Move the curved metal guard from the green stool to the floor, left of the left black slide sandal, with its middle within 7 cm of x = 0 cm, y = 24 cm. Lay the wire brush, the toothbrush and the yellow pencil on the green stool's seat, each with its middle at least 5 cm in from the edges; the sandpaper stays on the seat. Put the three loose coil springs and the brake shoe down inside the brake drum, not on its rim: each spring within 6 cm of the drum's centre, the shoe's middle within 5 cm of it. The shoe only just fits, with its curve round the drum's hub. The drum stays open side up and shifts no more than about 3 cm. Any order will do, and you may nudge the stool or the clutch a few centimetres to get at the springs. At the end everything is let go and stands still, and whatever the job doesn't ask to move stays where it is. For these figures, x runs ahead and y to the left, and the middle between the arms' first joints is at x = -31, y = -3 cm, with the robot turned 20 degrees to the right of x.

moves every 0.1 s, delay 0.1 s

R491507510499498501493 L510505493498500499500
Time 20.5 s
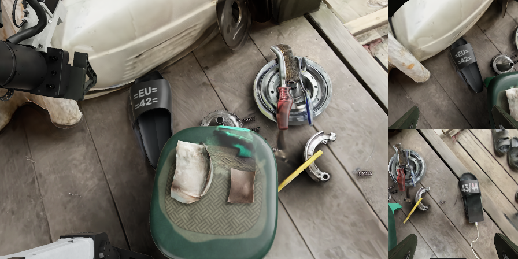C566 R586607289509588546597502476092 L432608322508589545598501479092

R482513520498497501493 L521511487496499499500
R475519528497496502500 L529514481495499498500
R482516521497499502500 L521507483498497498500
R484517519497501501493 L518506483498495498500
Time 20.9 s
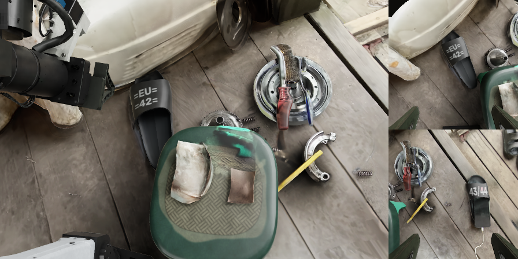C566 R579611296505589545598504483086 L440612319511591539597499476092

R483518521498501501493 L520509482497494498500
R478523525497500501500 L525513480495495497500
R484520519497502501500 L518509484497494497500
R484520519497502501494 L518509485497494497500
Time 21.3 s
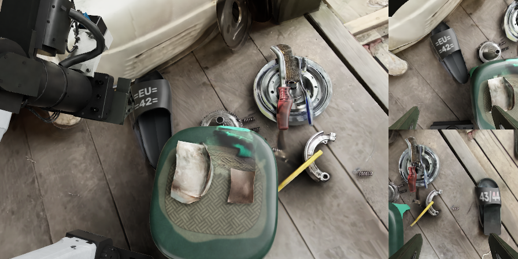C566 R573617303502590543599505486080 L448617314511593534597497477092

R483519522497502501494 L521510483497494497500
R478524526497500501500 L526513481496495497500
R483520520497501501500 L519509486498494497500
R483520518497501501493 L519509487498494497500
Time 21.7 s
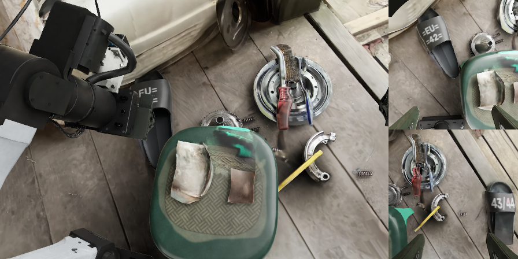C566 R566624310499592540599506488074 L456622308512595528597494478092

R482519521498501501493 L522510486498494497500
R477524526497500501500 L526512483497495496500
R482520519497501501500 L519509487498494497500
R482519520497501501494 L519510487497494497500
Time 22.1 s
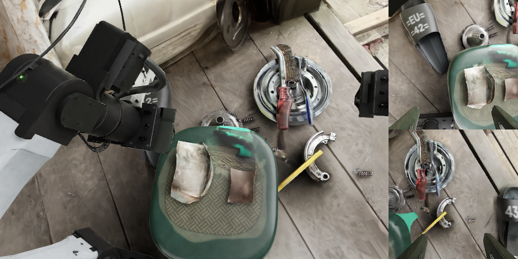C566 R559632317497593536599507490068 L464627302513596523598491480092

R481516524499501501494 L522512486496494497500
R477520529499500501500 L527516484494495496500
R482512525 L521513488495495497500
R482509525501500501493 L521516488495494497500
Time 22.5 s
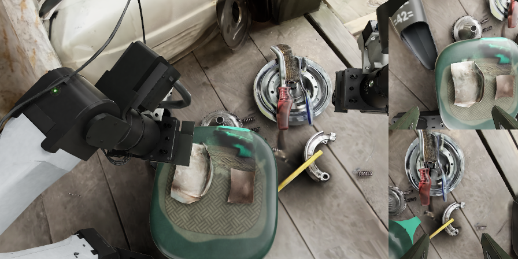C566 R553641323495595531599508491062 L471631298515597519598489482092

R480508529502500501493 L523519486495493496500
R475513533501499501500 L526523483494493496500
R479512526 L519519486494494498500
R479512526500499501493 L511510491495495498500
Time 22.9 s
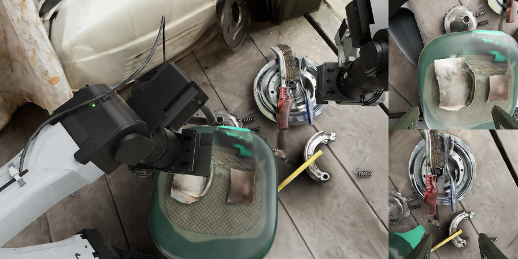C566 R547647330493596529599509493056 L478637294516597516598487486092

R478511529501499502493 L506503496497496498500
R475513532501499503500 L505500498499497498500
R477512525 L505500498
R480510522501500502500 L504500498
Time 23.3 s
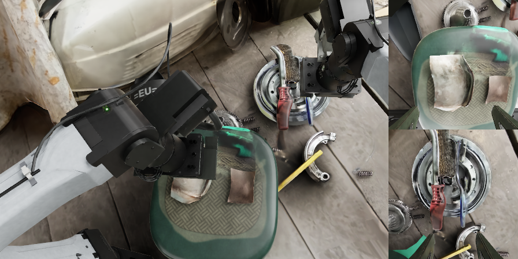C566 R541654337493596526599509495050 L479639293515598515599486490092

R481507521501500503500 L504500499
R482506520502500503500 L503500499
R483507516 L502501499
R484504514
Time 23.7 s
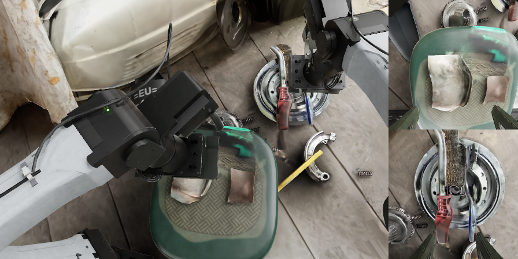C566 R537659342492597524599510495050 L479639293516598515599485491092

R486501514502500502500
R487500513
R488501512
R488502511501500502500
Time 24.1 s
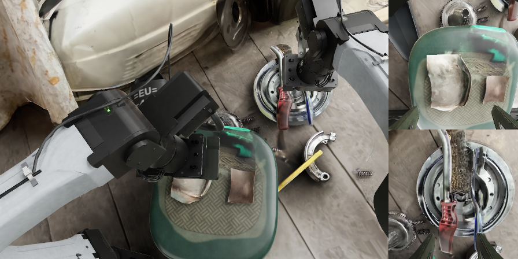C566 R535661345491597524599510496050 L480639292516598515598485491092

R487502511
R489500509
R490498506
R492497505
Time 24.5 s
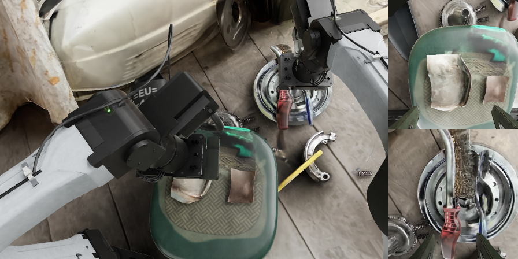C566 R534663346491597524599510496050 L480639292516598515598485491092

R492496505
R492497504
R492497504
R493498503
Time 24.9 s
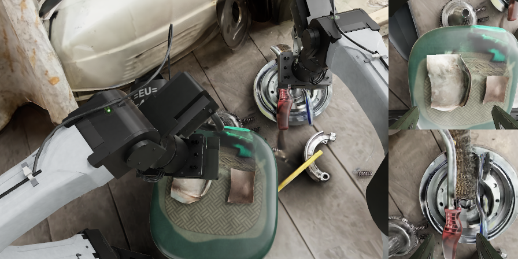C566 R533662347491596525599511496050 L480639292516598515598485491092

R496499502
hold
hold
hold
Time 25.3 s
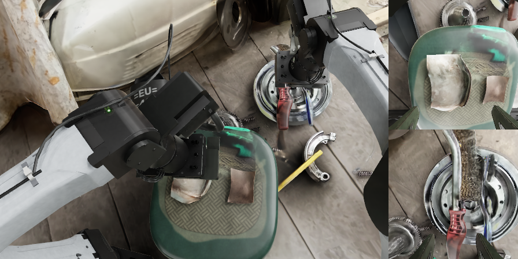C566 R531662348490596525599512496050 L480639292516598515598485491092

R499512500497500503500 L500512499496501504500
R498522499495499505500 L500521499493501507500
R498528499494499506500 L500527499492501509500
R500527499494499506500 L500523499493501508500
R502517499496499504500 L500513500496501505500
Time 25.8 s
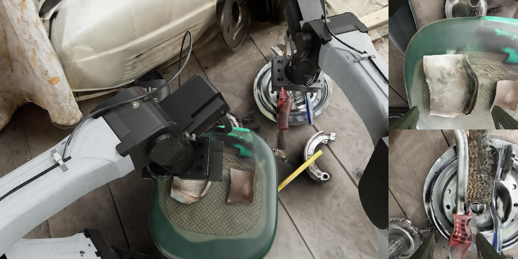C566 R529667347486597521599515496050 L480645292510599508599491492092

R504514499497499502500 L500510500497501504500
R506511501 L500509500497501503500
R507511501 L500510500497501504500
R507512501498500500500 L500510500497501504500
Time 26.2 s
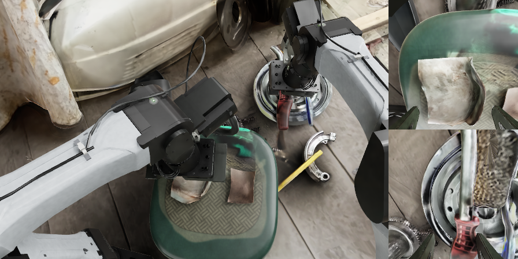C566 R528672347483597518598518496050 L480650292503600503600497492092

R508515499497500500500 L500509500497501503500
R508516499497500499500 L500507500498501502500
R507518498496500499500 L500506500498501502500
R506519499496500499500 L500507500498501503500
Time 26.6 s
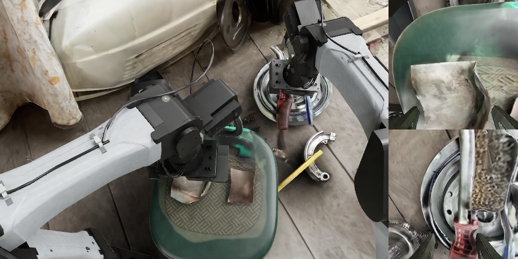C566 R528672348483597518598518496050 L480653292500600500600500492092

R506519498496500499500 L500505500498501502500
R506515498497500500500 L500502500
R506504499
R506500500
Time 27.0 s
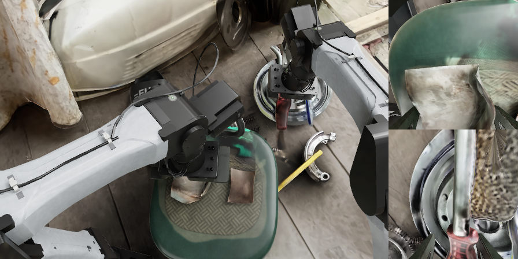C566 R528677347483598514598518495050 L480654292498600499600502492092

R506500500
R506500500
R506500499
R505500498
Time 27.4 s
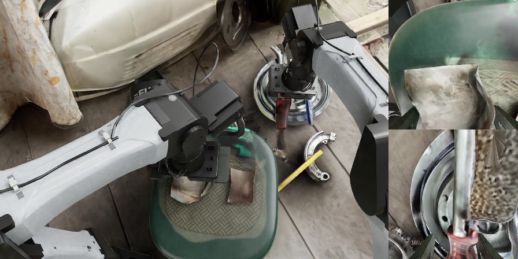C566 R528677347483597515598518495050 L480654292498600499600502492092

R503499498
R501497500
R500496500
R500496501
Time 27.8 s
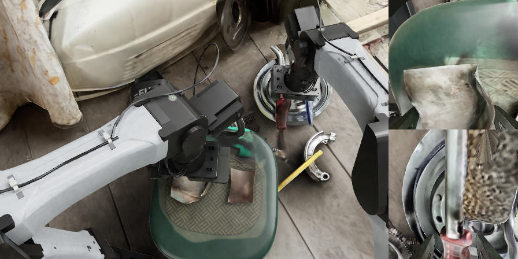C566 R530678347483598514598518495050 L480654292498600498600502491092

R500496500
R500496501
R500496501
R500496501
R500495501
R500496501
R500496501
R500497501
hold
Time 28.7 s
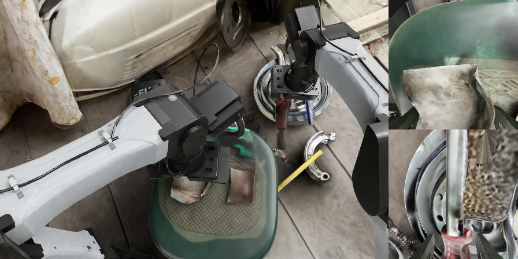C566 R530677347483597514598518495050 L480654292498600498600502491092

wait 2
R500500500500500500491 L501499501501500500491
R500500500500500500491 L501499501501500500491
R500500500500500500482 L500499501500500500482
R500500500500500500482 L500500500500500500482
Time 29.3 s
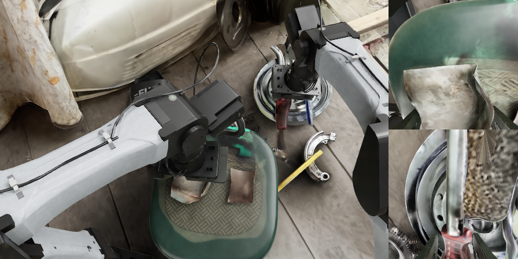C566 R530677347483597515598518495041 L480654292498600499600502491084

R500500500500500500482 L500500500500500500482
R500500500500500500482 L500500500500500500482
R500500500500500500491 L499500500500500500491
R500500500500500500491 L500500500500500500491
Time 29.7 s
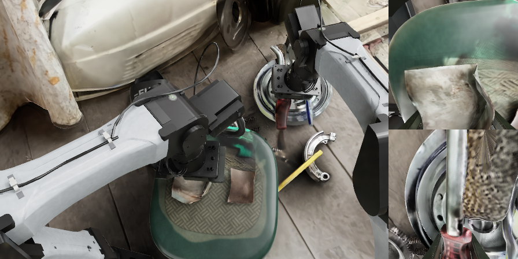C566 R530677347483597515598518495031 L480654292498600499600502491075

R500485501503500500491 L500493500502500497491
R500470501506500501490 L500485500505500495490
R500456501509500501490 L500478500507500492490
R500459501508500501490 L500478500506500492490
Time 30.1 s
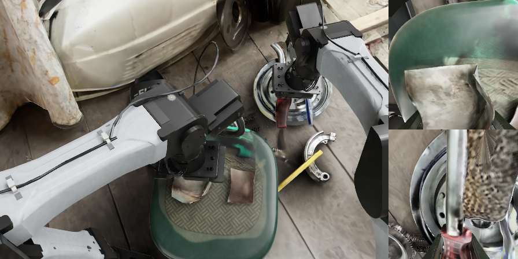C566 R530673347482597517598519496031 L480653292500600500600500491075

R493455491505502501490 L501472500508500490490
R486454481500504500490 L501467501509500488490
R483453480500506500490 L486468503508501491490
R478448488503506501490 L471473505506501495490
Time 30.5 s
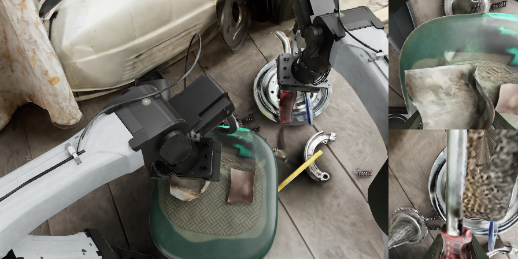C566 R529660343482596519598520494031 L480646292509599507599492491075

R478448491505506501490 L461482507503502499490
R485462496505505500490 L472489506502503500490
R487465494504506499490 L471495505502504501490
R486464490502506499490 L466499504502503502490
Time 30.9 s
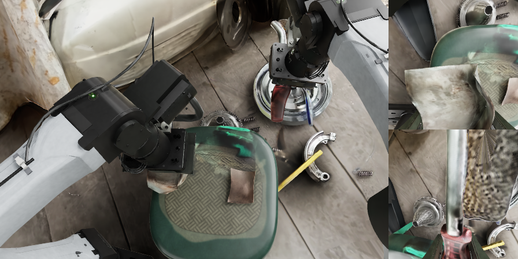C566 R524647339481596521597522490031 L470640295510599510599491492075

R482459487503507499490 L457500504502502502490
R484467494505505500490 L467503500501503502490
R483472489504505499490 L467509499500502503490
R481474482502505499490 L464515499499501504490
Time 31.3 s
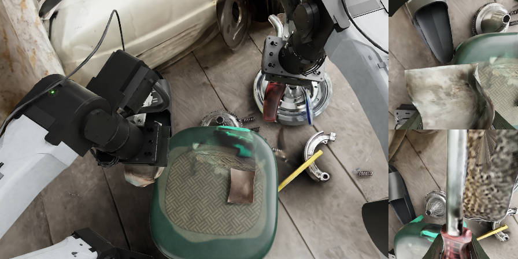C566 R520637334481596521597522486031 L459639298508599512599492493075

R476471477502506499490 L457517500499499504490
R480473484504505500490 L469513499500501503490
R480480482505503500490 L472516500500502503490
R479488477504502499490 L469521502501501503490
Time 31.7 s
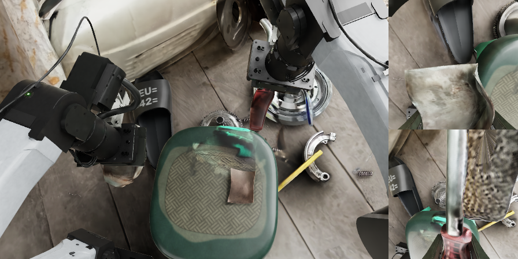C566 R513631327481596521596522484031 L448642299505599511600495497075

R474495469501500498490 L462525501500499504490
R479500477 L473519498500501503490
R480506479500501498490 L476522498500504503490
R480511477501501498490 L475528500501505503490
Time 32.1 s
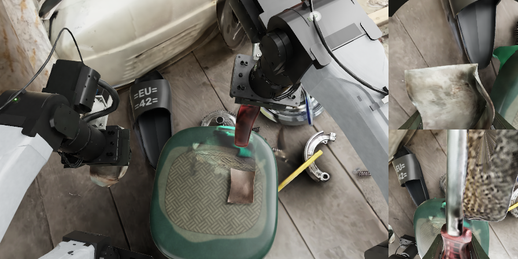C566 R506628319480595522596524486031 L439648300502599511600497501075

R475512469 L470535498500505504490
R481507476 L479526495499505503490
R482506477501501498490 L481528495498506503490
R481509477501501498490 L481534498499506503490
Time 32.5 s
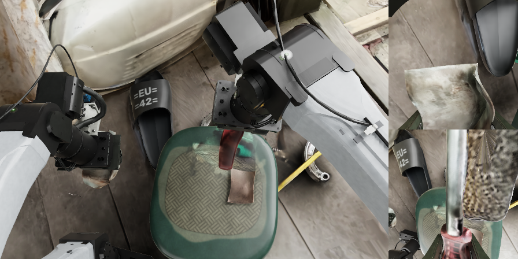C566 R499631310479596521596524488031 L431656302501599512600499500075

R476512470 L478543496498505503490
R481509477 L484534491496505503490
R482509478501501498490 L486533491496505503490
R481510477 L484535495498505503490
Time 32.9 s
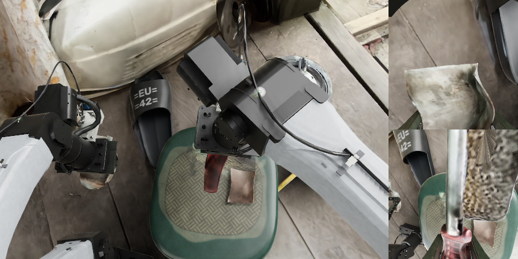C566 R492634301478596520597524490031 L425666303499599514600502496075

R476513470501500498490 L481543494497505503490
R482509478 L487533490495504502490
R483511480501500498490 L494525488491504501490
R482514479502500498490 L497521491489503500490
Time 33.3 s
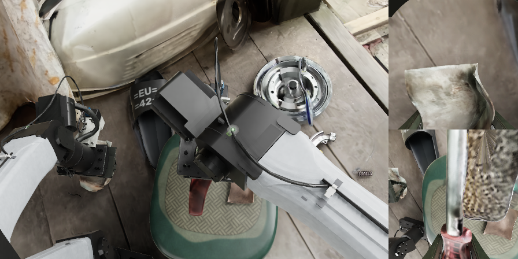C566 R485636292477596518597524493031 L420676304498599513600503493075

R477517471502498498490 L497523493488501499490
R483513478 L496514498493500499490
R488516483501499497490 L496506503497500500490
R490519488502499497490 L496501506
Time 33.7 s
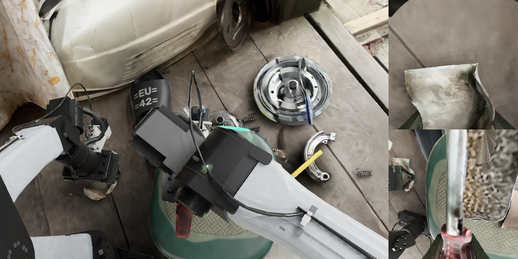C566 R478641284476596517597525496031 L420683300501600498600499491075

R490522487502498496490 L496502505500500501490
R491520487501498496490 L496502504
R495514493502499496490 L496501504
R498515497501501495490 L496500503
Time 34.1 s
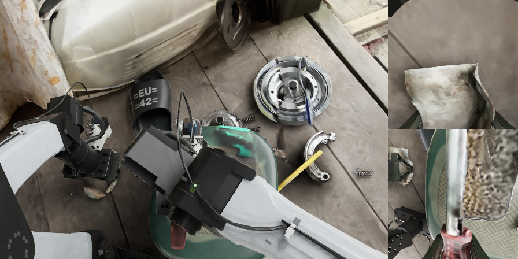C566 R475645280476596516597525499031 L420684301501600497600499491075

R499517499501501494490 L497500502
R499519500500501494490 L497500502
R499522500500501493490 L497500502
R499524500499501493490 L498500501
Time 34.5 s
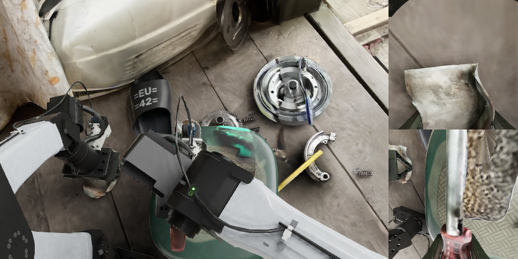C566 R475646279476596516597524499031 L420684302500600498600499491075

R499524500499501492490
R498524500499500492490
R498523501499500493490
R498520501500500493490
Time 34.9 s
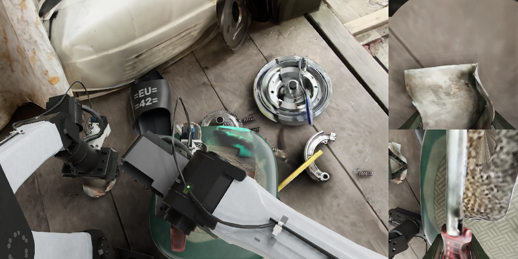C566 R475649279478597514598522499031 L420684302500600498600500491075

R498517500501500494490
R498515500501500495490
R499514500501500495490
R499514500501500495490
R499514500501500495490
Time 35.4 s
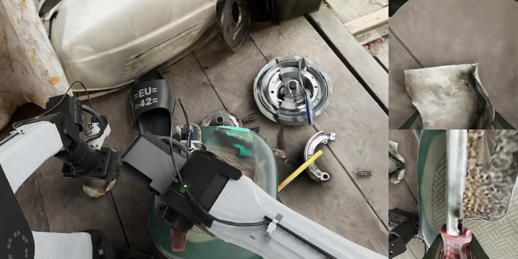C566 R474650279479597514598521499031 L419684302500600498600500491075

R499513500500501495490
R501509501500501496490
R501504501
hold
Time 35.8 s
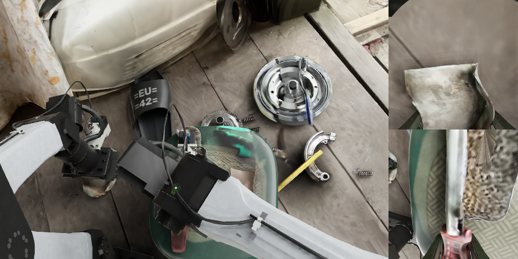C566 R474654279483598514599517499031 L419684302500600498600500491075

hold
hold
hold
hold
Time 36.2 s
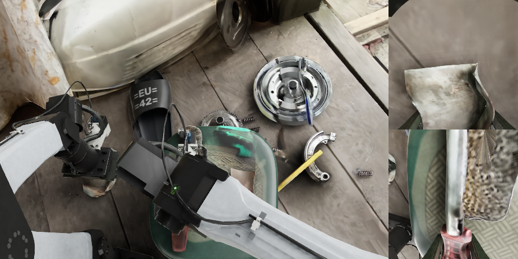C566 R474654279484598515599516498031 L419684302500600498600500491075

R499498500
R499498500
R498498500
R498498501
R498498501
R499498501500500501514 L500501499499500500518
R499499501500500501514 L500501499499500500518
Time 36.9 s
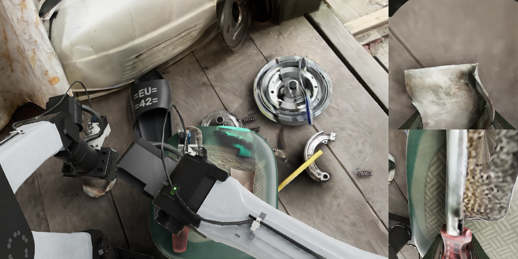C566 R474654279484598514599516499032 L419684302500600498600500491077

R499499501500500501510 L500500500499500500512
hold
hold
hold
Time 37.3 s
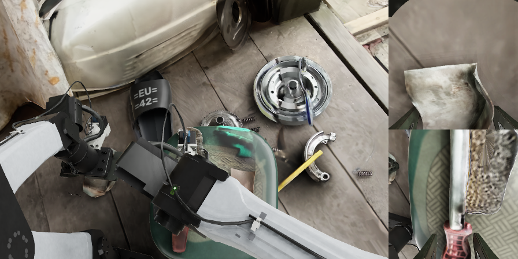C566 R474654279484598515599516499044 L419684302500600498600500491091

R499476500504500507500 L500488501507500502500
R499452501508500513500 L500476501515500503500
R514450503507504512500 L500471501519500504500
R529457506504508509500 L500474499518500503500
R540474508500511503500 L501480497514500503500
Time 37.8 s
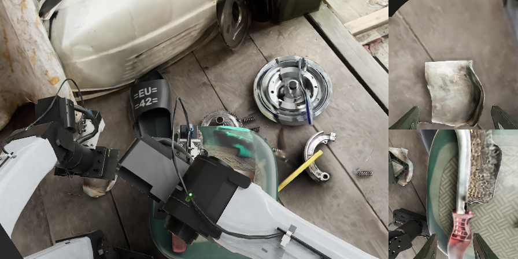C566 R474645279477595519597524500044 L419677304497599513600504491091

R535492506498510500500 L501487496509500502500
R531502502497511499500 L511484499504501500493
R530506500496513499500 L522480500500503498493
R534506502496516500500 L529471507501503496500
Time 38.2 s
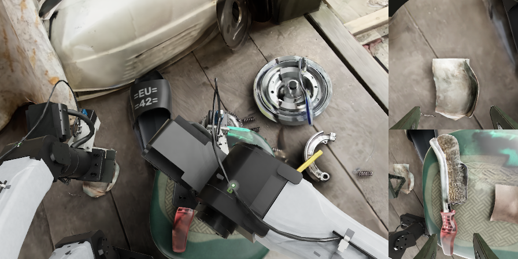C566 R483638283475594523596527491044 L419671303495597524599508491088

R530504502497514500500 L522468516505500497500
R531505501497514500495 L523467516506499497492
R534508502497515500495 L527467513504500496492
R539510503497517500500 L531463514503500495500
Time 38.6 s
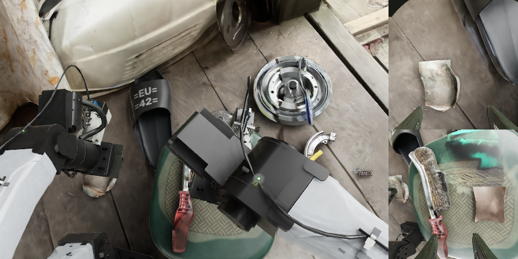C566 R490639284478595524593527477042 L427665304498598522599505485081

R532508502498514500500 L524469513503499496500
R531507502498514500500 L526471512502499496492
R533509503498515500500 L529471511501500495492
R539512505497517500500 L534467514502500495500
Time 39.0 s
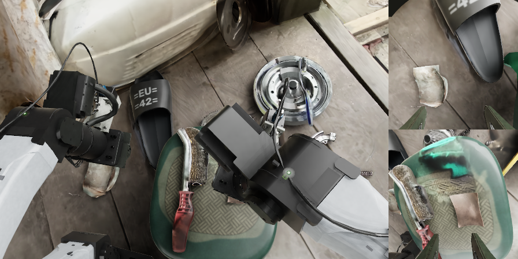C566 R501641286482595524588526461039 L437654307502597522598502481072

R532510503498514500500 L527473511503499495500
R531510502498514501500 L529476511502499495492
R533510502498514501500 L534477510501499495492
R538512502497516501500 L540476513501499494500
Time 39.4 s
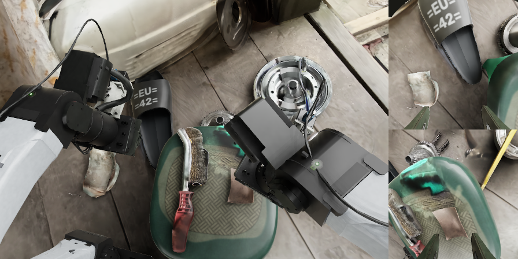C566 R511644289485596525581526448039 L446647310506597523598499478064

R530510501498513501500 L532480510501498495500
R528511500497513501494 L533484509500496495492
R530511500497514501494 L538487510500496495492
R536513500496516501500 L544487512500496494500
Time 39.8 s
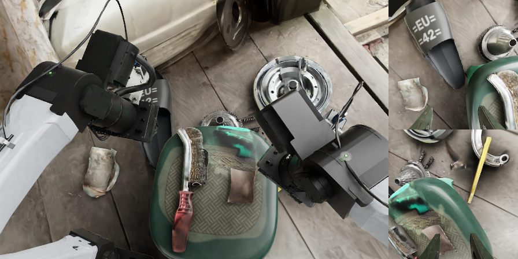C566 R520646291489596525573525436035 L457642314509597523597496477057

R528511499497512501500 L534489509500495495500
R527511499497512502500 L535490510501495494493
R529512499497513502500 L540491511501495494493
R534514499497516502500 L546492513501496494500
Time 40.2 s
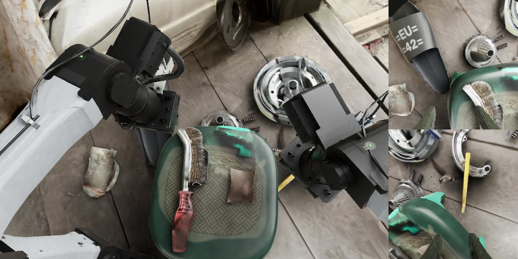C566 R530648294492597525562524426034 L468640317513597522597492478050

R526512497497512502500 L537493511501495495500
R525513497497512502500 L537493511501495495493
R527514498497513502500 L540492512502495495493
R531517498496515502500 L546492514502496494500
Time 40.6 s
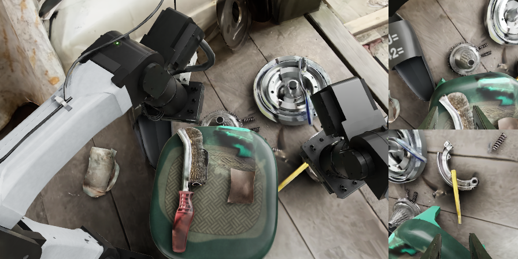C566 R538651295495597524553523418034 L478640319515596522597490479045

R524515496496512502500 L537493511501496495500
R524518496496512502500 L537493512501495495492
R526522497496514503500 L540493512501495495492
R530526497495516503500 L546494512501496495500
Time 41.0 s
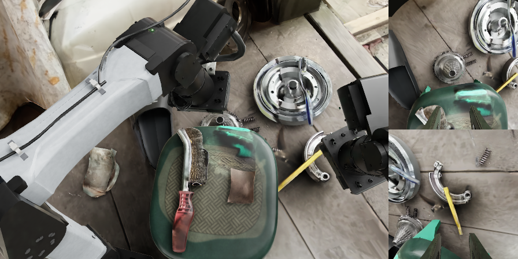C566 R548654298498597525538524411034 L492639324519596522597485481036

R523524495495512503500 L537496509501496496500
R522525495495512503500 L536499509501496496493
R523526496495513504500 L538501511501495495493
R527530496494516504500 L545504512501495495500
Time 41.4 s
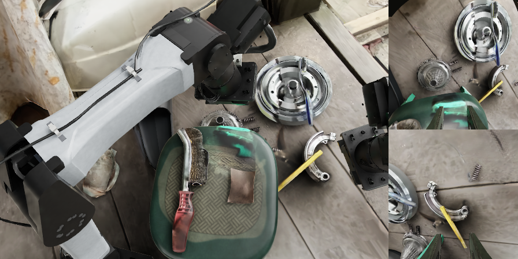C566 R557658300500597525525524406034 L504639327521595523597482483029

R521526493494513504500 L537504509500496496500
R520526493495513504500 L536507509501494496500
R522527495496513504500 L538508510502492495500
R526531495495515504500 L543512511502490494500
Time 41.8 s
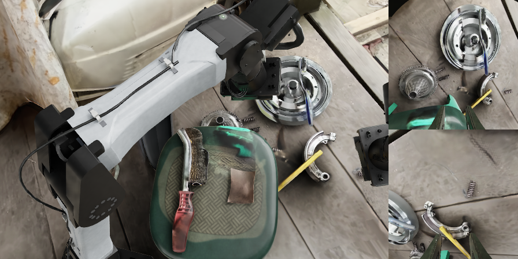C566 R565664302501597524510523403034 L515643330524594523597479486028

R520527492494512504500 L534512508501491496500
R509519490495508504500 L532515508501491496500
R501513490496504503500 L534515510502490495500
R499511491497502503500 L538518510502490495500
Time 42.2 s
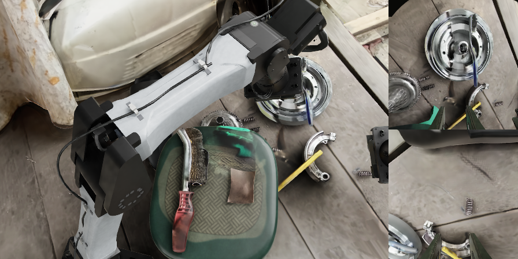C566 R571669302502598522499522402034 L526648334525593526597476493028

R499511490496502503500 L532517506501492497500
R499511490496501502500 L528515506501492497500
R499511490496502502500 L526510507501492496500
R500509492497501502500 L524507507502493496500
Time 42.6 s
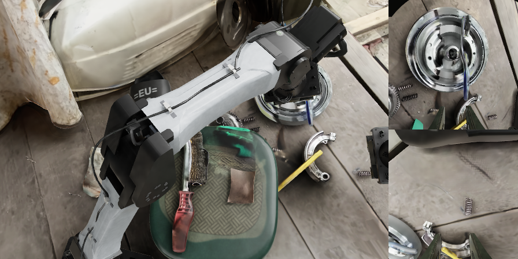C566 R571670302502598521498521402034 L534655336525593527596474499028

R500505495 L522508505502494496500
R500502498 L519507503501495497500
L517505502501496498500
L515504502501496498500
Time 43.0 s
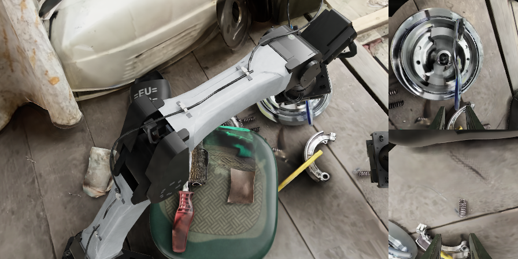C566 R571671300500598519497519402034 L540658338527592529596471503028

L513505501501497499500
L512505500501497499500
L512506500501497499500
L510505499
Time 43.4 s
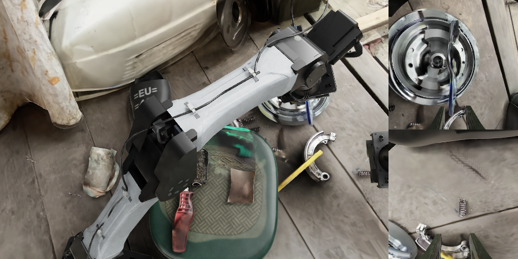C566 R571671300500598518497518402034 L542659339527591531595470505028

L509503499
L507501499
L507500499
L506500498
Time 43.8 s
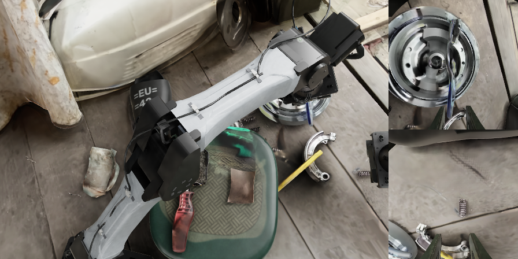C566 R571671300500598519497519402034 L543660339527591531595470506028

L507500498
L505501498
L503501499
hold
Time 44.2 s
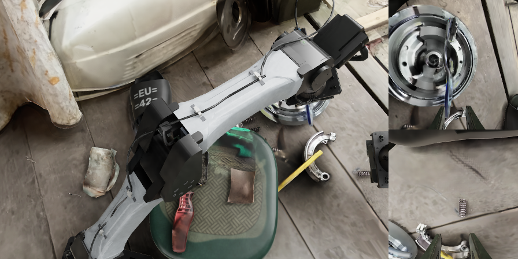C566 R571671300500598519497519402034 L544660338527591531595469507028

hold
hold
hold
R501512498495500500500 L502511502501498502500
R502522497492500501500 L503521502503497504500
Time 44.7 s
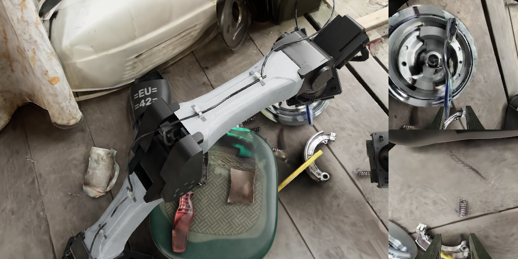C566 R571672300500598518497518402034 L545660339527591532595469507028

R503526497490500501500 L503527501503496506500
R503520499492500501500 L501526499503497507500
R502511502496500500500 L499518500502497505500
R502506505498500500500 L499510502502498503500
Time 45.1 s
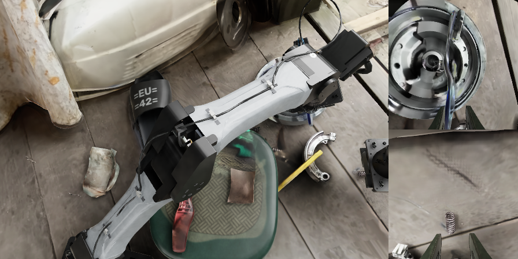C566 R571680297499600507496507400034 L546668339522591535596474509028

R503504508499500500500 L500506503
R503505509499499500500 L500506502500499501500
R503503510499499500500 L500508500
R502502510 L499509499
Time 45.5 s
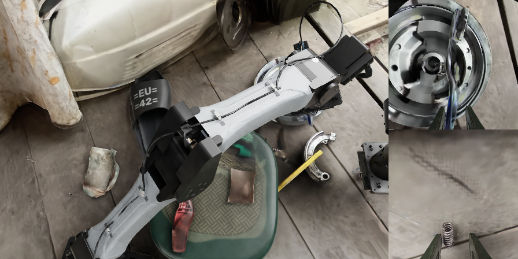C566 R572685296498600500496500400034 L546671340519591536596476510028

R502499511501500499500 L499507499
R502501510 L499507499499500502500
R502503509499500500500 L498510499
R501503507 L498508499
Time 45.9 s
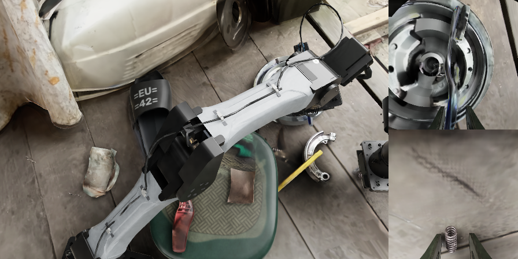C566 R572686297498600500497500400034 L547673340519591536596476510028

R501503506 L498505498
R501503504 L498501499
R501503503 L498500499
R501503502 L498500499
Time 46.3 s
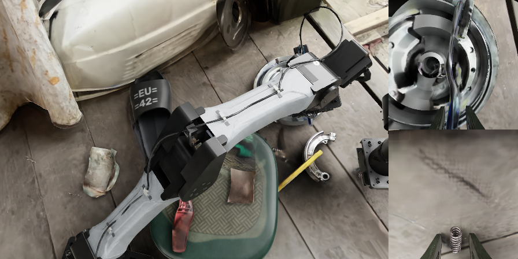C566 R572686298497600500497500400034 L546675340518592536597477511028

R501503503 L498500499
R500503502 L498500499
R500503501
R500503500
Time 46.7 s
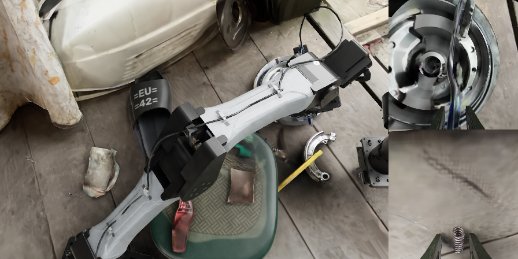C566 R572686299497600500497500400034 L546675340518592536597477511028

R500503500
R500503500
R500503500
R500503500
R500503500
R500503500
R500503500500500500491 L500500500500500500491
R500503500500500500491 L500499500500500500491
R500503498499500500482 L500500500500500500484
R500503497498500500483 L501500500500500500486
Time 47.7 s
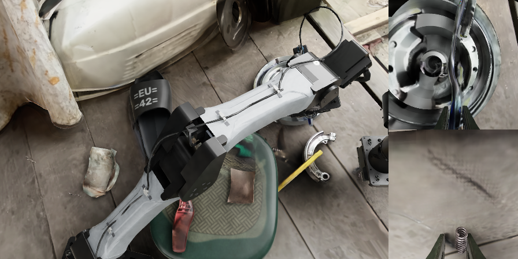C566 R572686299497600501497501400022 L546675340517592535597478511016

R500503497498500500487 L500500500500500500489
R500502496498500500490 L501500500500500500494
R500502496498500500490 L500501500500500500494
R500502497499500500495 L500501500500500500494
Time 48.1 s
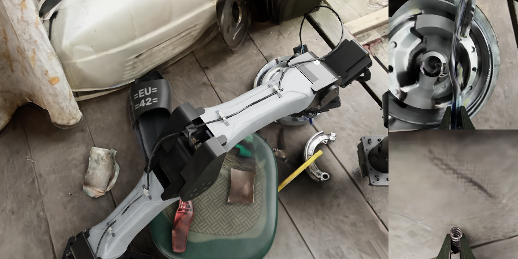C566 R572686300497600501497501400011 L546674340517592535597478511013

R500502497499500500495
R500502496499500500495 L500486500501500498490
R500502496 L500471500503500496490
R500502496 L500456500504500493490
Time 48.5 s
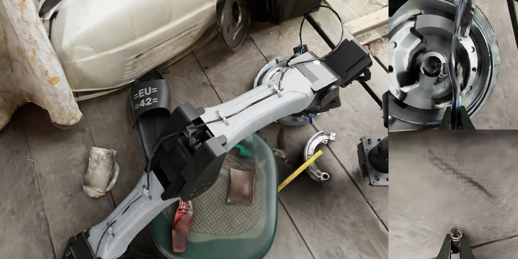C566 R572686299497600501497501400011 L546674340517592535597478511013

R500502496 L500454500504500493490
R500502496 L492447492504501493490
R500502496 L484447483503502495490
R500502496 L479448477503503496490
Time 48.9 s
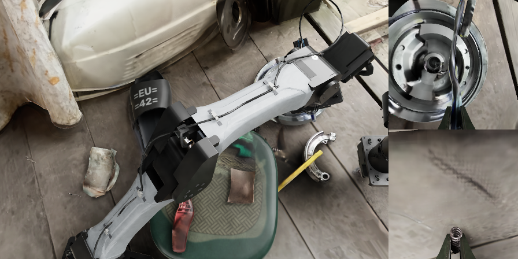C566 R572686299497600501497501400011 L545667339520591537596475510013

R500502496 L485455481503503495490
R500494496501500499490 L483459480503504496490
R500487497504500499490 L478463477502504497490
R500480497507500498490 L474463473502505498490
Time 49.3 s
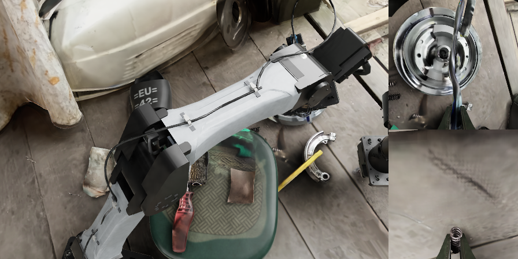C566 R572686299497600501497501400011 L539657333522590538596473508013

R500478498507500498490 L481464479502504497490
R501472502510500498490 L480466477502505496490
R501470503511500497490 L474473473502506497490
R501467502512500497490 L469475467501507498490
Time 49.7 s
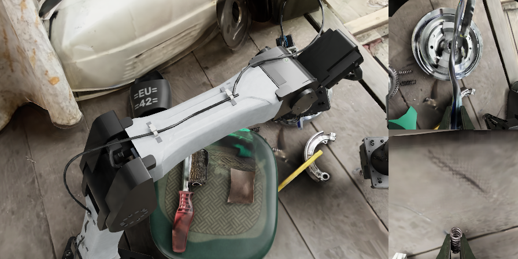C566 R572682298498600505497505400011 L533649326524589538596472506013

R501472502510500498490 L478476473501507497490
R493473512507500498490 L478478473501507496490
R484474521504500499490 L474485469501508497490
R479469533505501499490 L468489464500508497490
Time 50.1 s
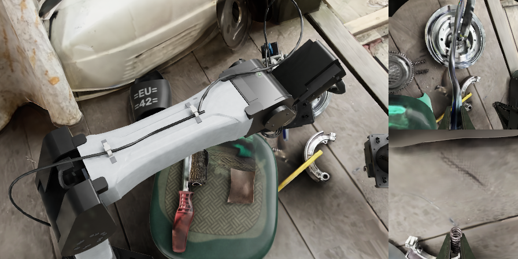C566 R572677299499599511497511401011 L526644319526588539596471502013

R482475531505501499490 L477487471500508497490
R481480530504502499490 L476488471500507496490
R478482531503503500490 L474492468500508497490
R473481538504503500490 L468495462500509498490
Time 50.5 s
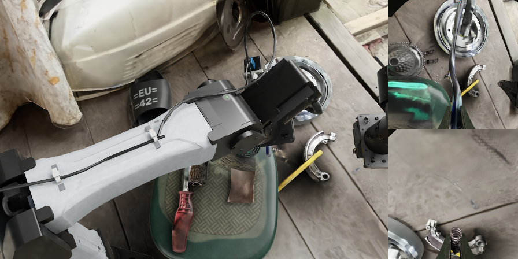C566 R565672309498599512497512401011 L516642309529588538595470497013

R479482530504503499490 L477492470500508497490
R479483530504504499490 L476493471500507497490
R477483532503504499490 L473497469500508497490
R473482538504503499490 L468498464499508498490
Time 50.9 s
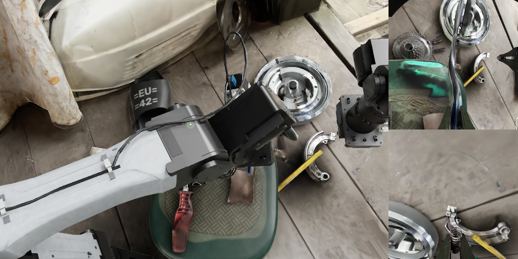C566 R558670319497599512496512401011 L508640300531587537595469492013

R479484529504503499490 L475496471500507498490
R479484529504503499490 L475500471499507498490
R478483531504504500490 L471506468499508499490
R472483538504503500490 L466509464499508500490
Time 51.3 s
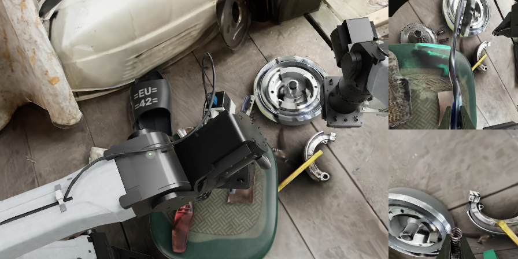C566 R551668329497599512494512401011 L500639292535586536594467487013

R476484528504503500490 L473505471499507499490
R477490529504502499490 L477513476499506500490
R476495530503501499490 L477524478498505501490
R472499535503500499490 L475531475498505502490
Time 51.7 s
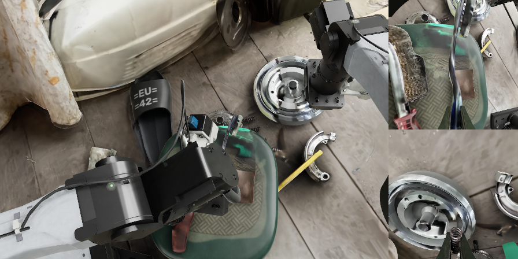C566 R544667339497599513493513401011 L492641283537587533593468480013

R478508523501500499490 L483530483497504505490
R486512513499501498490 L491530491496502508490
R494514505498501498490 L496525496497500508490
R496514505498501498490 L496522497497500507490
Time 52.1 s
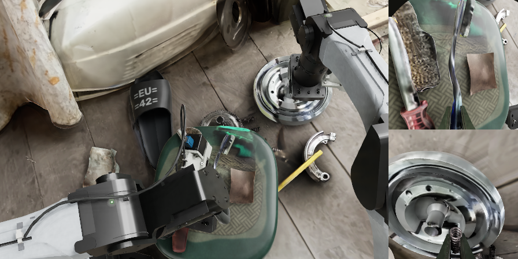C566 R539675345497599510493509401011 L488649278532590530594474477013

R496508504 L497512497498500503490
R495501505 L496508498
R496495503 L496506498
R496495501 L496505498
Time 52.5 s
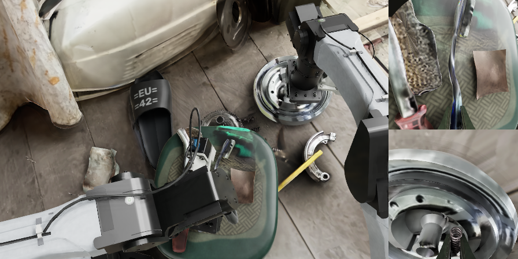C566 R539680346497600507493507400011 L488652278529592528595477477013

R496495501 L496505498499500500514
R496494501 L496505498499500500513
R496494501 L497504498499500500509
R496494501 L498502499
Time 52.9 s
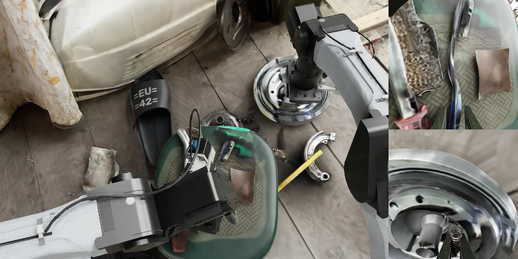C566 R539680346497600507493507400011 L488653278528592528595478477025

R496494502
R496495502
R498495502
R500496501
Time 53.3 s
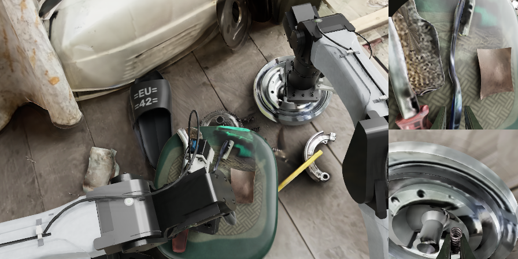C566 R538679346498600508493508401011 L487653278528592528595478477025

R501497501 L500488499501500494500
R501497501 L501476499503500489500
R500497501 L501466500505500485500
R500497501 L502464501505500485500
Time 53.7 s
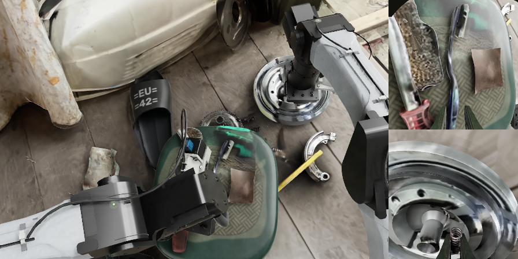C566 R538679346499600508493508401011 L487650277533590529593473477025

R500497501 L489470504503502491500
R500497501 L476474507501505497500
L469476508500508501500
L470478507501509501500
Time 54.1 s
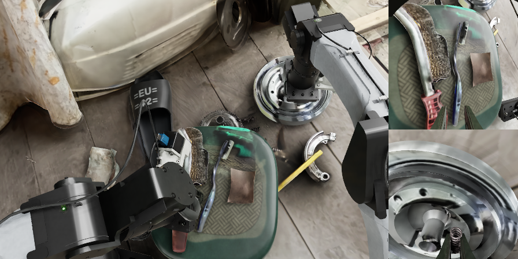C566 R538679346499600508493508401011 L480642279541586531591464478025

L470482506501509501500
L468486506501508502500
L468487506501508502500
L467488506502508502500
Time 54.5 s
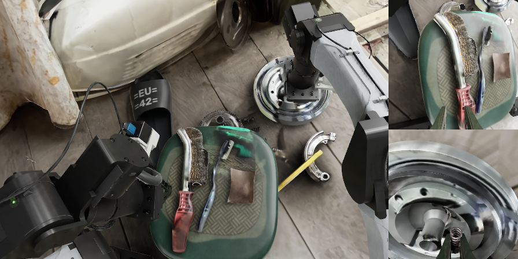C566 R538679346499600509493508401011 L468640281537588529592468480025

L468489506503509502500
L469490507503510502500
L470490507503511502500
L472491507504512502500
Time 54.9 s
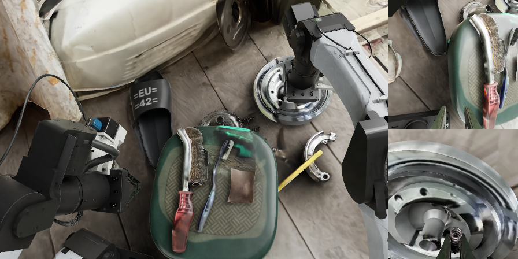C566 R538679346499600508493508401011 L452641284532591528595471486025

L484490507505513501500
L488492507505513501500
L489494506504510501500
L487495506504507501500
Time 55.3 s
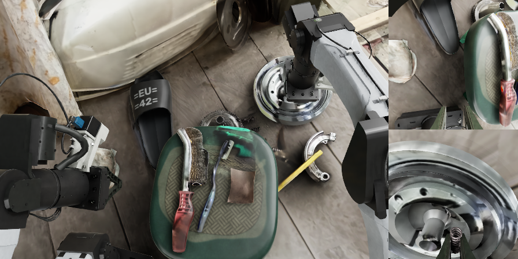C566 R538679346499600508493508401011 L444641285530591527595473483025

L489495506503507501500
L492496505503506500500
L494496504502506500500
L495496503502505500500
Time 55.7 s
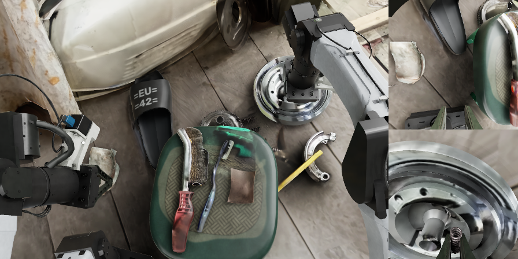C566 R538679346499600508493508401011 L439642286529592528595476482025

L495497503501504500500
L495498503501504499500
L495498503501503499500
L498497502500504499500
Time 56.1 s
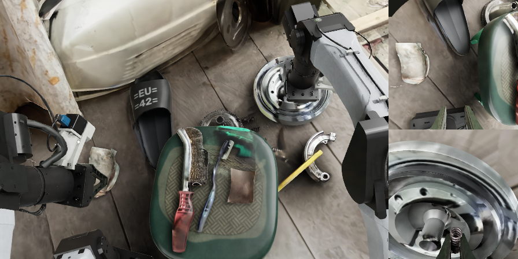C566 R538679346499600508493508401011 L436643287528592528595477481025

L501497501500504499500
L502497501500503498500
L502496501501502498500
L502496501
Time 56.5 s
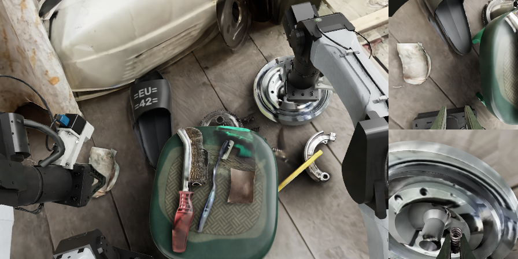C566 R538679346499600508493508401011 L435643287528592528595477480025

L503496500
L502496501
L501496502
L500496502
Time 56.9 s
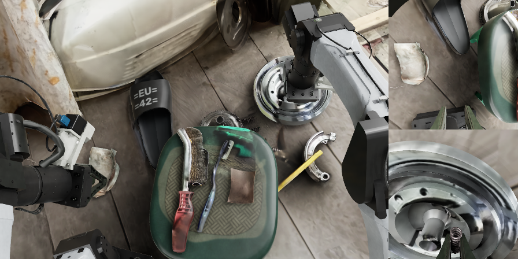C566 R538679346499600508493508401011 L436643287530592527595476479025

L500496502
L500497501
hold
hold
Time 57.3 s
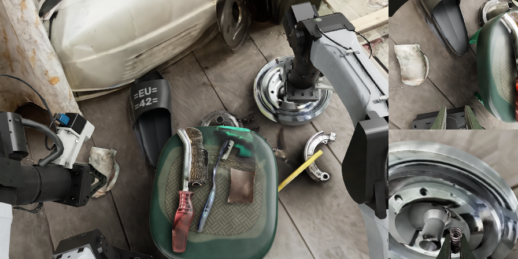C566 R538679346499600508493508401011 L436642287530591527594475478025

hold
R500500500499500500514
R500500500499500500508
R500501501500500500505
R501505498
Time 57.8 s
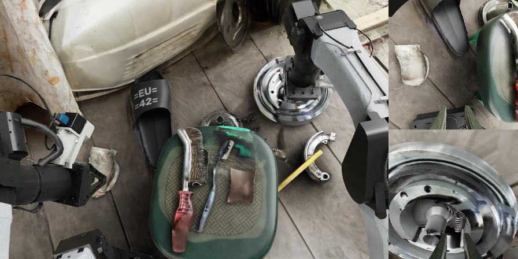C566 R537677347499600509493509401020 L436642287530591528594476478025

R501506497
R501506497
R501506497
R501482497503500500500
R501457498508500501500
R499451486508494502500
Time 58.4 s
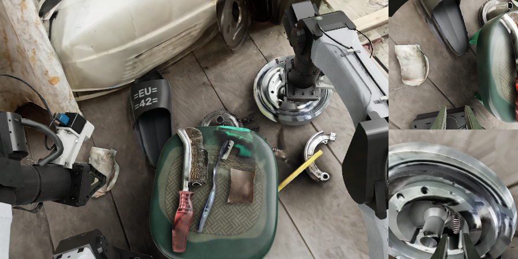C566 R538678346499600508493508401019 L436642287530591528594476478025

R498452475507488503500
R497468475504487503500
R495485469500483503505
R494495464498481503505
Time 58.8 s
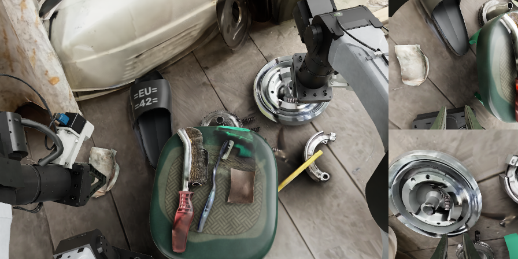C566 R538664339496599514501514401020 L436642287530591528594476478025

R494495471498484503500
R492492472500482504500
R491493469500479504500
R491497460499476504505
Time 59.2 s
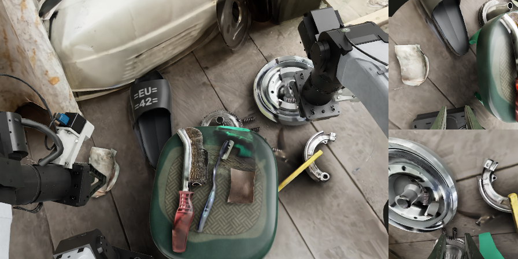C566 R538665328493599509516510402023 L436642287530591528594476478025

R490498459499474504505
R490497473500481504500
R490498476500480504500
R491501477500480504500
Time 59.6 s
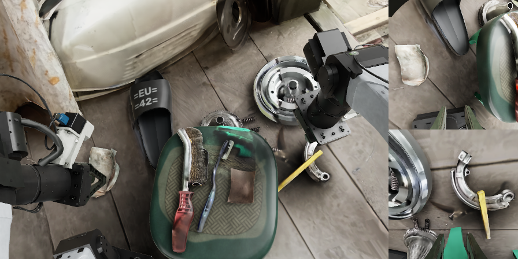C566 R538665316489599504535507407028 L436642287530591528594476478025

R491500479500483503500
R491500483501486503500
R491501485501488503500
R492502485501490503500
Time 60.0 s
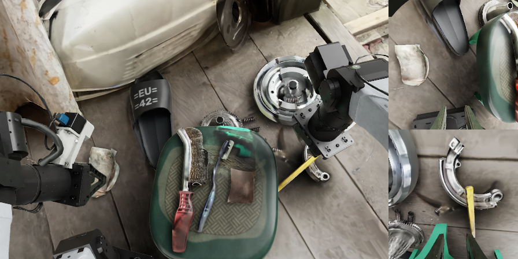C566 R537666310488599500547506412028 L436642287530591528594475478025

R492502488501491503500
R493501490501492503500
R493500491501493502500
R493500491501494502500
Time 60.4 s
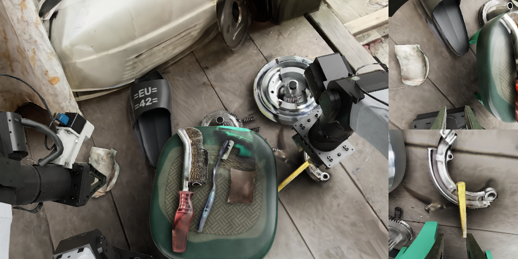C566 R537668305487599498553505416028 L436642287530591528594475478025

R493500492501494502500
R493499492501494502500
R493498495502495503500
R493497498502497503500
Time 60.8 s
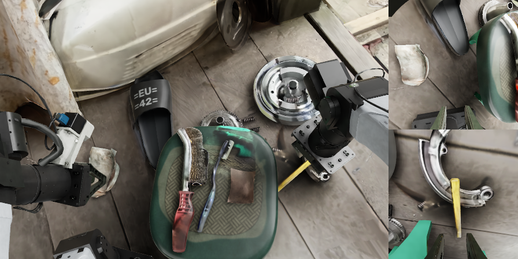C566 R537669302487599497557505418028 L436642287530591528594475478025

R493497499502498502500
R494497499501498502500
R494497499501498502500
R494497500501498502500
R495497500
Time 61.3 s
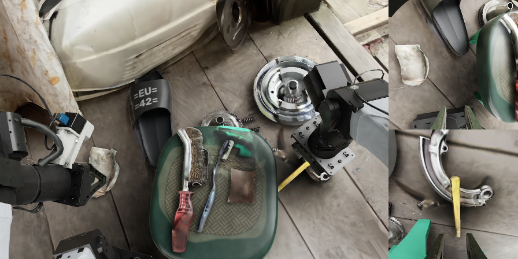C566 R537669302487599497558505419028 L436642287530591528594475478025

R496498500
R498499500
hold
hold
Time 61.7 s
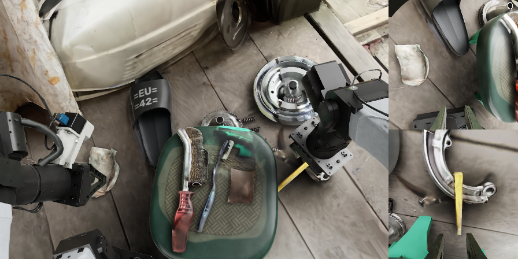C566 R536669301486599498559507419028 L436642287530591528594475478025

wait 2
R499512497501499503500
R498521495502498505500
R499526491500497505500
R500522491499498505500
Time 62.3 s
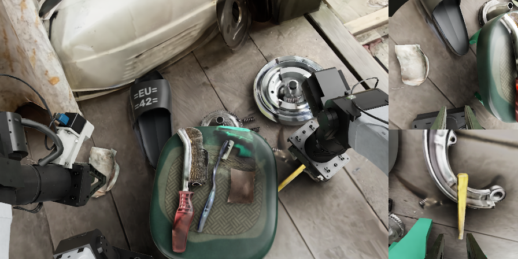C566 R534673301483598501560511421028 L436642287530591528594476478025

R500515494500499504500
R501513496498499502500
R502511498496500501500
R503512500496501500500
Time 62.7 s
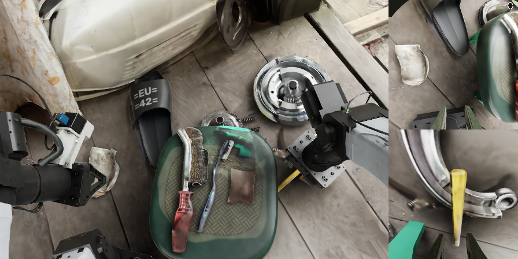C566 R533678299479598500562513423028 L436642287530591528594476478025

R503514500495501500500
R504517500494501499500
R504514501495501499500
R504513503495502499500
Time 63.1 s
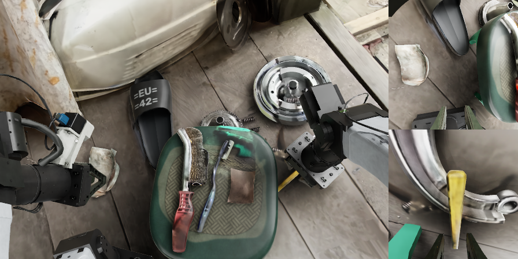C566 R533680298479598497562511423028 L436642287530591528594476478025

R503511504496502499500
R503510505497502500500
R503506506
R503504507
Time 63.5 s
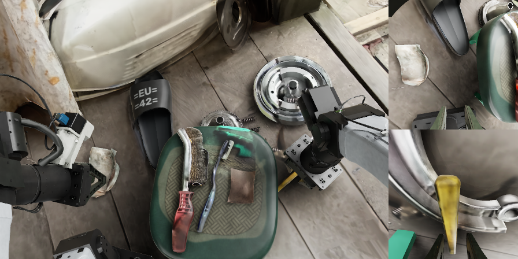C566 R533682297480598494562508422028 L436642287530591528594476478025

R503504506
R503504507
R503504507
R503504505
R502502503
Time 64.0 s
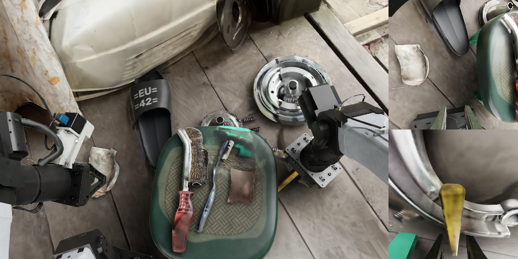C566 R534683299479598494562508422028 L436642287530591528594476478025

R501501502
hold
hold
hold
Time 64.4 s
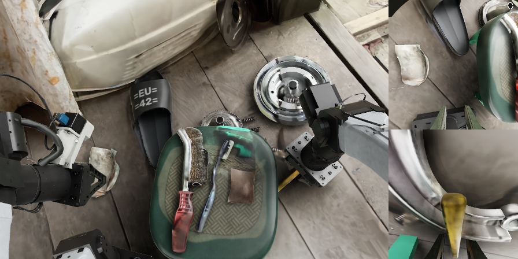C566 R534683299479598494561508421028 L436642287530591528594476478025

hold
R500500500500500499491
R500500500500500499491
R500500500500500500484
R500500499500500500486
R500500499500500500489
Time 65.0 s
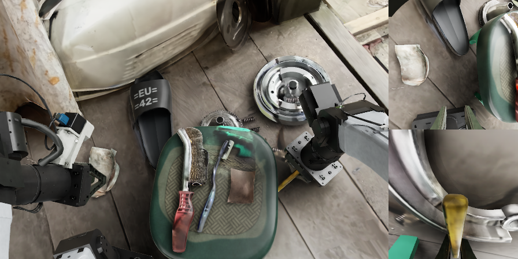C566 R534683299479598494561508421012 L436642287530591528594476478025

R500500499500500499491
R500500499500500499495
R500500499500500500495
R500485499505500501495
R499470500510500502490
R517460508515500503490
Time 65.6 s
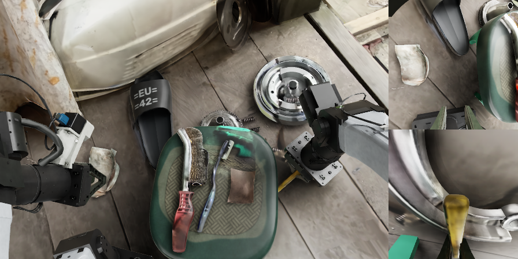C566 R534682300479598495561509422010 L436642287530591528594476478025

R534458516517500504490
R534452511510500503490
R522443504503499503490
R502431501502498504490
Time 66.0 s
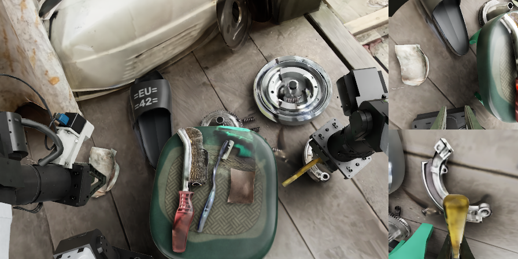C566 R544669303477597506557518420010 L436642287530591528594476478025

R491425502504499506490
R481441491503501506490
R472459485502502506490
R466471477499503505490
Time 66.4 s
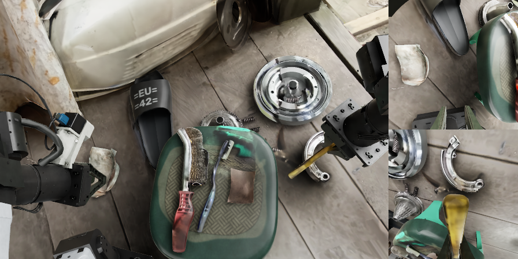C566 R543651303474596505557520420010 L436642287530591528594476478025

R471478481499503505490
R472481480500504505490
R469484476500505504490
R463487469498504504490
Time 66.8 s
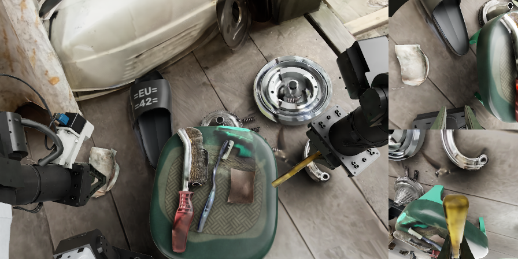C566 R534645297471596503554519418010 L436642287530591528594476478025

R472493471497504504490
R474499471495505504490
R471501469495505503490
R465500466495505504490
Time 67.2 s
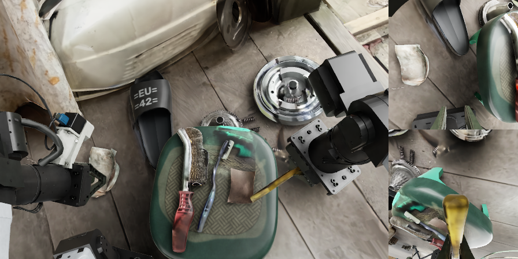C566 R523643288468595502552519417010 L436642287530591528594476478025

R473499472496505504490
R475501473496506503490
R472504472496505503490
R467506467496505503490
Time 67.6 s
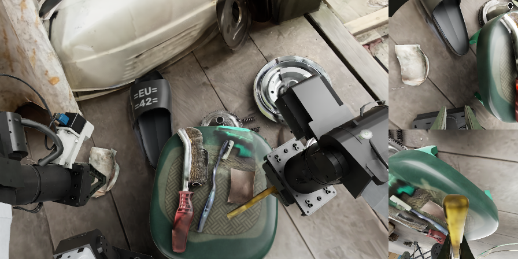C566 R513643281465594500550519415010 L436642287530591528594476478025

R477504474496505502490
R482509478496505502490
R484512482497505502490
R485515480497503501490
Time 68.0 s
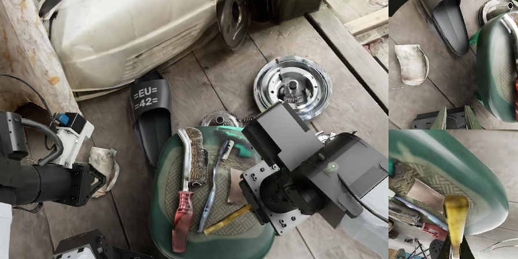C566 R505645275463593499547518414010 L436642287530591528594476478025

R488512481497503501490
R494512486496502499490
R499512490496502497490
R501512493496501497490
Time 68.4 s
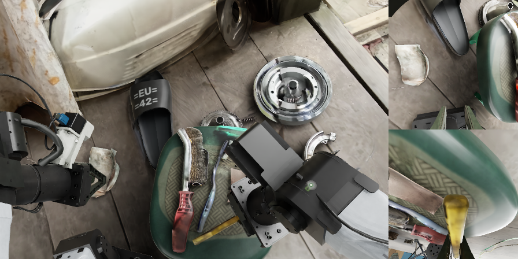C566 R500649271462592497545516412010 L436642287530591528594476478025

R501515494495500496490
R501516494495500496490
R501514494496499496490
R501512494497499497490
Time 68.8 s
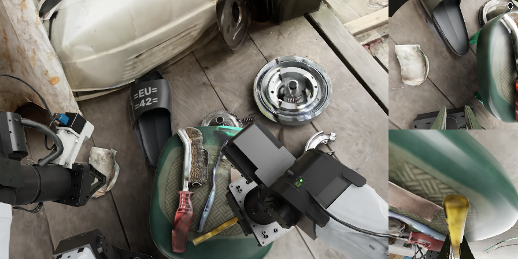C566 R499652271464593495544512411010 L436642287530591528594476478025

R501512494497499497490
R501511494497499497490
R501509494497499497490
R501507494
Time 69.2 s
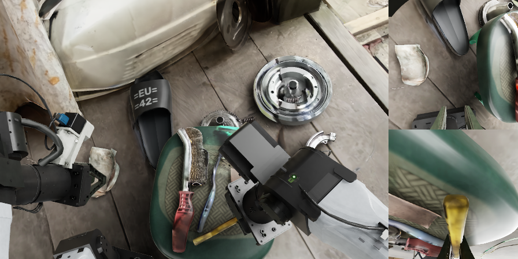C566 R499654271466594493545509411010 L436642287530591528594476478025

R501505494
R501504494
R501504494
R501504494
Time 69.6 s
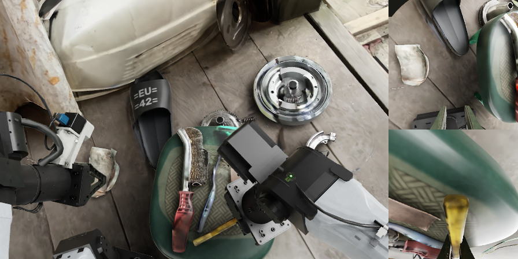C566 R499654270467594492545508411010 L436642287530591528594476478025

R502504495
R502503497
R501501498
hold
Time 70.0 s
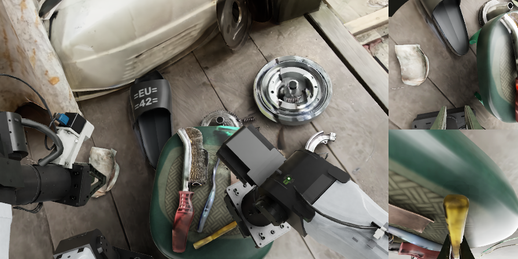C566 R499655269467594491545507411010 L436642287530591528594476478025

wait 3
R500500500501500501514
R500500500501500501513
R500499500501500501510
R500497501
R500497501
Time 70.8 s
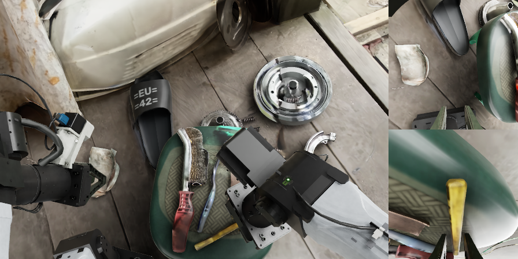C566 R500656269468594490545506411022 L436642287530591528594476478025

R500498501
R499486502504500504500
R499474502508500507500
R499464502511500509500
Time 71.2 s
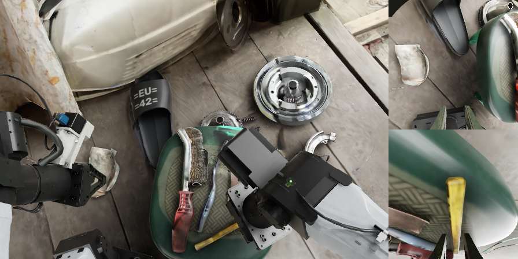C566 R500654269466594492545509411022 L436642287530591528594476478025

R499461503512500510500
R500468517507503505500
R502475532503506500500
R503479544502508497500
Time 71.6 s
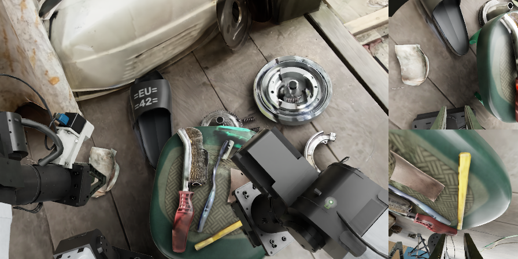C566 R500643270458591501543521412022 L436642287530591528594476478025

R504488536501506497500
R505494538501507496500
R507496543501508495500
R509497552500510493500
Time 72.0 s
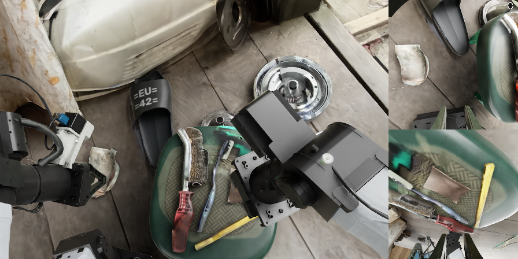C566 R500639278460592503537519409022 L436642287530591528594476478025

R508499540500508494500
R508500541501508494500
R509500544501508494500
R511501552500510493500
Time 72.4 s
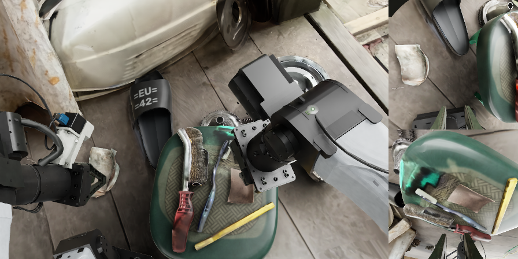C566 R501639292466594505530515406022 L436642287530591528594476478025

R510503541500508494500
R510506540500508494500
R511508542500509494500
R513512550499511493500
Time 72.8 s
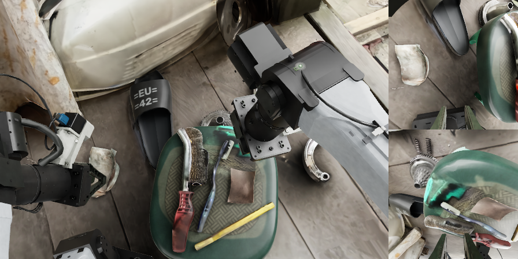C566 R503640304471595506524513404022 L436642287530591528594476478025

R512512539499510493500
R512518536499508493500
R511521536499507493500
R513527541498507493500
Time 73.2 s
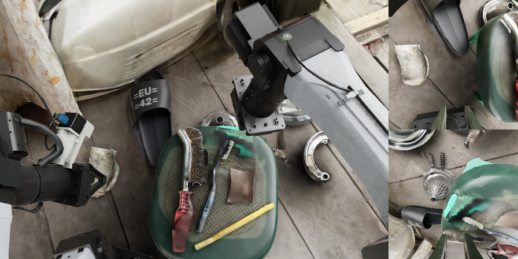C566 R504644315476597507517511402022 L436642287530591528594476478025

R513525532498506494500
R512528528498505494500
R511530528498505494500
R511535529498505493500
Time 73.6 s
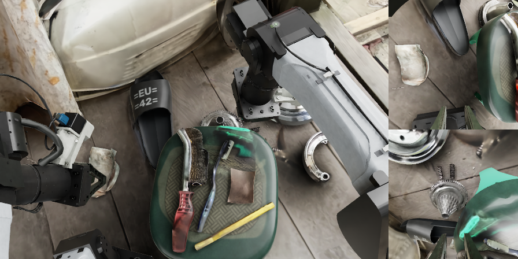C566 R505652324480598505513508401022 L436642287530591528594476478025

R513533523497504493500
R513529520498504494500
R512523520499503495500
R511522519500503495500
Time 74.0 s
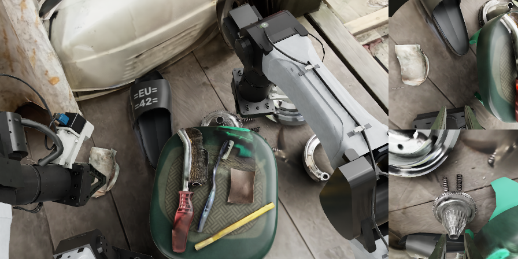C566 R506661329485599502511504401022 L436642287530591528594476478025

R511522517499503495500
R511520515499503496500
R511517514499503496500
R511515512499503496500
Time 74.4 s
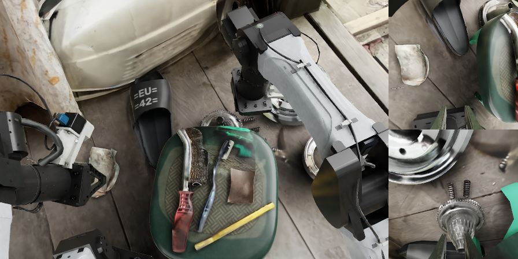C566 R506666332487599502510503401022 L436642287530591528594476478025

R511515512499503496500
R510515511499503496500
R511515511499503496500
R511514509499503497500
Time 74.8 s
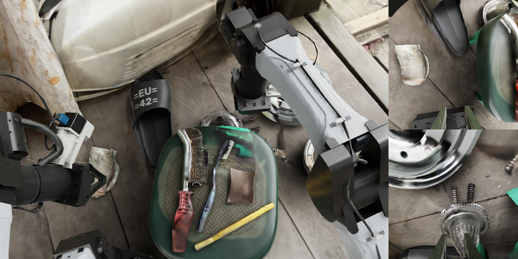C566 R506668334488599501510502401022 L436642287530591528594476478025

R511511508500503497500
R511509507500503497500
R510509506499502497500
R510509506499502497500
R510509507500502498500
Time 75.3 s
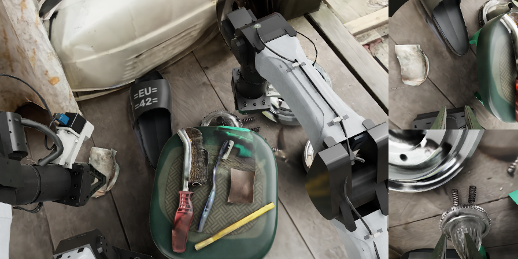C566 R507669335489599501509502400022 L436642287530591528594476478025

R509508504
R506505502
R502504500
R500504499
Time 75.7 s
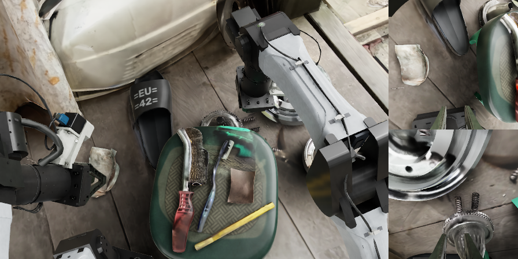C566 R509671336490600501507502400022 L436642287530591528594476478025

hold
hold
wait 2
R500511497498500499500
R501520496496500498500
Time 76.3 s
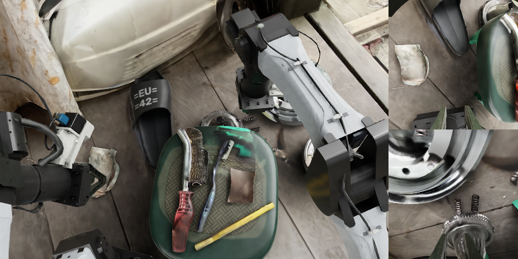C566 R510672336491600500507501400022 L436642287530591528594476478025

R501527494494500498500
R501528494494500498500
R501523494495500498500
R500518496496500498500
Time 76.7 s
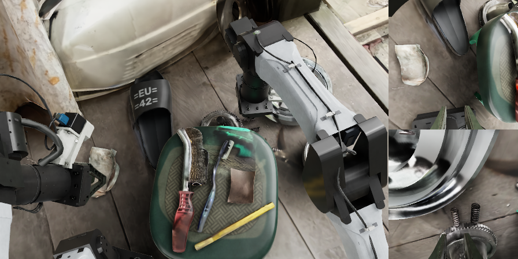C566 R510678335493600496507496400022 L436642287530591528594476478025

R499514497
R499514499
R499512499498500499500
R499512498
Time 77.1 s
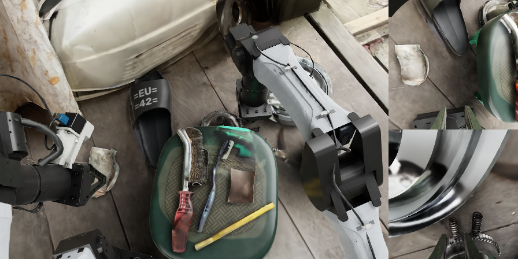C566 R510682334494600494507494400022 L436642287530591528594476478025

R499510499
R498506501
R497503502
R497503502
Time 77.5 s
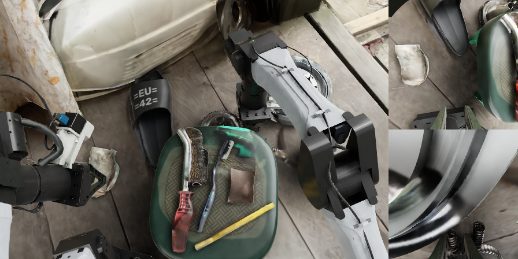C566 R511686334495599491507492401022 L436642287530591528594476478025

R498502501
R499502500
R499502500
R499502500
R498502500
R499502500
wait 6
R500501500499500500491
R500501500499500500491
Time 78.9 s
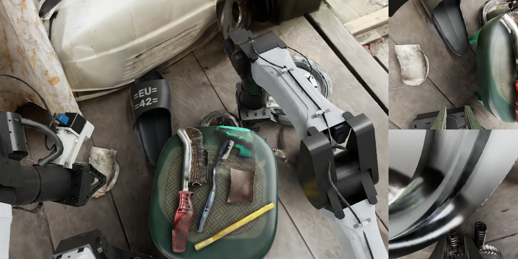C566 R510686334495600492507493400020 L436642287530591528594476478025

R499501500499500500487
R500501497499500500489
R500501497499500500491
R500501496499500500495
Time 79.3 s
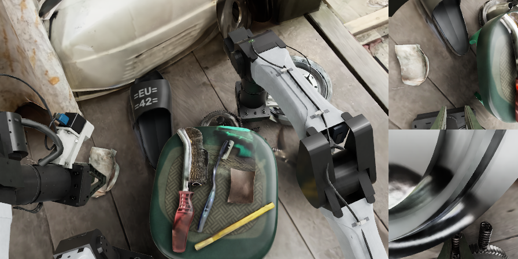C566 R510686335495600493507494400010 L436642287530591528594476478025

R501501496498500500495
R501477497503500502495
R500453499507500504490
R505449503508492502490
R508446511511484502490
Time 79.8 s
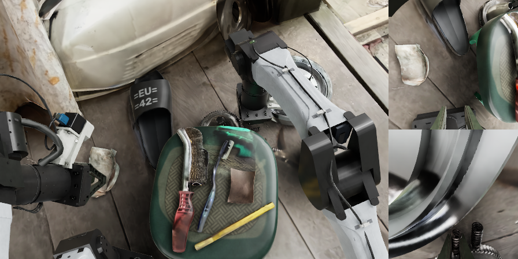C566 R511684333496600491507492401010 L436642287530591528594476478025

R513450518513477501490
R521453523514473500490
R523455523514472500490
R521457522515471500490
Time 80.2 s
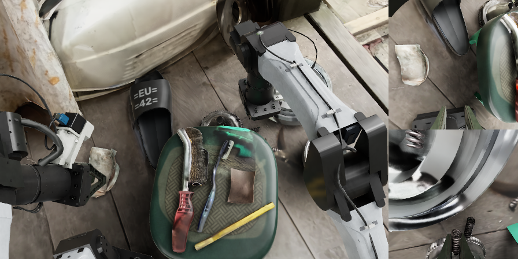C566 R515679334497600493525494403010 L436642287530591528594476478025

R517458521515470499490
R517460518514470499490
R519465517513470498490
R522468516512470498490
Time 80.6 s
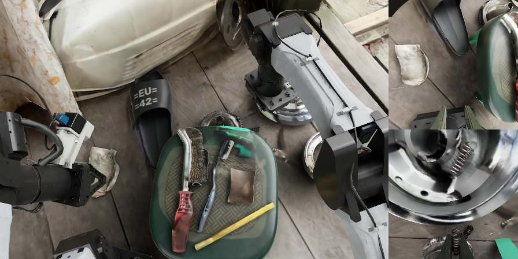C566 R520675338497600499550500413010 L436642287530591528594476478025

R523467517512470498490
R523466517513470498490
R522466517513469498490
R522465516513469498490
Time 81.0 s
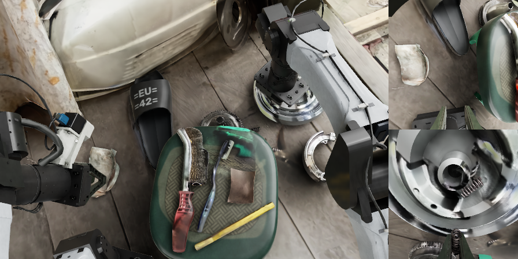C566 R526674342497600503571504430010 L436642287530591528594476478025

R521466516513469498490
R520467515513470498490
R519467514513470498490
R517467513513469498490
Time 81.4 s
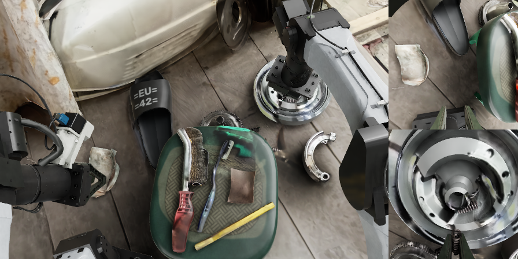C566 R532673345497600509587507452010 L436642287530591528594476478024

R515467513513469499490
R513467512513469499490
R519474516511474500490
R524479518510480501490
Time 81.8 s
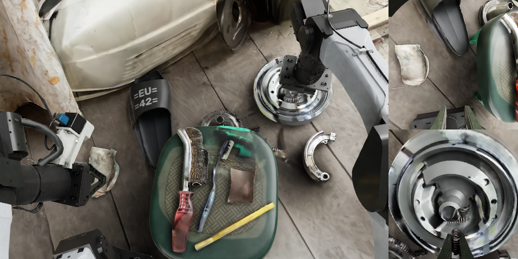C566 R538672348496599514597507478010 L436642287530591528594476478024

R523482519509485502490
R514490515507490502490
R502497512504492502490
R497501510502494502490
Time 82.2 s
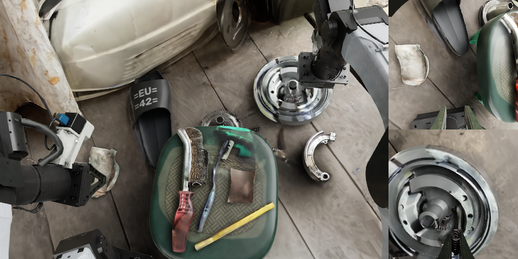C566 R546672351494598517599508489010 L436642287530591528594476478024

R496504509501496502490
R496501508502497502490
R496496509503497502490
R496494510504497502490
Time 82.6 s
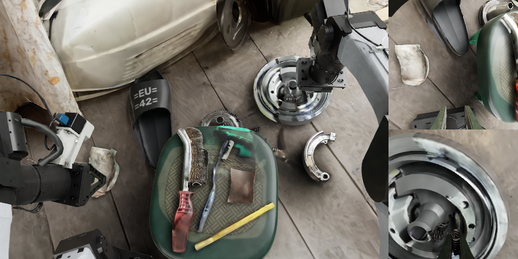C566 R546678351494599513599507490010 L436642287530591528594476478024

R496495510503498502490
R496496510503498502490
R496498510503498502490
R496501509502498502490
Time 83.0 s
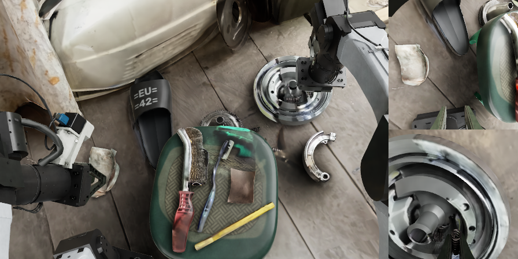C566 R546678351494599513599507491010 L436642287530591528594476478024

R496501509502498502490
R496501509502498502490
R497501508502498502490
R497501507502498502490
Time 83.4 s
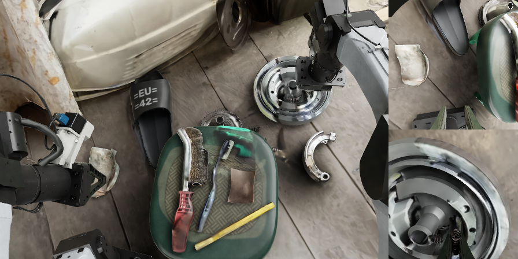C566 R546678352494599513599507491010 L436642287530591528594476478024

R496501507502498502490
R496501507502498502490
R497500504
R498499503
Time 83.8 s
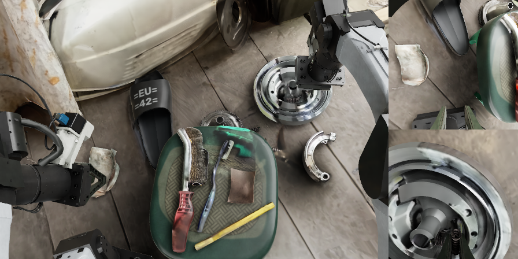C566 R546678353493599514599508491010 L436642287530591528594476478024

R498500502
R498500502
R500496501
R502491501
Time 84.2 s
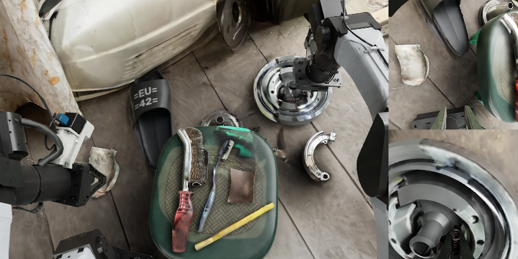C566 R544681353491599513599510493010 L436642287530591528594476478024

R502490502
R502491502
R502491502502500499514
R502491502502500499509
R502491501502500499506
R503492501
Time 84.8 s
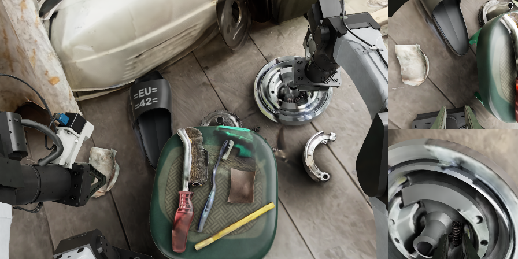C566 R544681353490599513599511493018 L436642287530591528594476478024

R503493501
R503493501
R502469501506500499500
R502445501511500499500
R493448494506508500500
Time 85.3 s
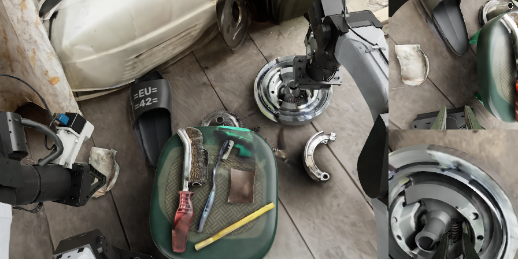C566 R545676354492598516599510494018 L436642287530591528594476478024

R483466486499515501500
R475492483492522501500
R466505482490524502500
R466509485490526503500
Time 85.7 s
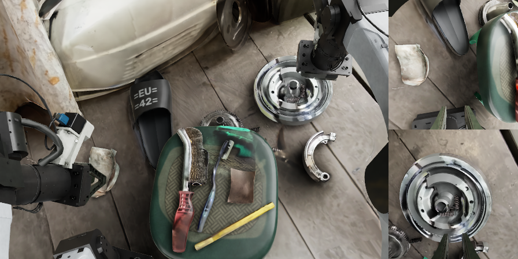C566 R542660349497598518598507482018 L436642287530591528594476478024

R470517485488528504500
R472524485488530505500
R471528484488530505500
R468528482487529506505
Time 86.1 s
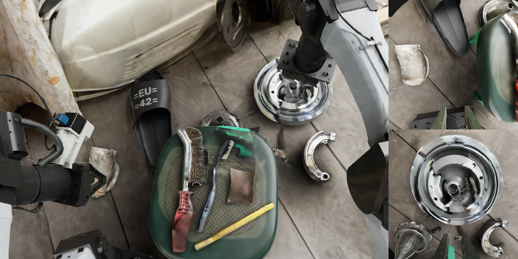C566 R535657344499599512591506458018 L436642287530591528594476478024

R466528481487529506505
R465529482487529507500
R465530481486529508500
R466530481485529508500
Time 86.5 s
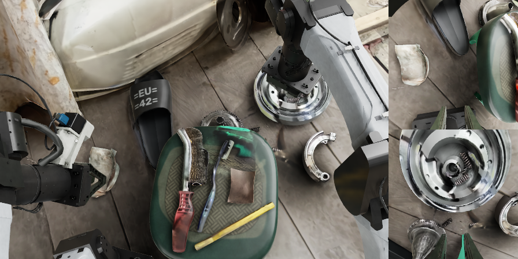C566 R527659338498600504577504436022 L436642287530591528594476478024

R468529482485528508500
R473527487488522507500
R476527488489517506500
R478527488489513506500
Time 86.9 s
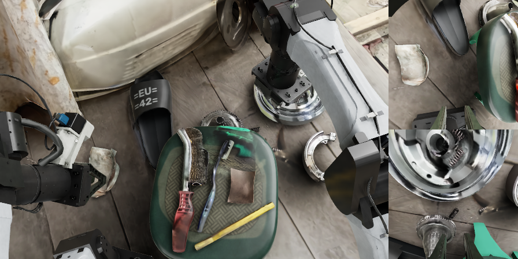C566 R522662334494600497561501421022 L436642287530591528594476478024

R479529487489511505500
R480530486489510505500
R481531485488508504500
R482529486489508504500
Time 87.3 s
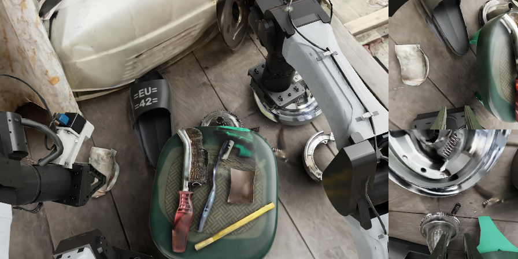C566 R519663332491599495552500415022 L436642287530591528594476478024

R482527487490508504500
R483528487490507504500
R485525488491505503500
R488522490492503503500
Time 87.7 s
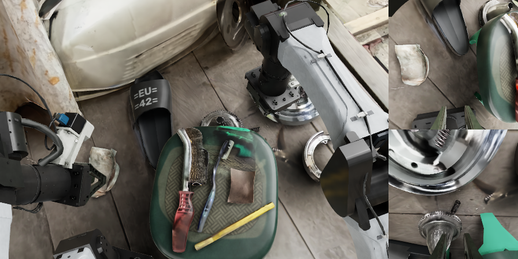C566 R517665331489599493547498412022 L436642287530591528594476478024

R489520491492503503500
R489520491492502503500
R490520492493502503500
R491520493494501502500
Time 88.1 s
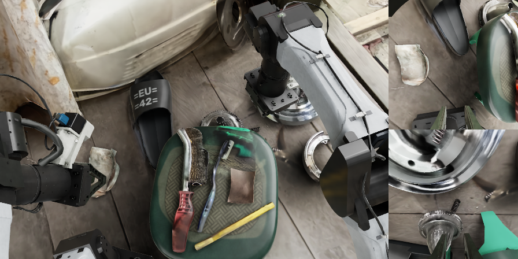C566 R516666330488599491546497411022 L436642287530591528594476478024

R494516494495501501500
R497509496497501500500
R499503499
hold
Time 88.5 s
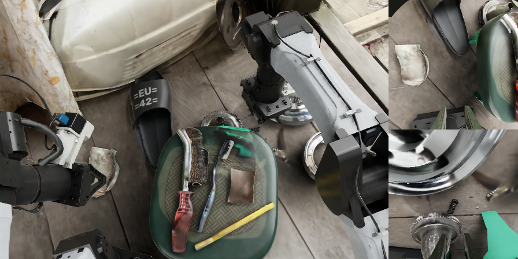C566 R514671328487598486545493411022 L436642287530591528594476478024

hold
R500512499498499499500
R500521497496499498500
R500527496494499498500
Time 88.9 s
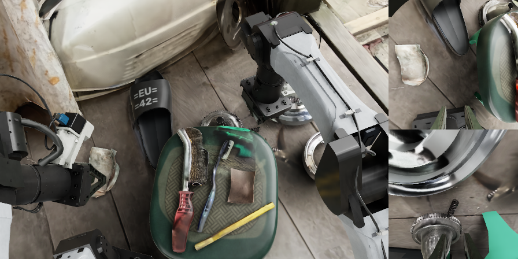C566 R514672328487598486544493411022 L436642287530591528594476478024

R500526495494499498500
R500517497496500499500
R500512499
R499510501499500499500
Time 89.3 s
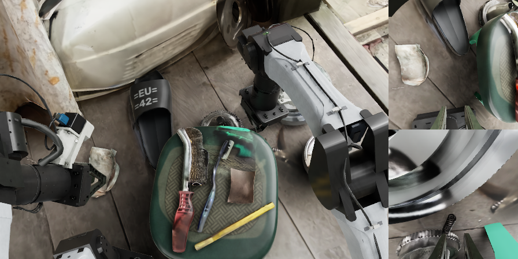C566 R514680327489597480544486411022 L436642287530591528594476478024

R500510500498500499500
R500510501
R499506503500500500500
R499505503
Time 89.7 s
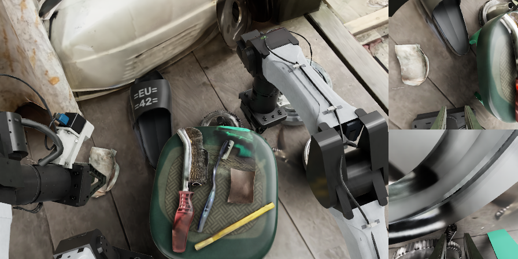C566 R514683326490597478544484412022 L436642287530591528594476478024

R500507503
R499509503499499499500
R500509502
R500508502
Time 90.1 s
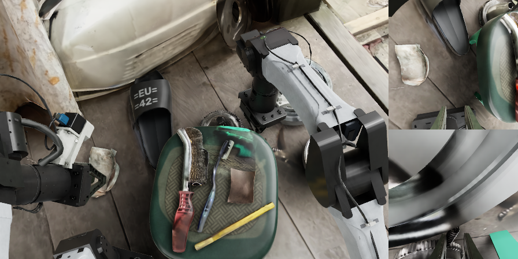C566 R513685327490597478544484412022 L436642287530591528594476478024

R500501502
R500501502
R499501502
R499501502
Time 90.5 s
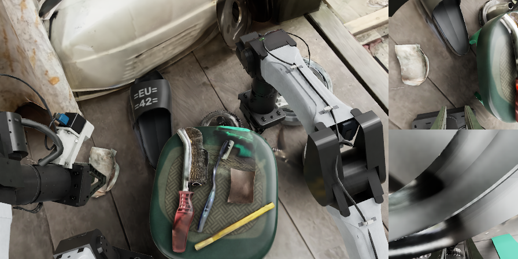C566 R513685327490597477544484412022 L436642287530591528594476478024

R499501502
hold
hold
hold
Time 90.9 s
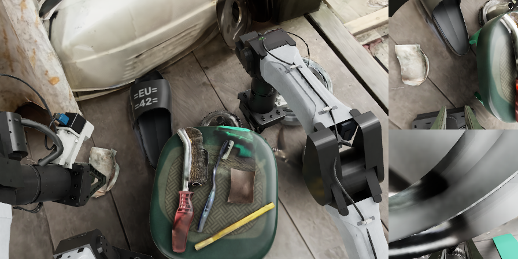C566 R513685327490597477544484412022 L436642287530591528594476478024

R500501500500500500491
R500501500500500500491
R501501500500500500487
R501500500500500500489
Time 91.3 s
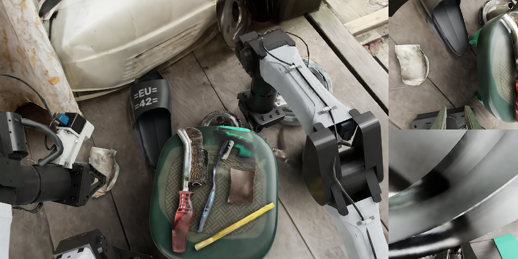C566 R513686327490597477544484412014 L436642287530591528594476478024

R501500500500500500490
R501500500500500500495
R501500500500500500495
R501476500504500502495
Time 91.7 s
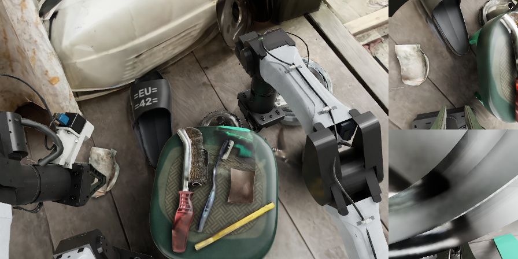C566 R513686327490597477544484412011 L436642287530591528594476478024

R501452500508500503490
R504446505512493501490
R507442515516487499490
R512450521518481497490
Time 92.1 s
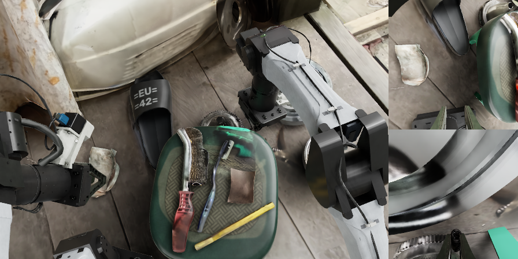C566 R513680327490597480547487413011 L436642287530591528594476478024

R514458525520478495490
R516462526519476494490
R517460528520475493490
R519459530520475493490
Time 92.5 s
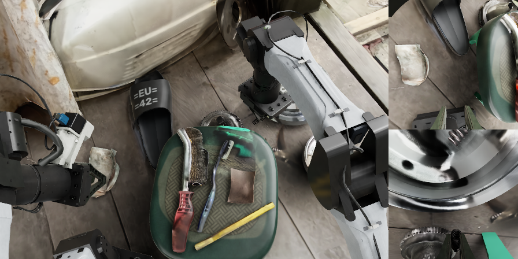C566 R516676332497599489564494423011 L436642287530591528594476478024

R521460531520475493490
R522459532520475493490
R522458530519475493490
R527462528517475492490
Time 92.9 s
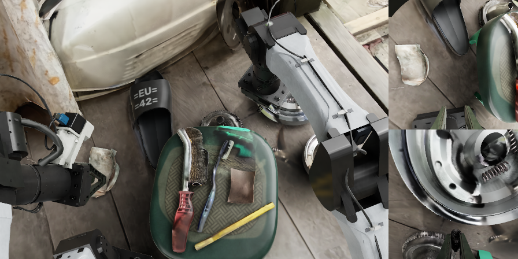C566 R518673341502600505582501443011 L436642287530591528594476478024

R530467528515475491490
R533477531515476493490
R532483532515479494490
R528483523511484496490
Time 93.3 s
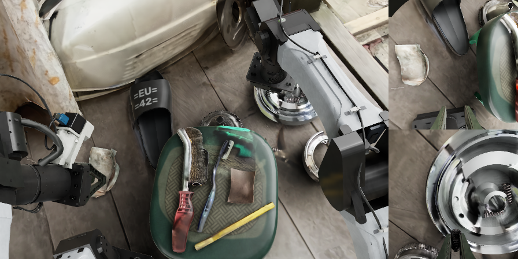C566 R522672350503598518593504462011 L436642287530591528594476478024

R521486512506490496490
R513488507503494497490
R509491505502497498490
R508495505
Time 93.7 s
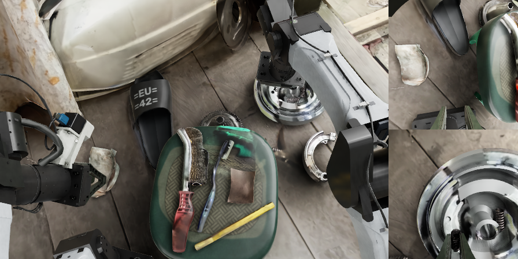C566 R528674355503597523597503476011 L436642287530591528594476478024

R508499505501501499490
R508502505
R508504505500501499490
R508501505
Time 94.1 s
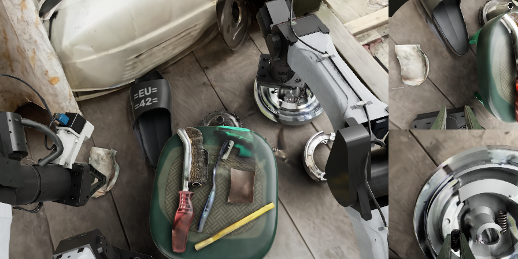C566 R528676355503597522597502477011 L436642287530591528594476478024

R508501505501502499490
R508503505
R508506506500502499490
R508506505
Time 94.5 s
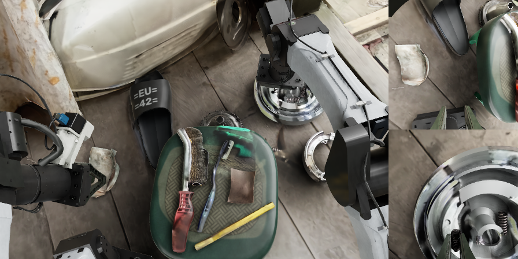C566 R527676355503597522597502478011 L436642287530591528594476478024

R508505504
R509505503
R509505503
R509505503
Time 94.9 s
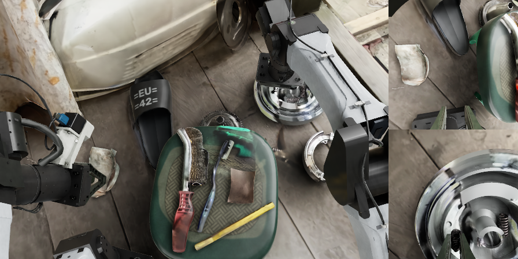C566 R527676356503597523597502478011 L436642287530591528594476478024

R509505503
R509505502
R508506501
R508505501
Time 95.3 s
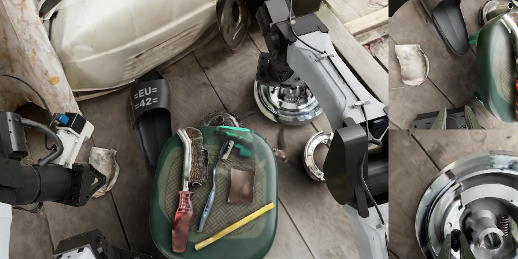C566 R527676356503597523597502478011 L436642287530591528594476478024

R508505501
R508505501
R505504499
R496493499
R494487500
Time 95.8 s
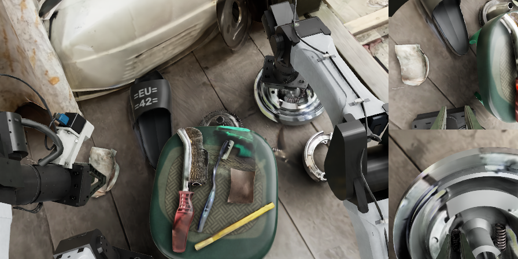C566 R531681357505598520597500475011 L436642287530591528594476478024

R494487500
R496487500
R497488500
R497488500
R497488501
R497489502
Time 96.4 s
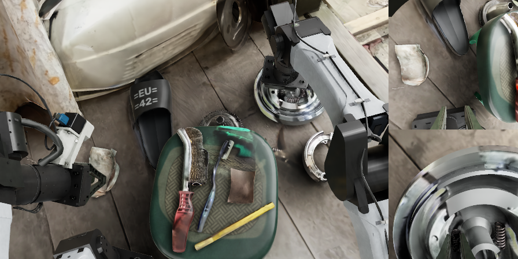C566 R531681356505598520597500475011 L436642287530591528594476478024

R497491501
R497494501
R497497500
R498500500
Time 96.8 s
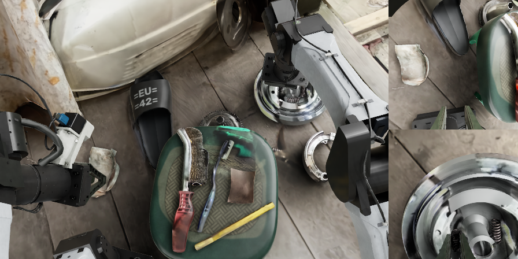C566 R531678357505597522597500475011 L436642287530591528594476478024

hold
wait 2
R499501500500500500514
R499501500500500500508
R499501500500500500505
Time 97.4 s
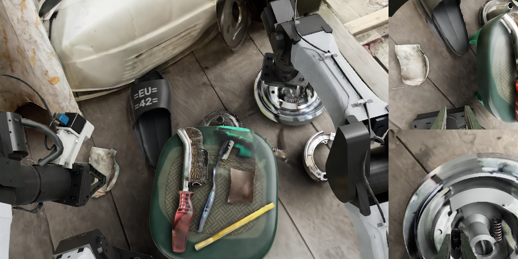C566 R530678357505597522597500476017 L436642287530591528594476478024

hold
hold
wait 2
R500477501504500501500
R500452501508500502500
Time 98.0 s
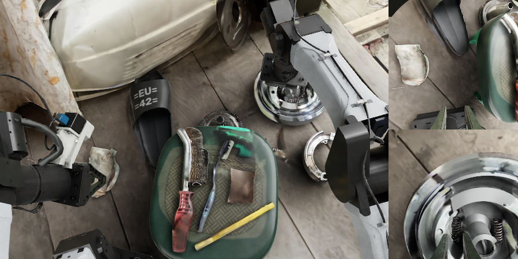C566 R530678357505597522597501476019 L436642287530591528594476478024

R504450487508500503507
R508458473506500503507
R510475463
R508493471
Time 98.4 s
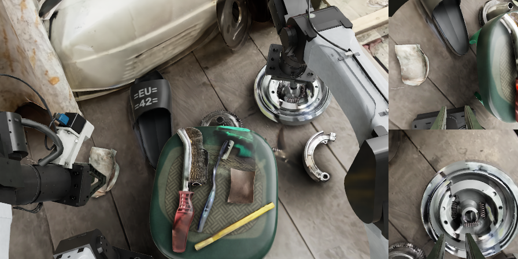C566 R532663352503595530597505476025 L436642287530591528594476478024

R509504470498501501509
R510509467499501502509
R512507458498501502505
R509501469
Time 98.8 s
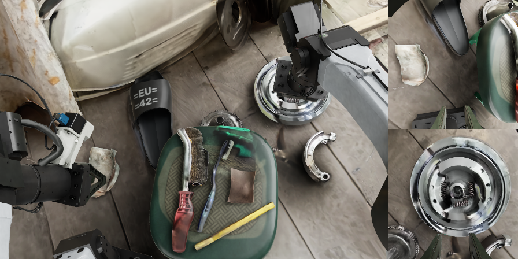C566 R535663341503596529597504476034 L436642287530591528594476478024

R509501470500501503509
R511507467500501503508
R512510460498502503500
R509507469498501503500
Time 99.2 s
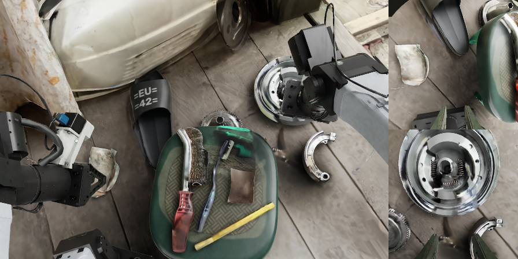C566 R537663331502595531597505476042 L436642287530591528594476478024

R508508475499502503500
R508511479499502503500
R509513479498502502500
R508511483499502502500
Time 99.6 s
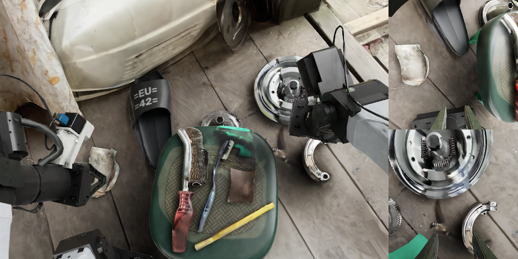C566 R539664320501595530597506476042 L436642287530591528594476478024

R507509487499502502500
R506508489499502502500
R506508491499502502500
R506508491499502502500
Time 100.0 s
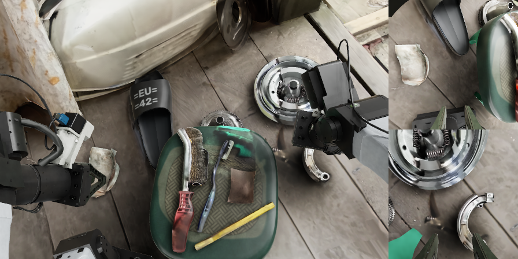C566 R540666316501595530597507476042 L436642287530591528594476478024

R506507491499502502500
R506507491499502502500
R505506493499502502500
R504506496498502502500
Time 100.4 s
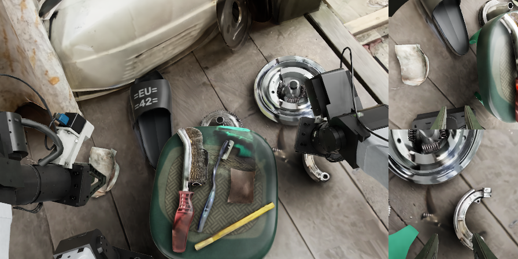C566 R541667313501595531597507476042 L436642287530591528594476478024

R503505498498502502500
R503505499498502502500
R503505499499502502500
R503505499499502502500
R503505499
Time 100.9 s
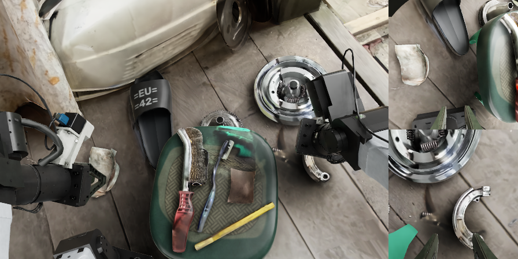C566 R542667312501595531597507476042 L436642287530591528594476478024

R501504499
R500503500
R500503499
R500502500
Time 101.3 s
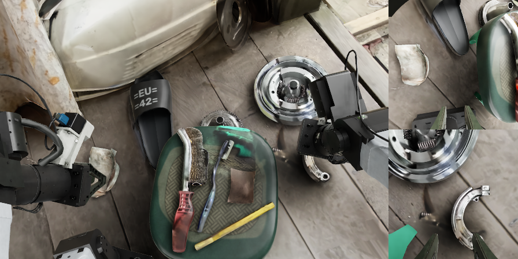C566 R542668312500595530596509474042 L436642287530591528594476478024

R501502500
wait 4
R500513499495500499500
R499523499492500499500
R499528499491500498500
R499522501493501499500
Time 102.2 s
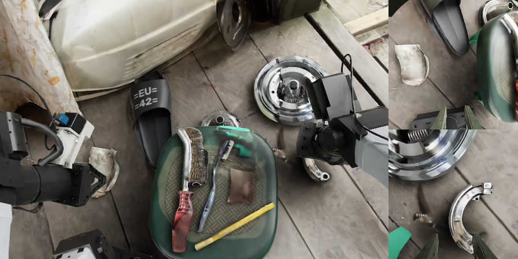C566 R543673311501597524596506474042 L436642287530591528594476478024

R498512503496501499500
R498508505498500499500
R498506507498500500500
R497505508
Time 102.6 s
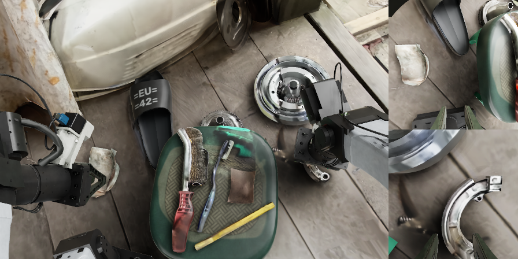C566 R543680309502599517596502473042 L436642287530591528594476478024

R497504509499500500500
R497504509
R497501509
R498501509500500500500
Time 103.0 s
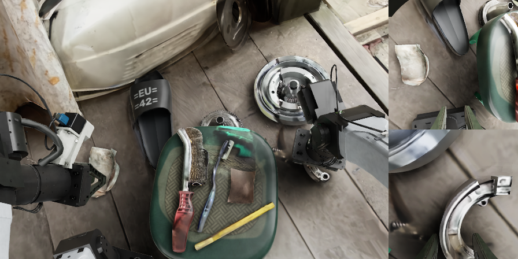C566 R543683309503599514596501473042 L436642287530591528594476478024

R497501509
R497500508
R498498507
R498496508
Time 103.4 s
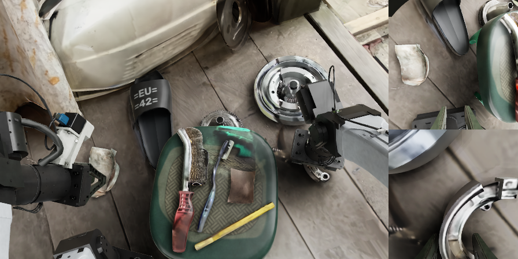C566 R543684309503599513596500473042 L436642287530591528594476478024

R498496508
R498496508
R498496508
R498497506
R499499503
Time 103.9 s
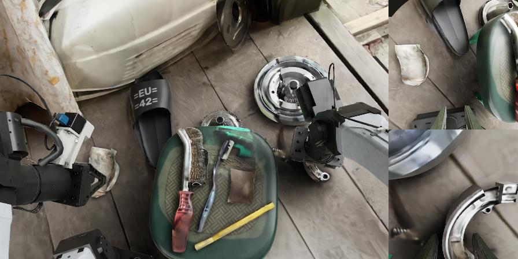C566 R542683311503599514596501473042 L436642287530591528594476478024

R499500501499500500491
R499500500499500499491
R500500499499500500482
R500500499500500500482
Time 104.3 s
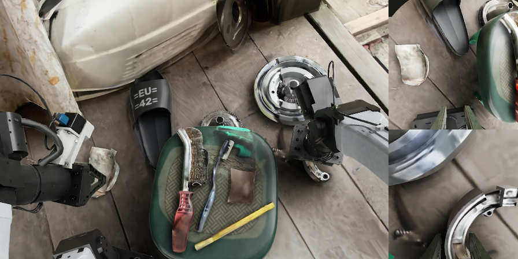C566 R542683312503599514596501473030 L436642287530591528594476478024

R500500499500500500482
R500500499500500500485
R500500499500500500491
R500500499500500500491
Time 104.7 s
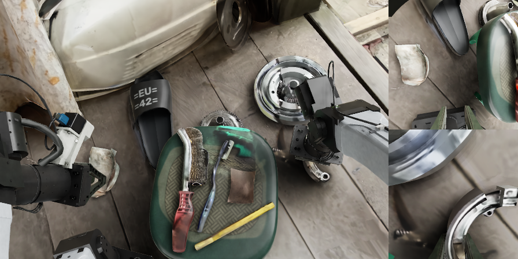C566 R542683312503599514596501473022 L436642287530591528594476478024

R500500499500500500491
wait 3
R500476499507500501490
R500452500514500503490
R496435508513494503490
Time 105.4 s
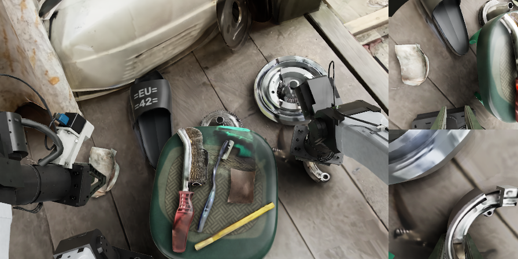C566 R542681311503599516596502472022 L436642287530591528594476478024

R492429518509489502490
R485447532504484500490
R481462541504481500490
R483479537501482499490
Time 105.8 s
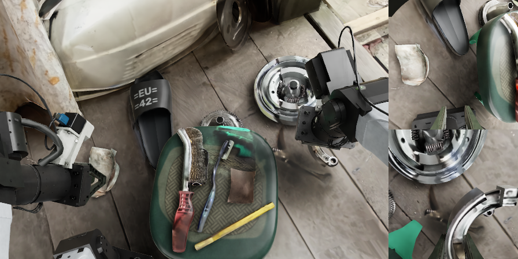C566 R540661317499597523598506480022 L436642287530591528594476478024

R482494534499482498490
R478499537500482499490
R476500539501482499490
R475504537500482499490
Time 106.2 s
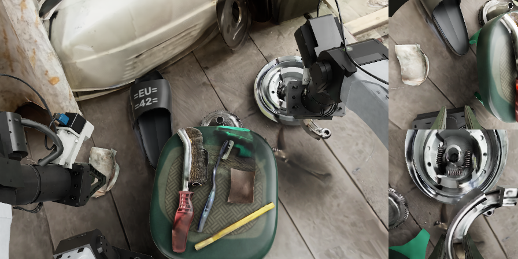C566 R537659327498598521600504492022 L436642287530591528594476478024

R476506537500482499490
R477507535500483499490
R482505524500487500490
R484505519501488500490
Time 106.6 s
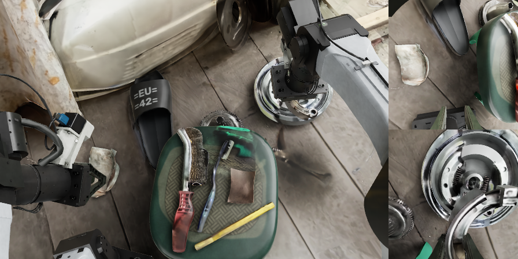C566 R531662339496598518600503506022 L436642287530591528594476478024

R485504517501490500490
R486506517501490500490
R486507514501491500490
R487506511501492500490
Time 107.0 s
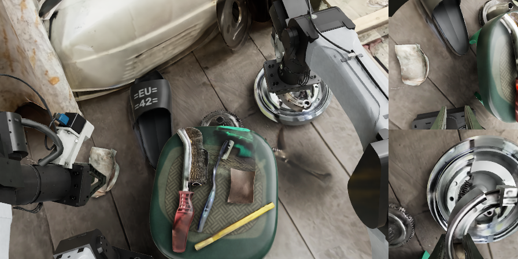C566 R527665345495598518599502514022 L436642287530591528594476478024

R488503510501493500490
R489502509501493500490
R489503509501494500490
R489504508500494500490
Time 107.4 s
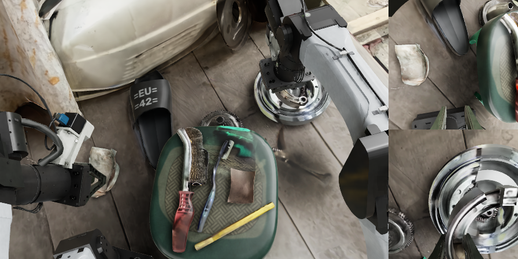C566 R526667348495598517598502518022 L436642287530591528594476478024

R490504507500494500490
R491502505501495500490
R492500503501495501490
R492498503501496501490
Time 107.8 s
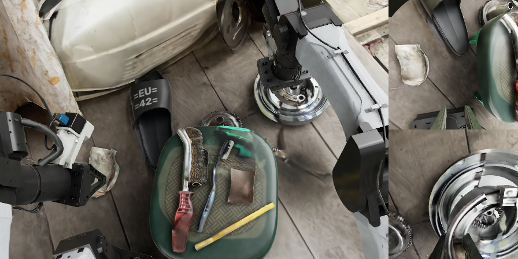C566 R525669349495599516598501520022 L436642287530591528594476478024

R492498503501496501490
R492499502501496501490
R493500501501496500490
R494501501501497500490
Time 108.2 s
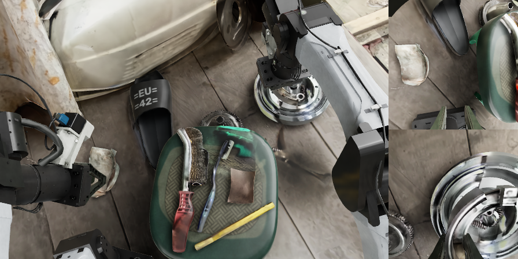C566 R525668350494598517598502522022 L436642287530591528594476478024

R495501501
R498500502
hold
hold
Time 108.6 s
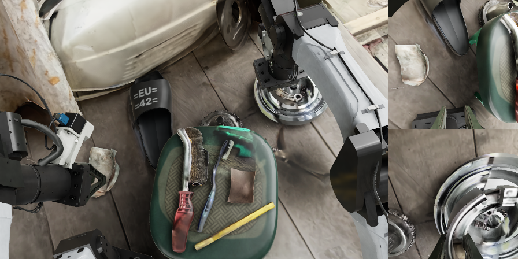C566 R523668349494598517597502524022 L436642287530591528594476478024

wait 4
R501506500499501499490
R502511500
R503513500498501499490
R503515497496501498490
R504517496495501498490
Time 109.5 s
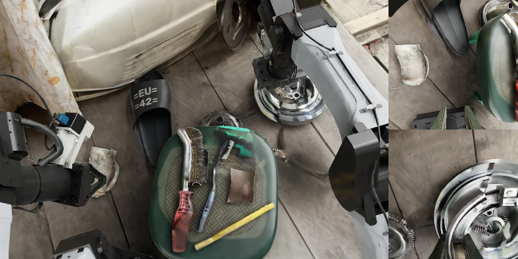C566 R523669351494598519597502524022 L436642287530591528594476478024

R504516497496501498490
R503510497497500498490
R503507498
R503508499
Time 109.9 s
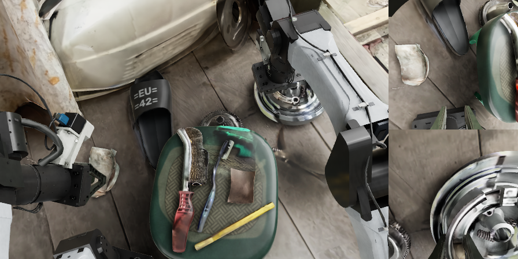C566 R523674350495599515597502524022 L436642287530591528594476478024

R502509498
R502508498
R503507497497501499490
R503507495497501499490
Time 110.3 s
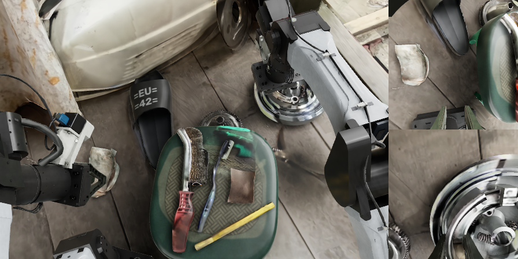C566 R523675351495599516597502524022 L436642287530591528594476478024

R503506496497501499490
R503503496
R503503497
R503503498
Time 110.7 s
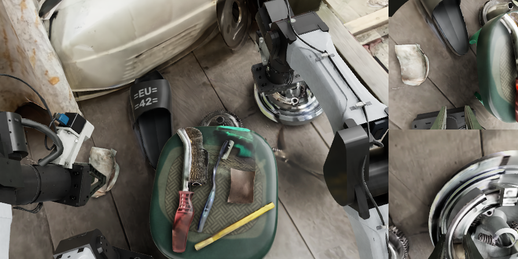C566 R523676351495599514597502524022 L436642287530591528594476478024

R502502499
R502500499
hold
hold
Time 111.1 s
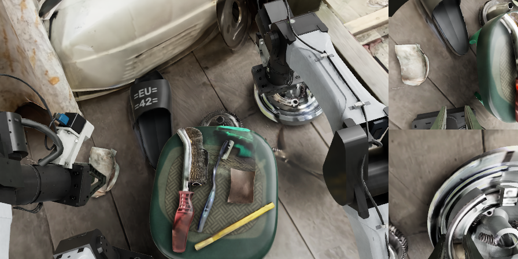C566 R523677350495599513597502524022 L436642287530591528594476478024

hold
R498497499500500500514
R494495497500500500508
R492495497
R491497497
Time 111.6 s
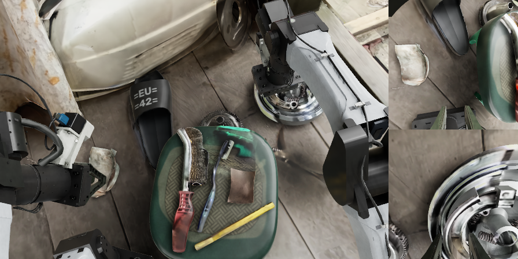C566 R523676350495599512597502524031 L436642287530591528594476478024

R491497497
R493497498
R495497498
R496497498
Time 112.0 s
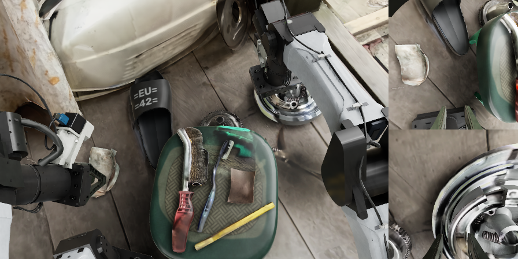C566 R522676349495599512597502523030 L436642287530591528594476478024

R498493500
R501489500
R500466502506500501500
R500447503510500502500
R507439494507499501500
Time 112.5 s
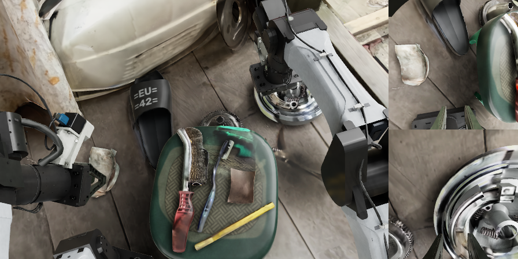C566 R522674349495599512597502523030 L436642287530591528594476478024

R513434488505499501500
R515448490505499501500
R514466492504499500500
R515481491
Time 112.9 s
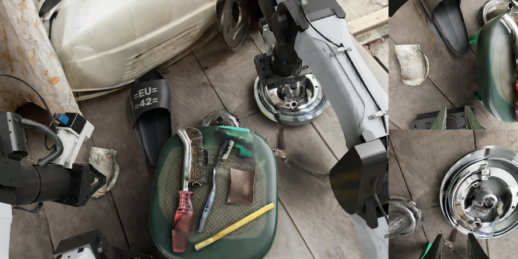C566 R523660345495599514597502524030 L436642287530591528594476478024

R515490489499499499500
R513491491
R512489492500499500500
R512487490
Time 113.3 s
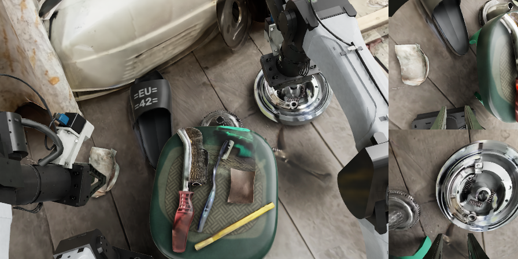C566 R526658343495599513597501524030 L436642287530591528594476478024

R512486490501500500500
R510487493
R507488496
R506490498
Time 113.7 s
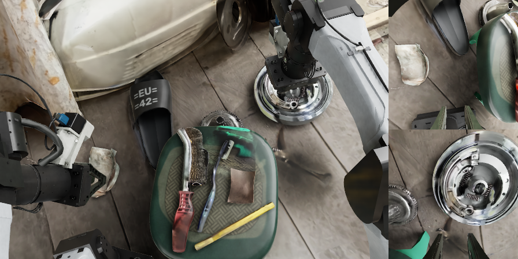C566 R528657341496599511597501523030 L436642287530591528594476478024

R505490498
R505490498
R505490498
R505490499
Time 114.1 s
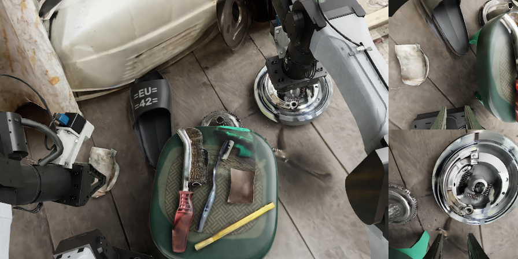C566 R529657340496599512597501523030 L436642287530591528594476478024

R503493500
hold
hold
R499502499
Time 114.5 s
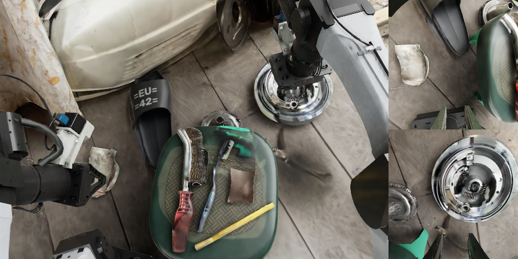C566 R530654341496599514597501524030 L436642287530591528594476478024

R500502499
hold
hold
hold
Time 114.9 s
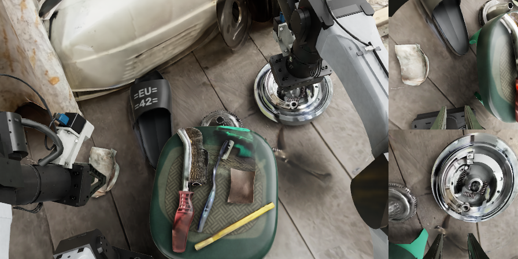C566 R530655340496599513597501524030 L436642287530591528594476478024

hold
hold
hold
hold
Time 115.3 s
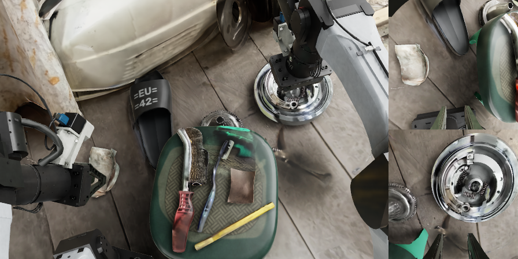C566 R530655340496599513597501524030 L436642287530591528594476478024

hold
hold
hold
hold
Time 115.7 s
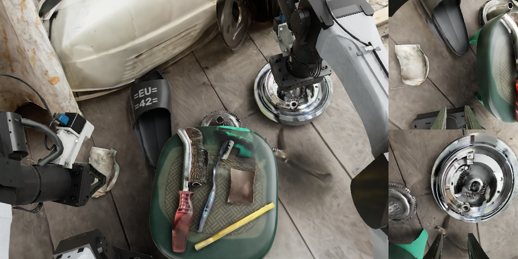C566 R530655340496599513597501524030 L436642287530591528594476478024

hold
hold
hold
hold
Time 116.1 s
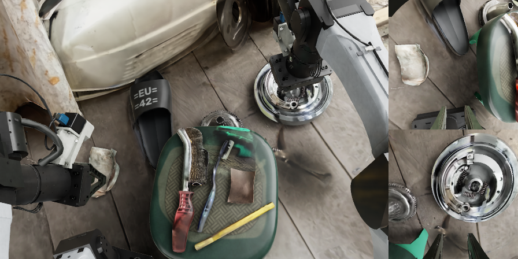C566 R530655340496599513597501524030 L436642287530591528594476478024

done
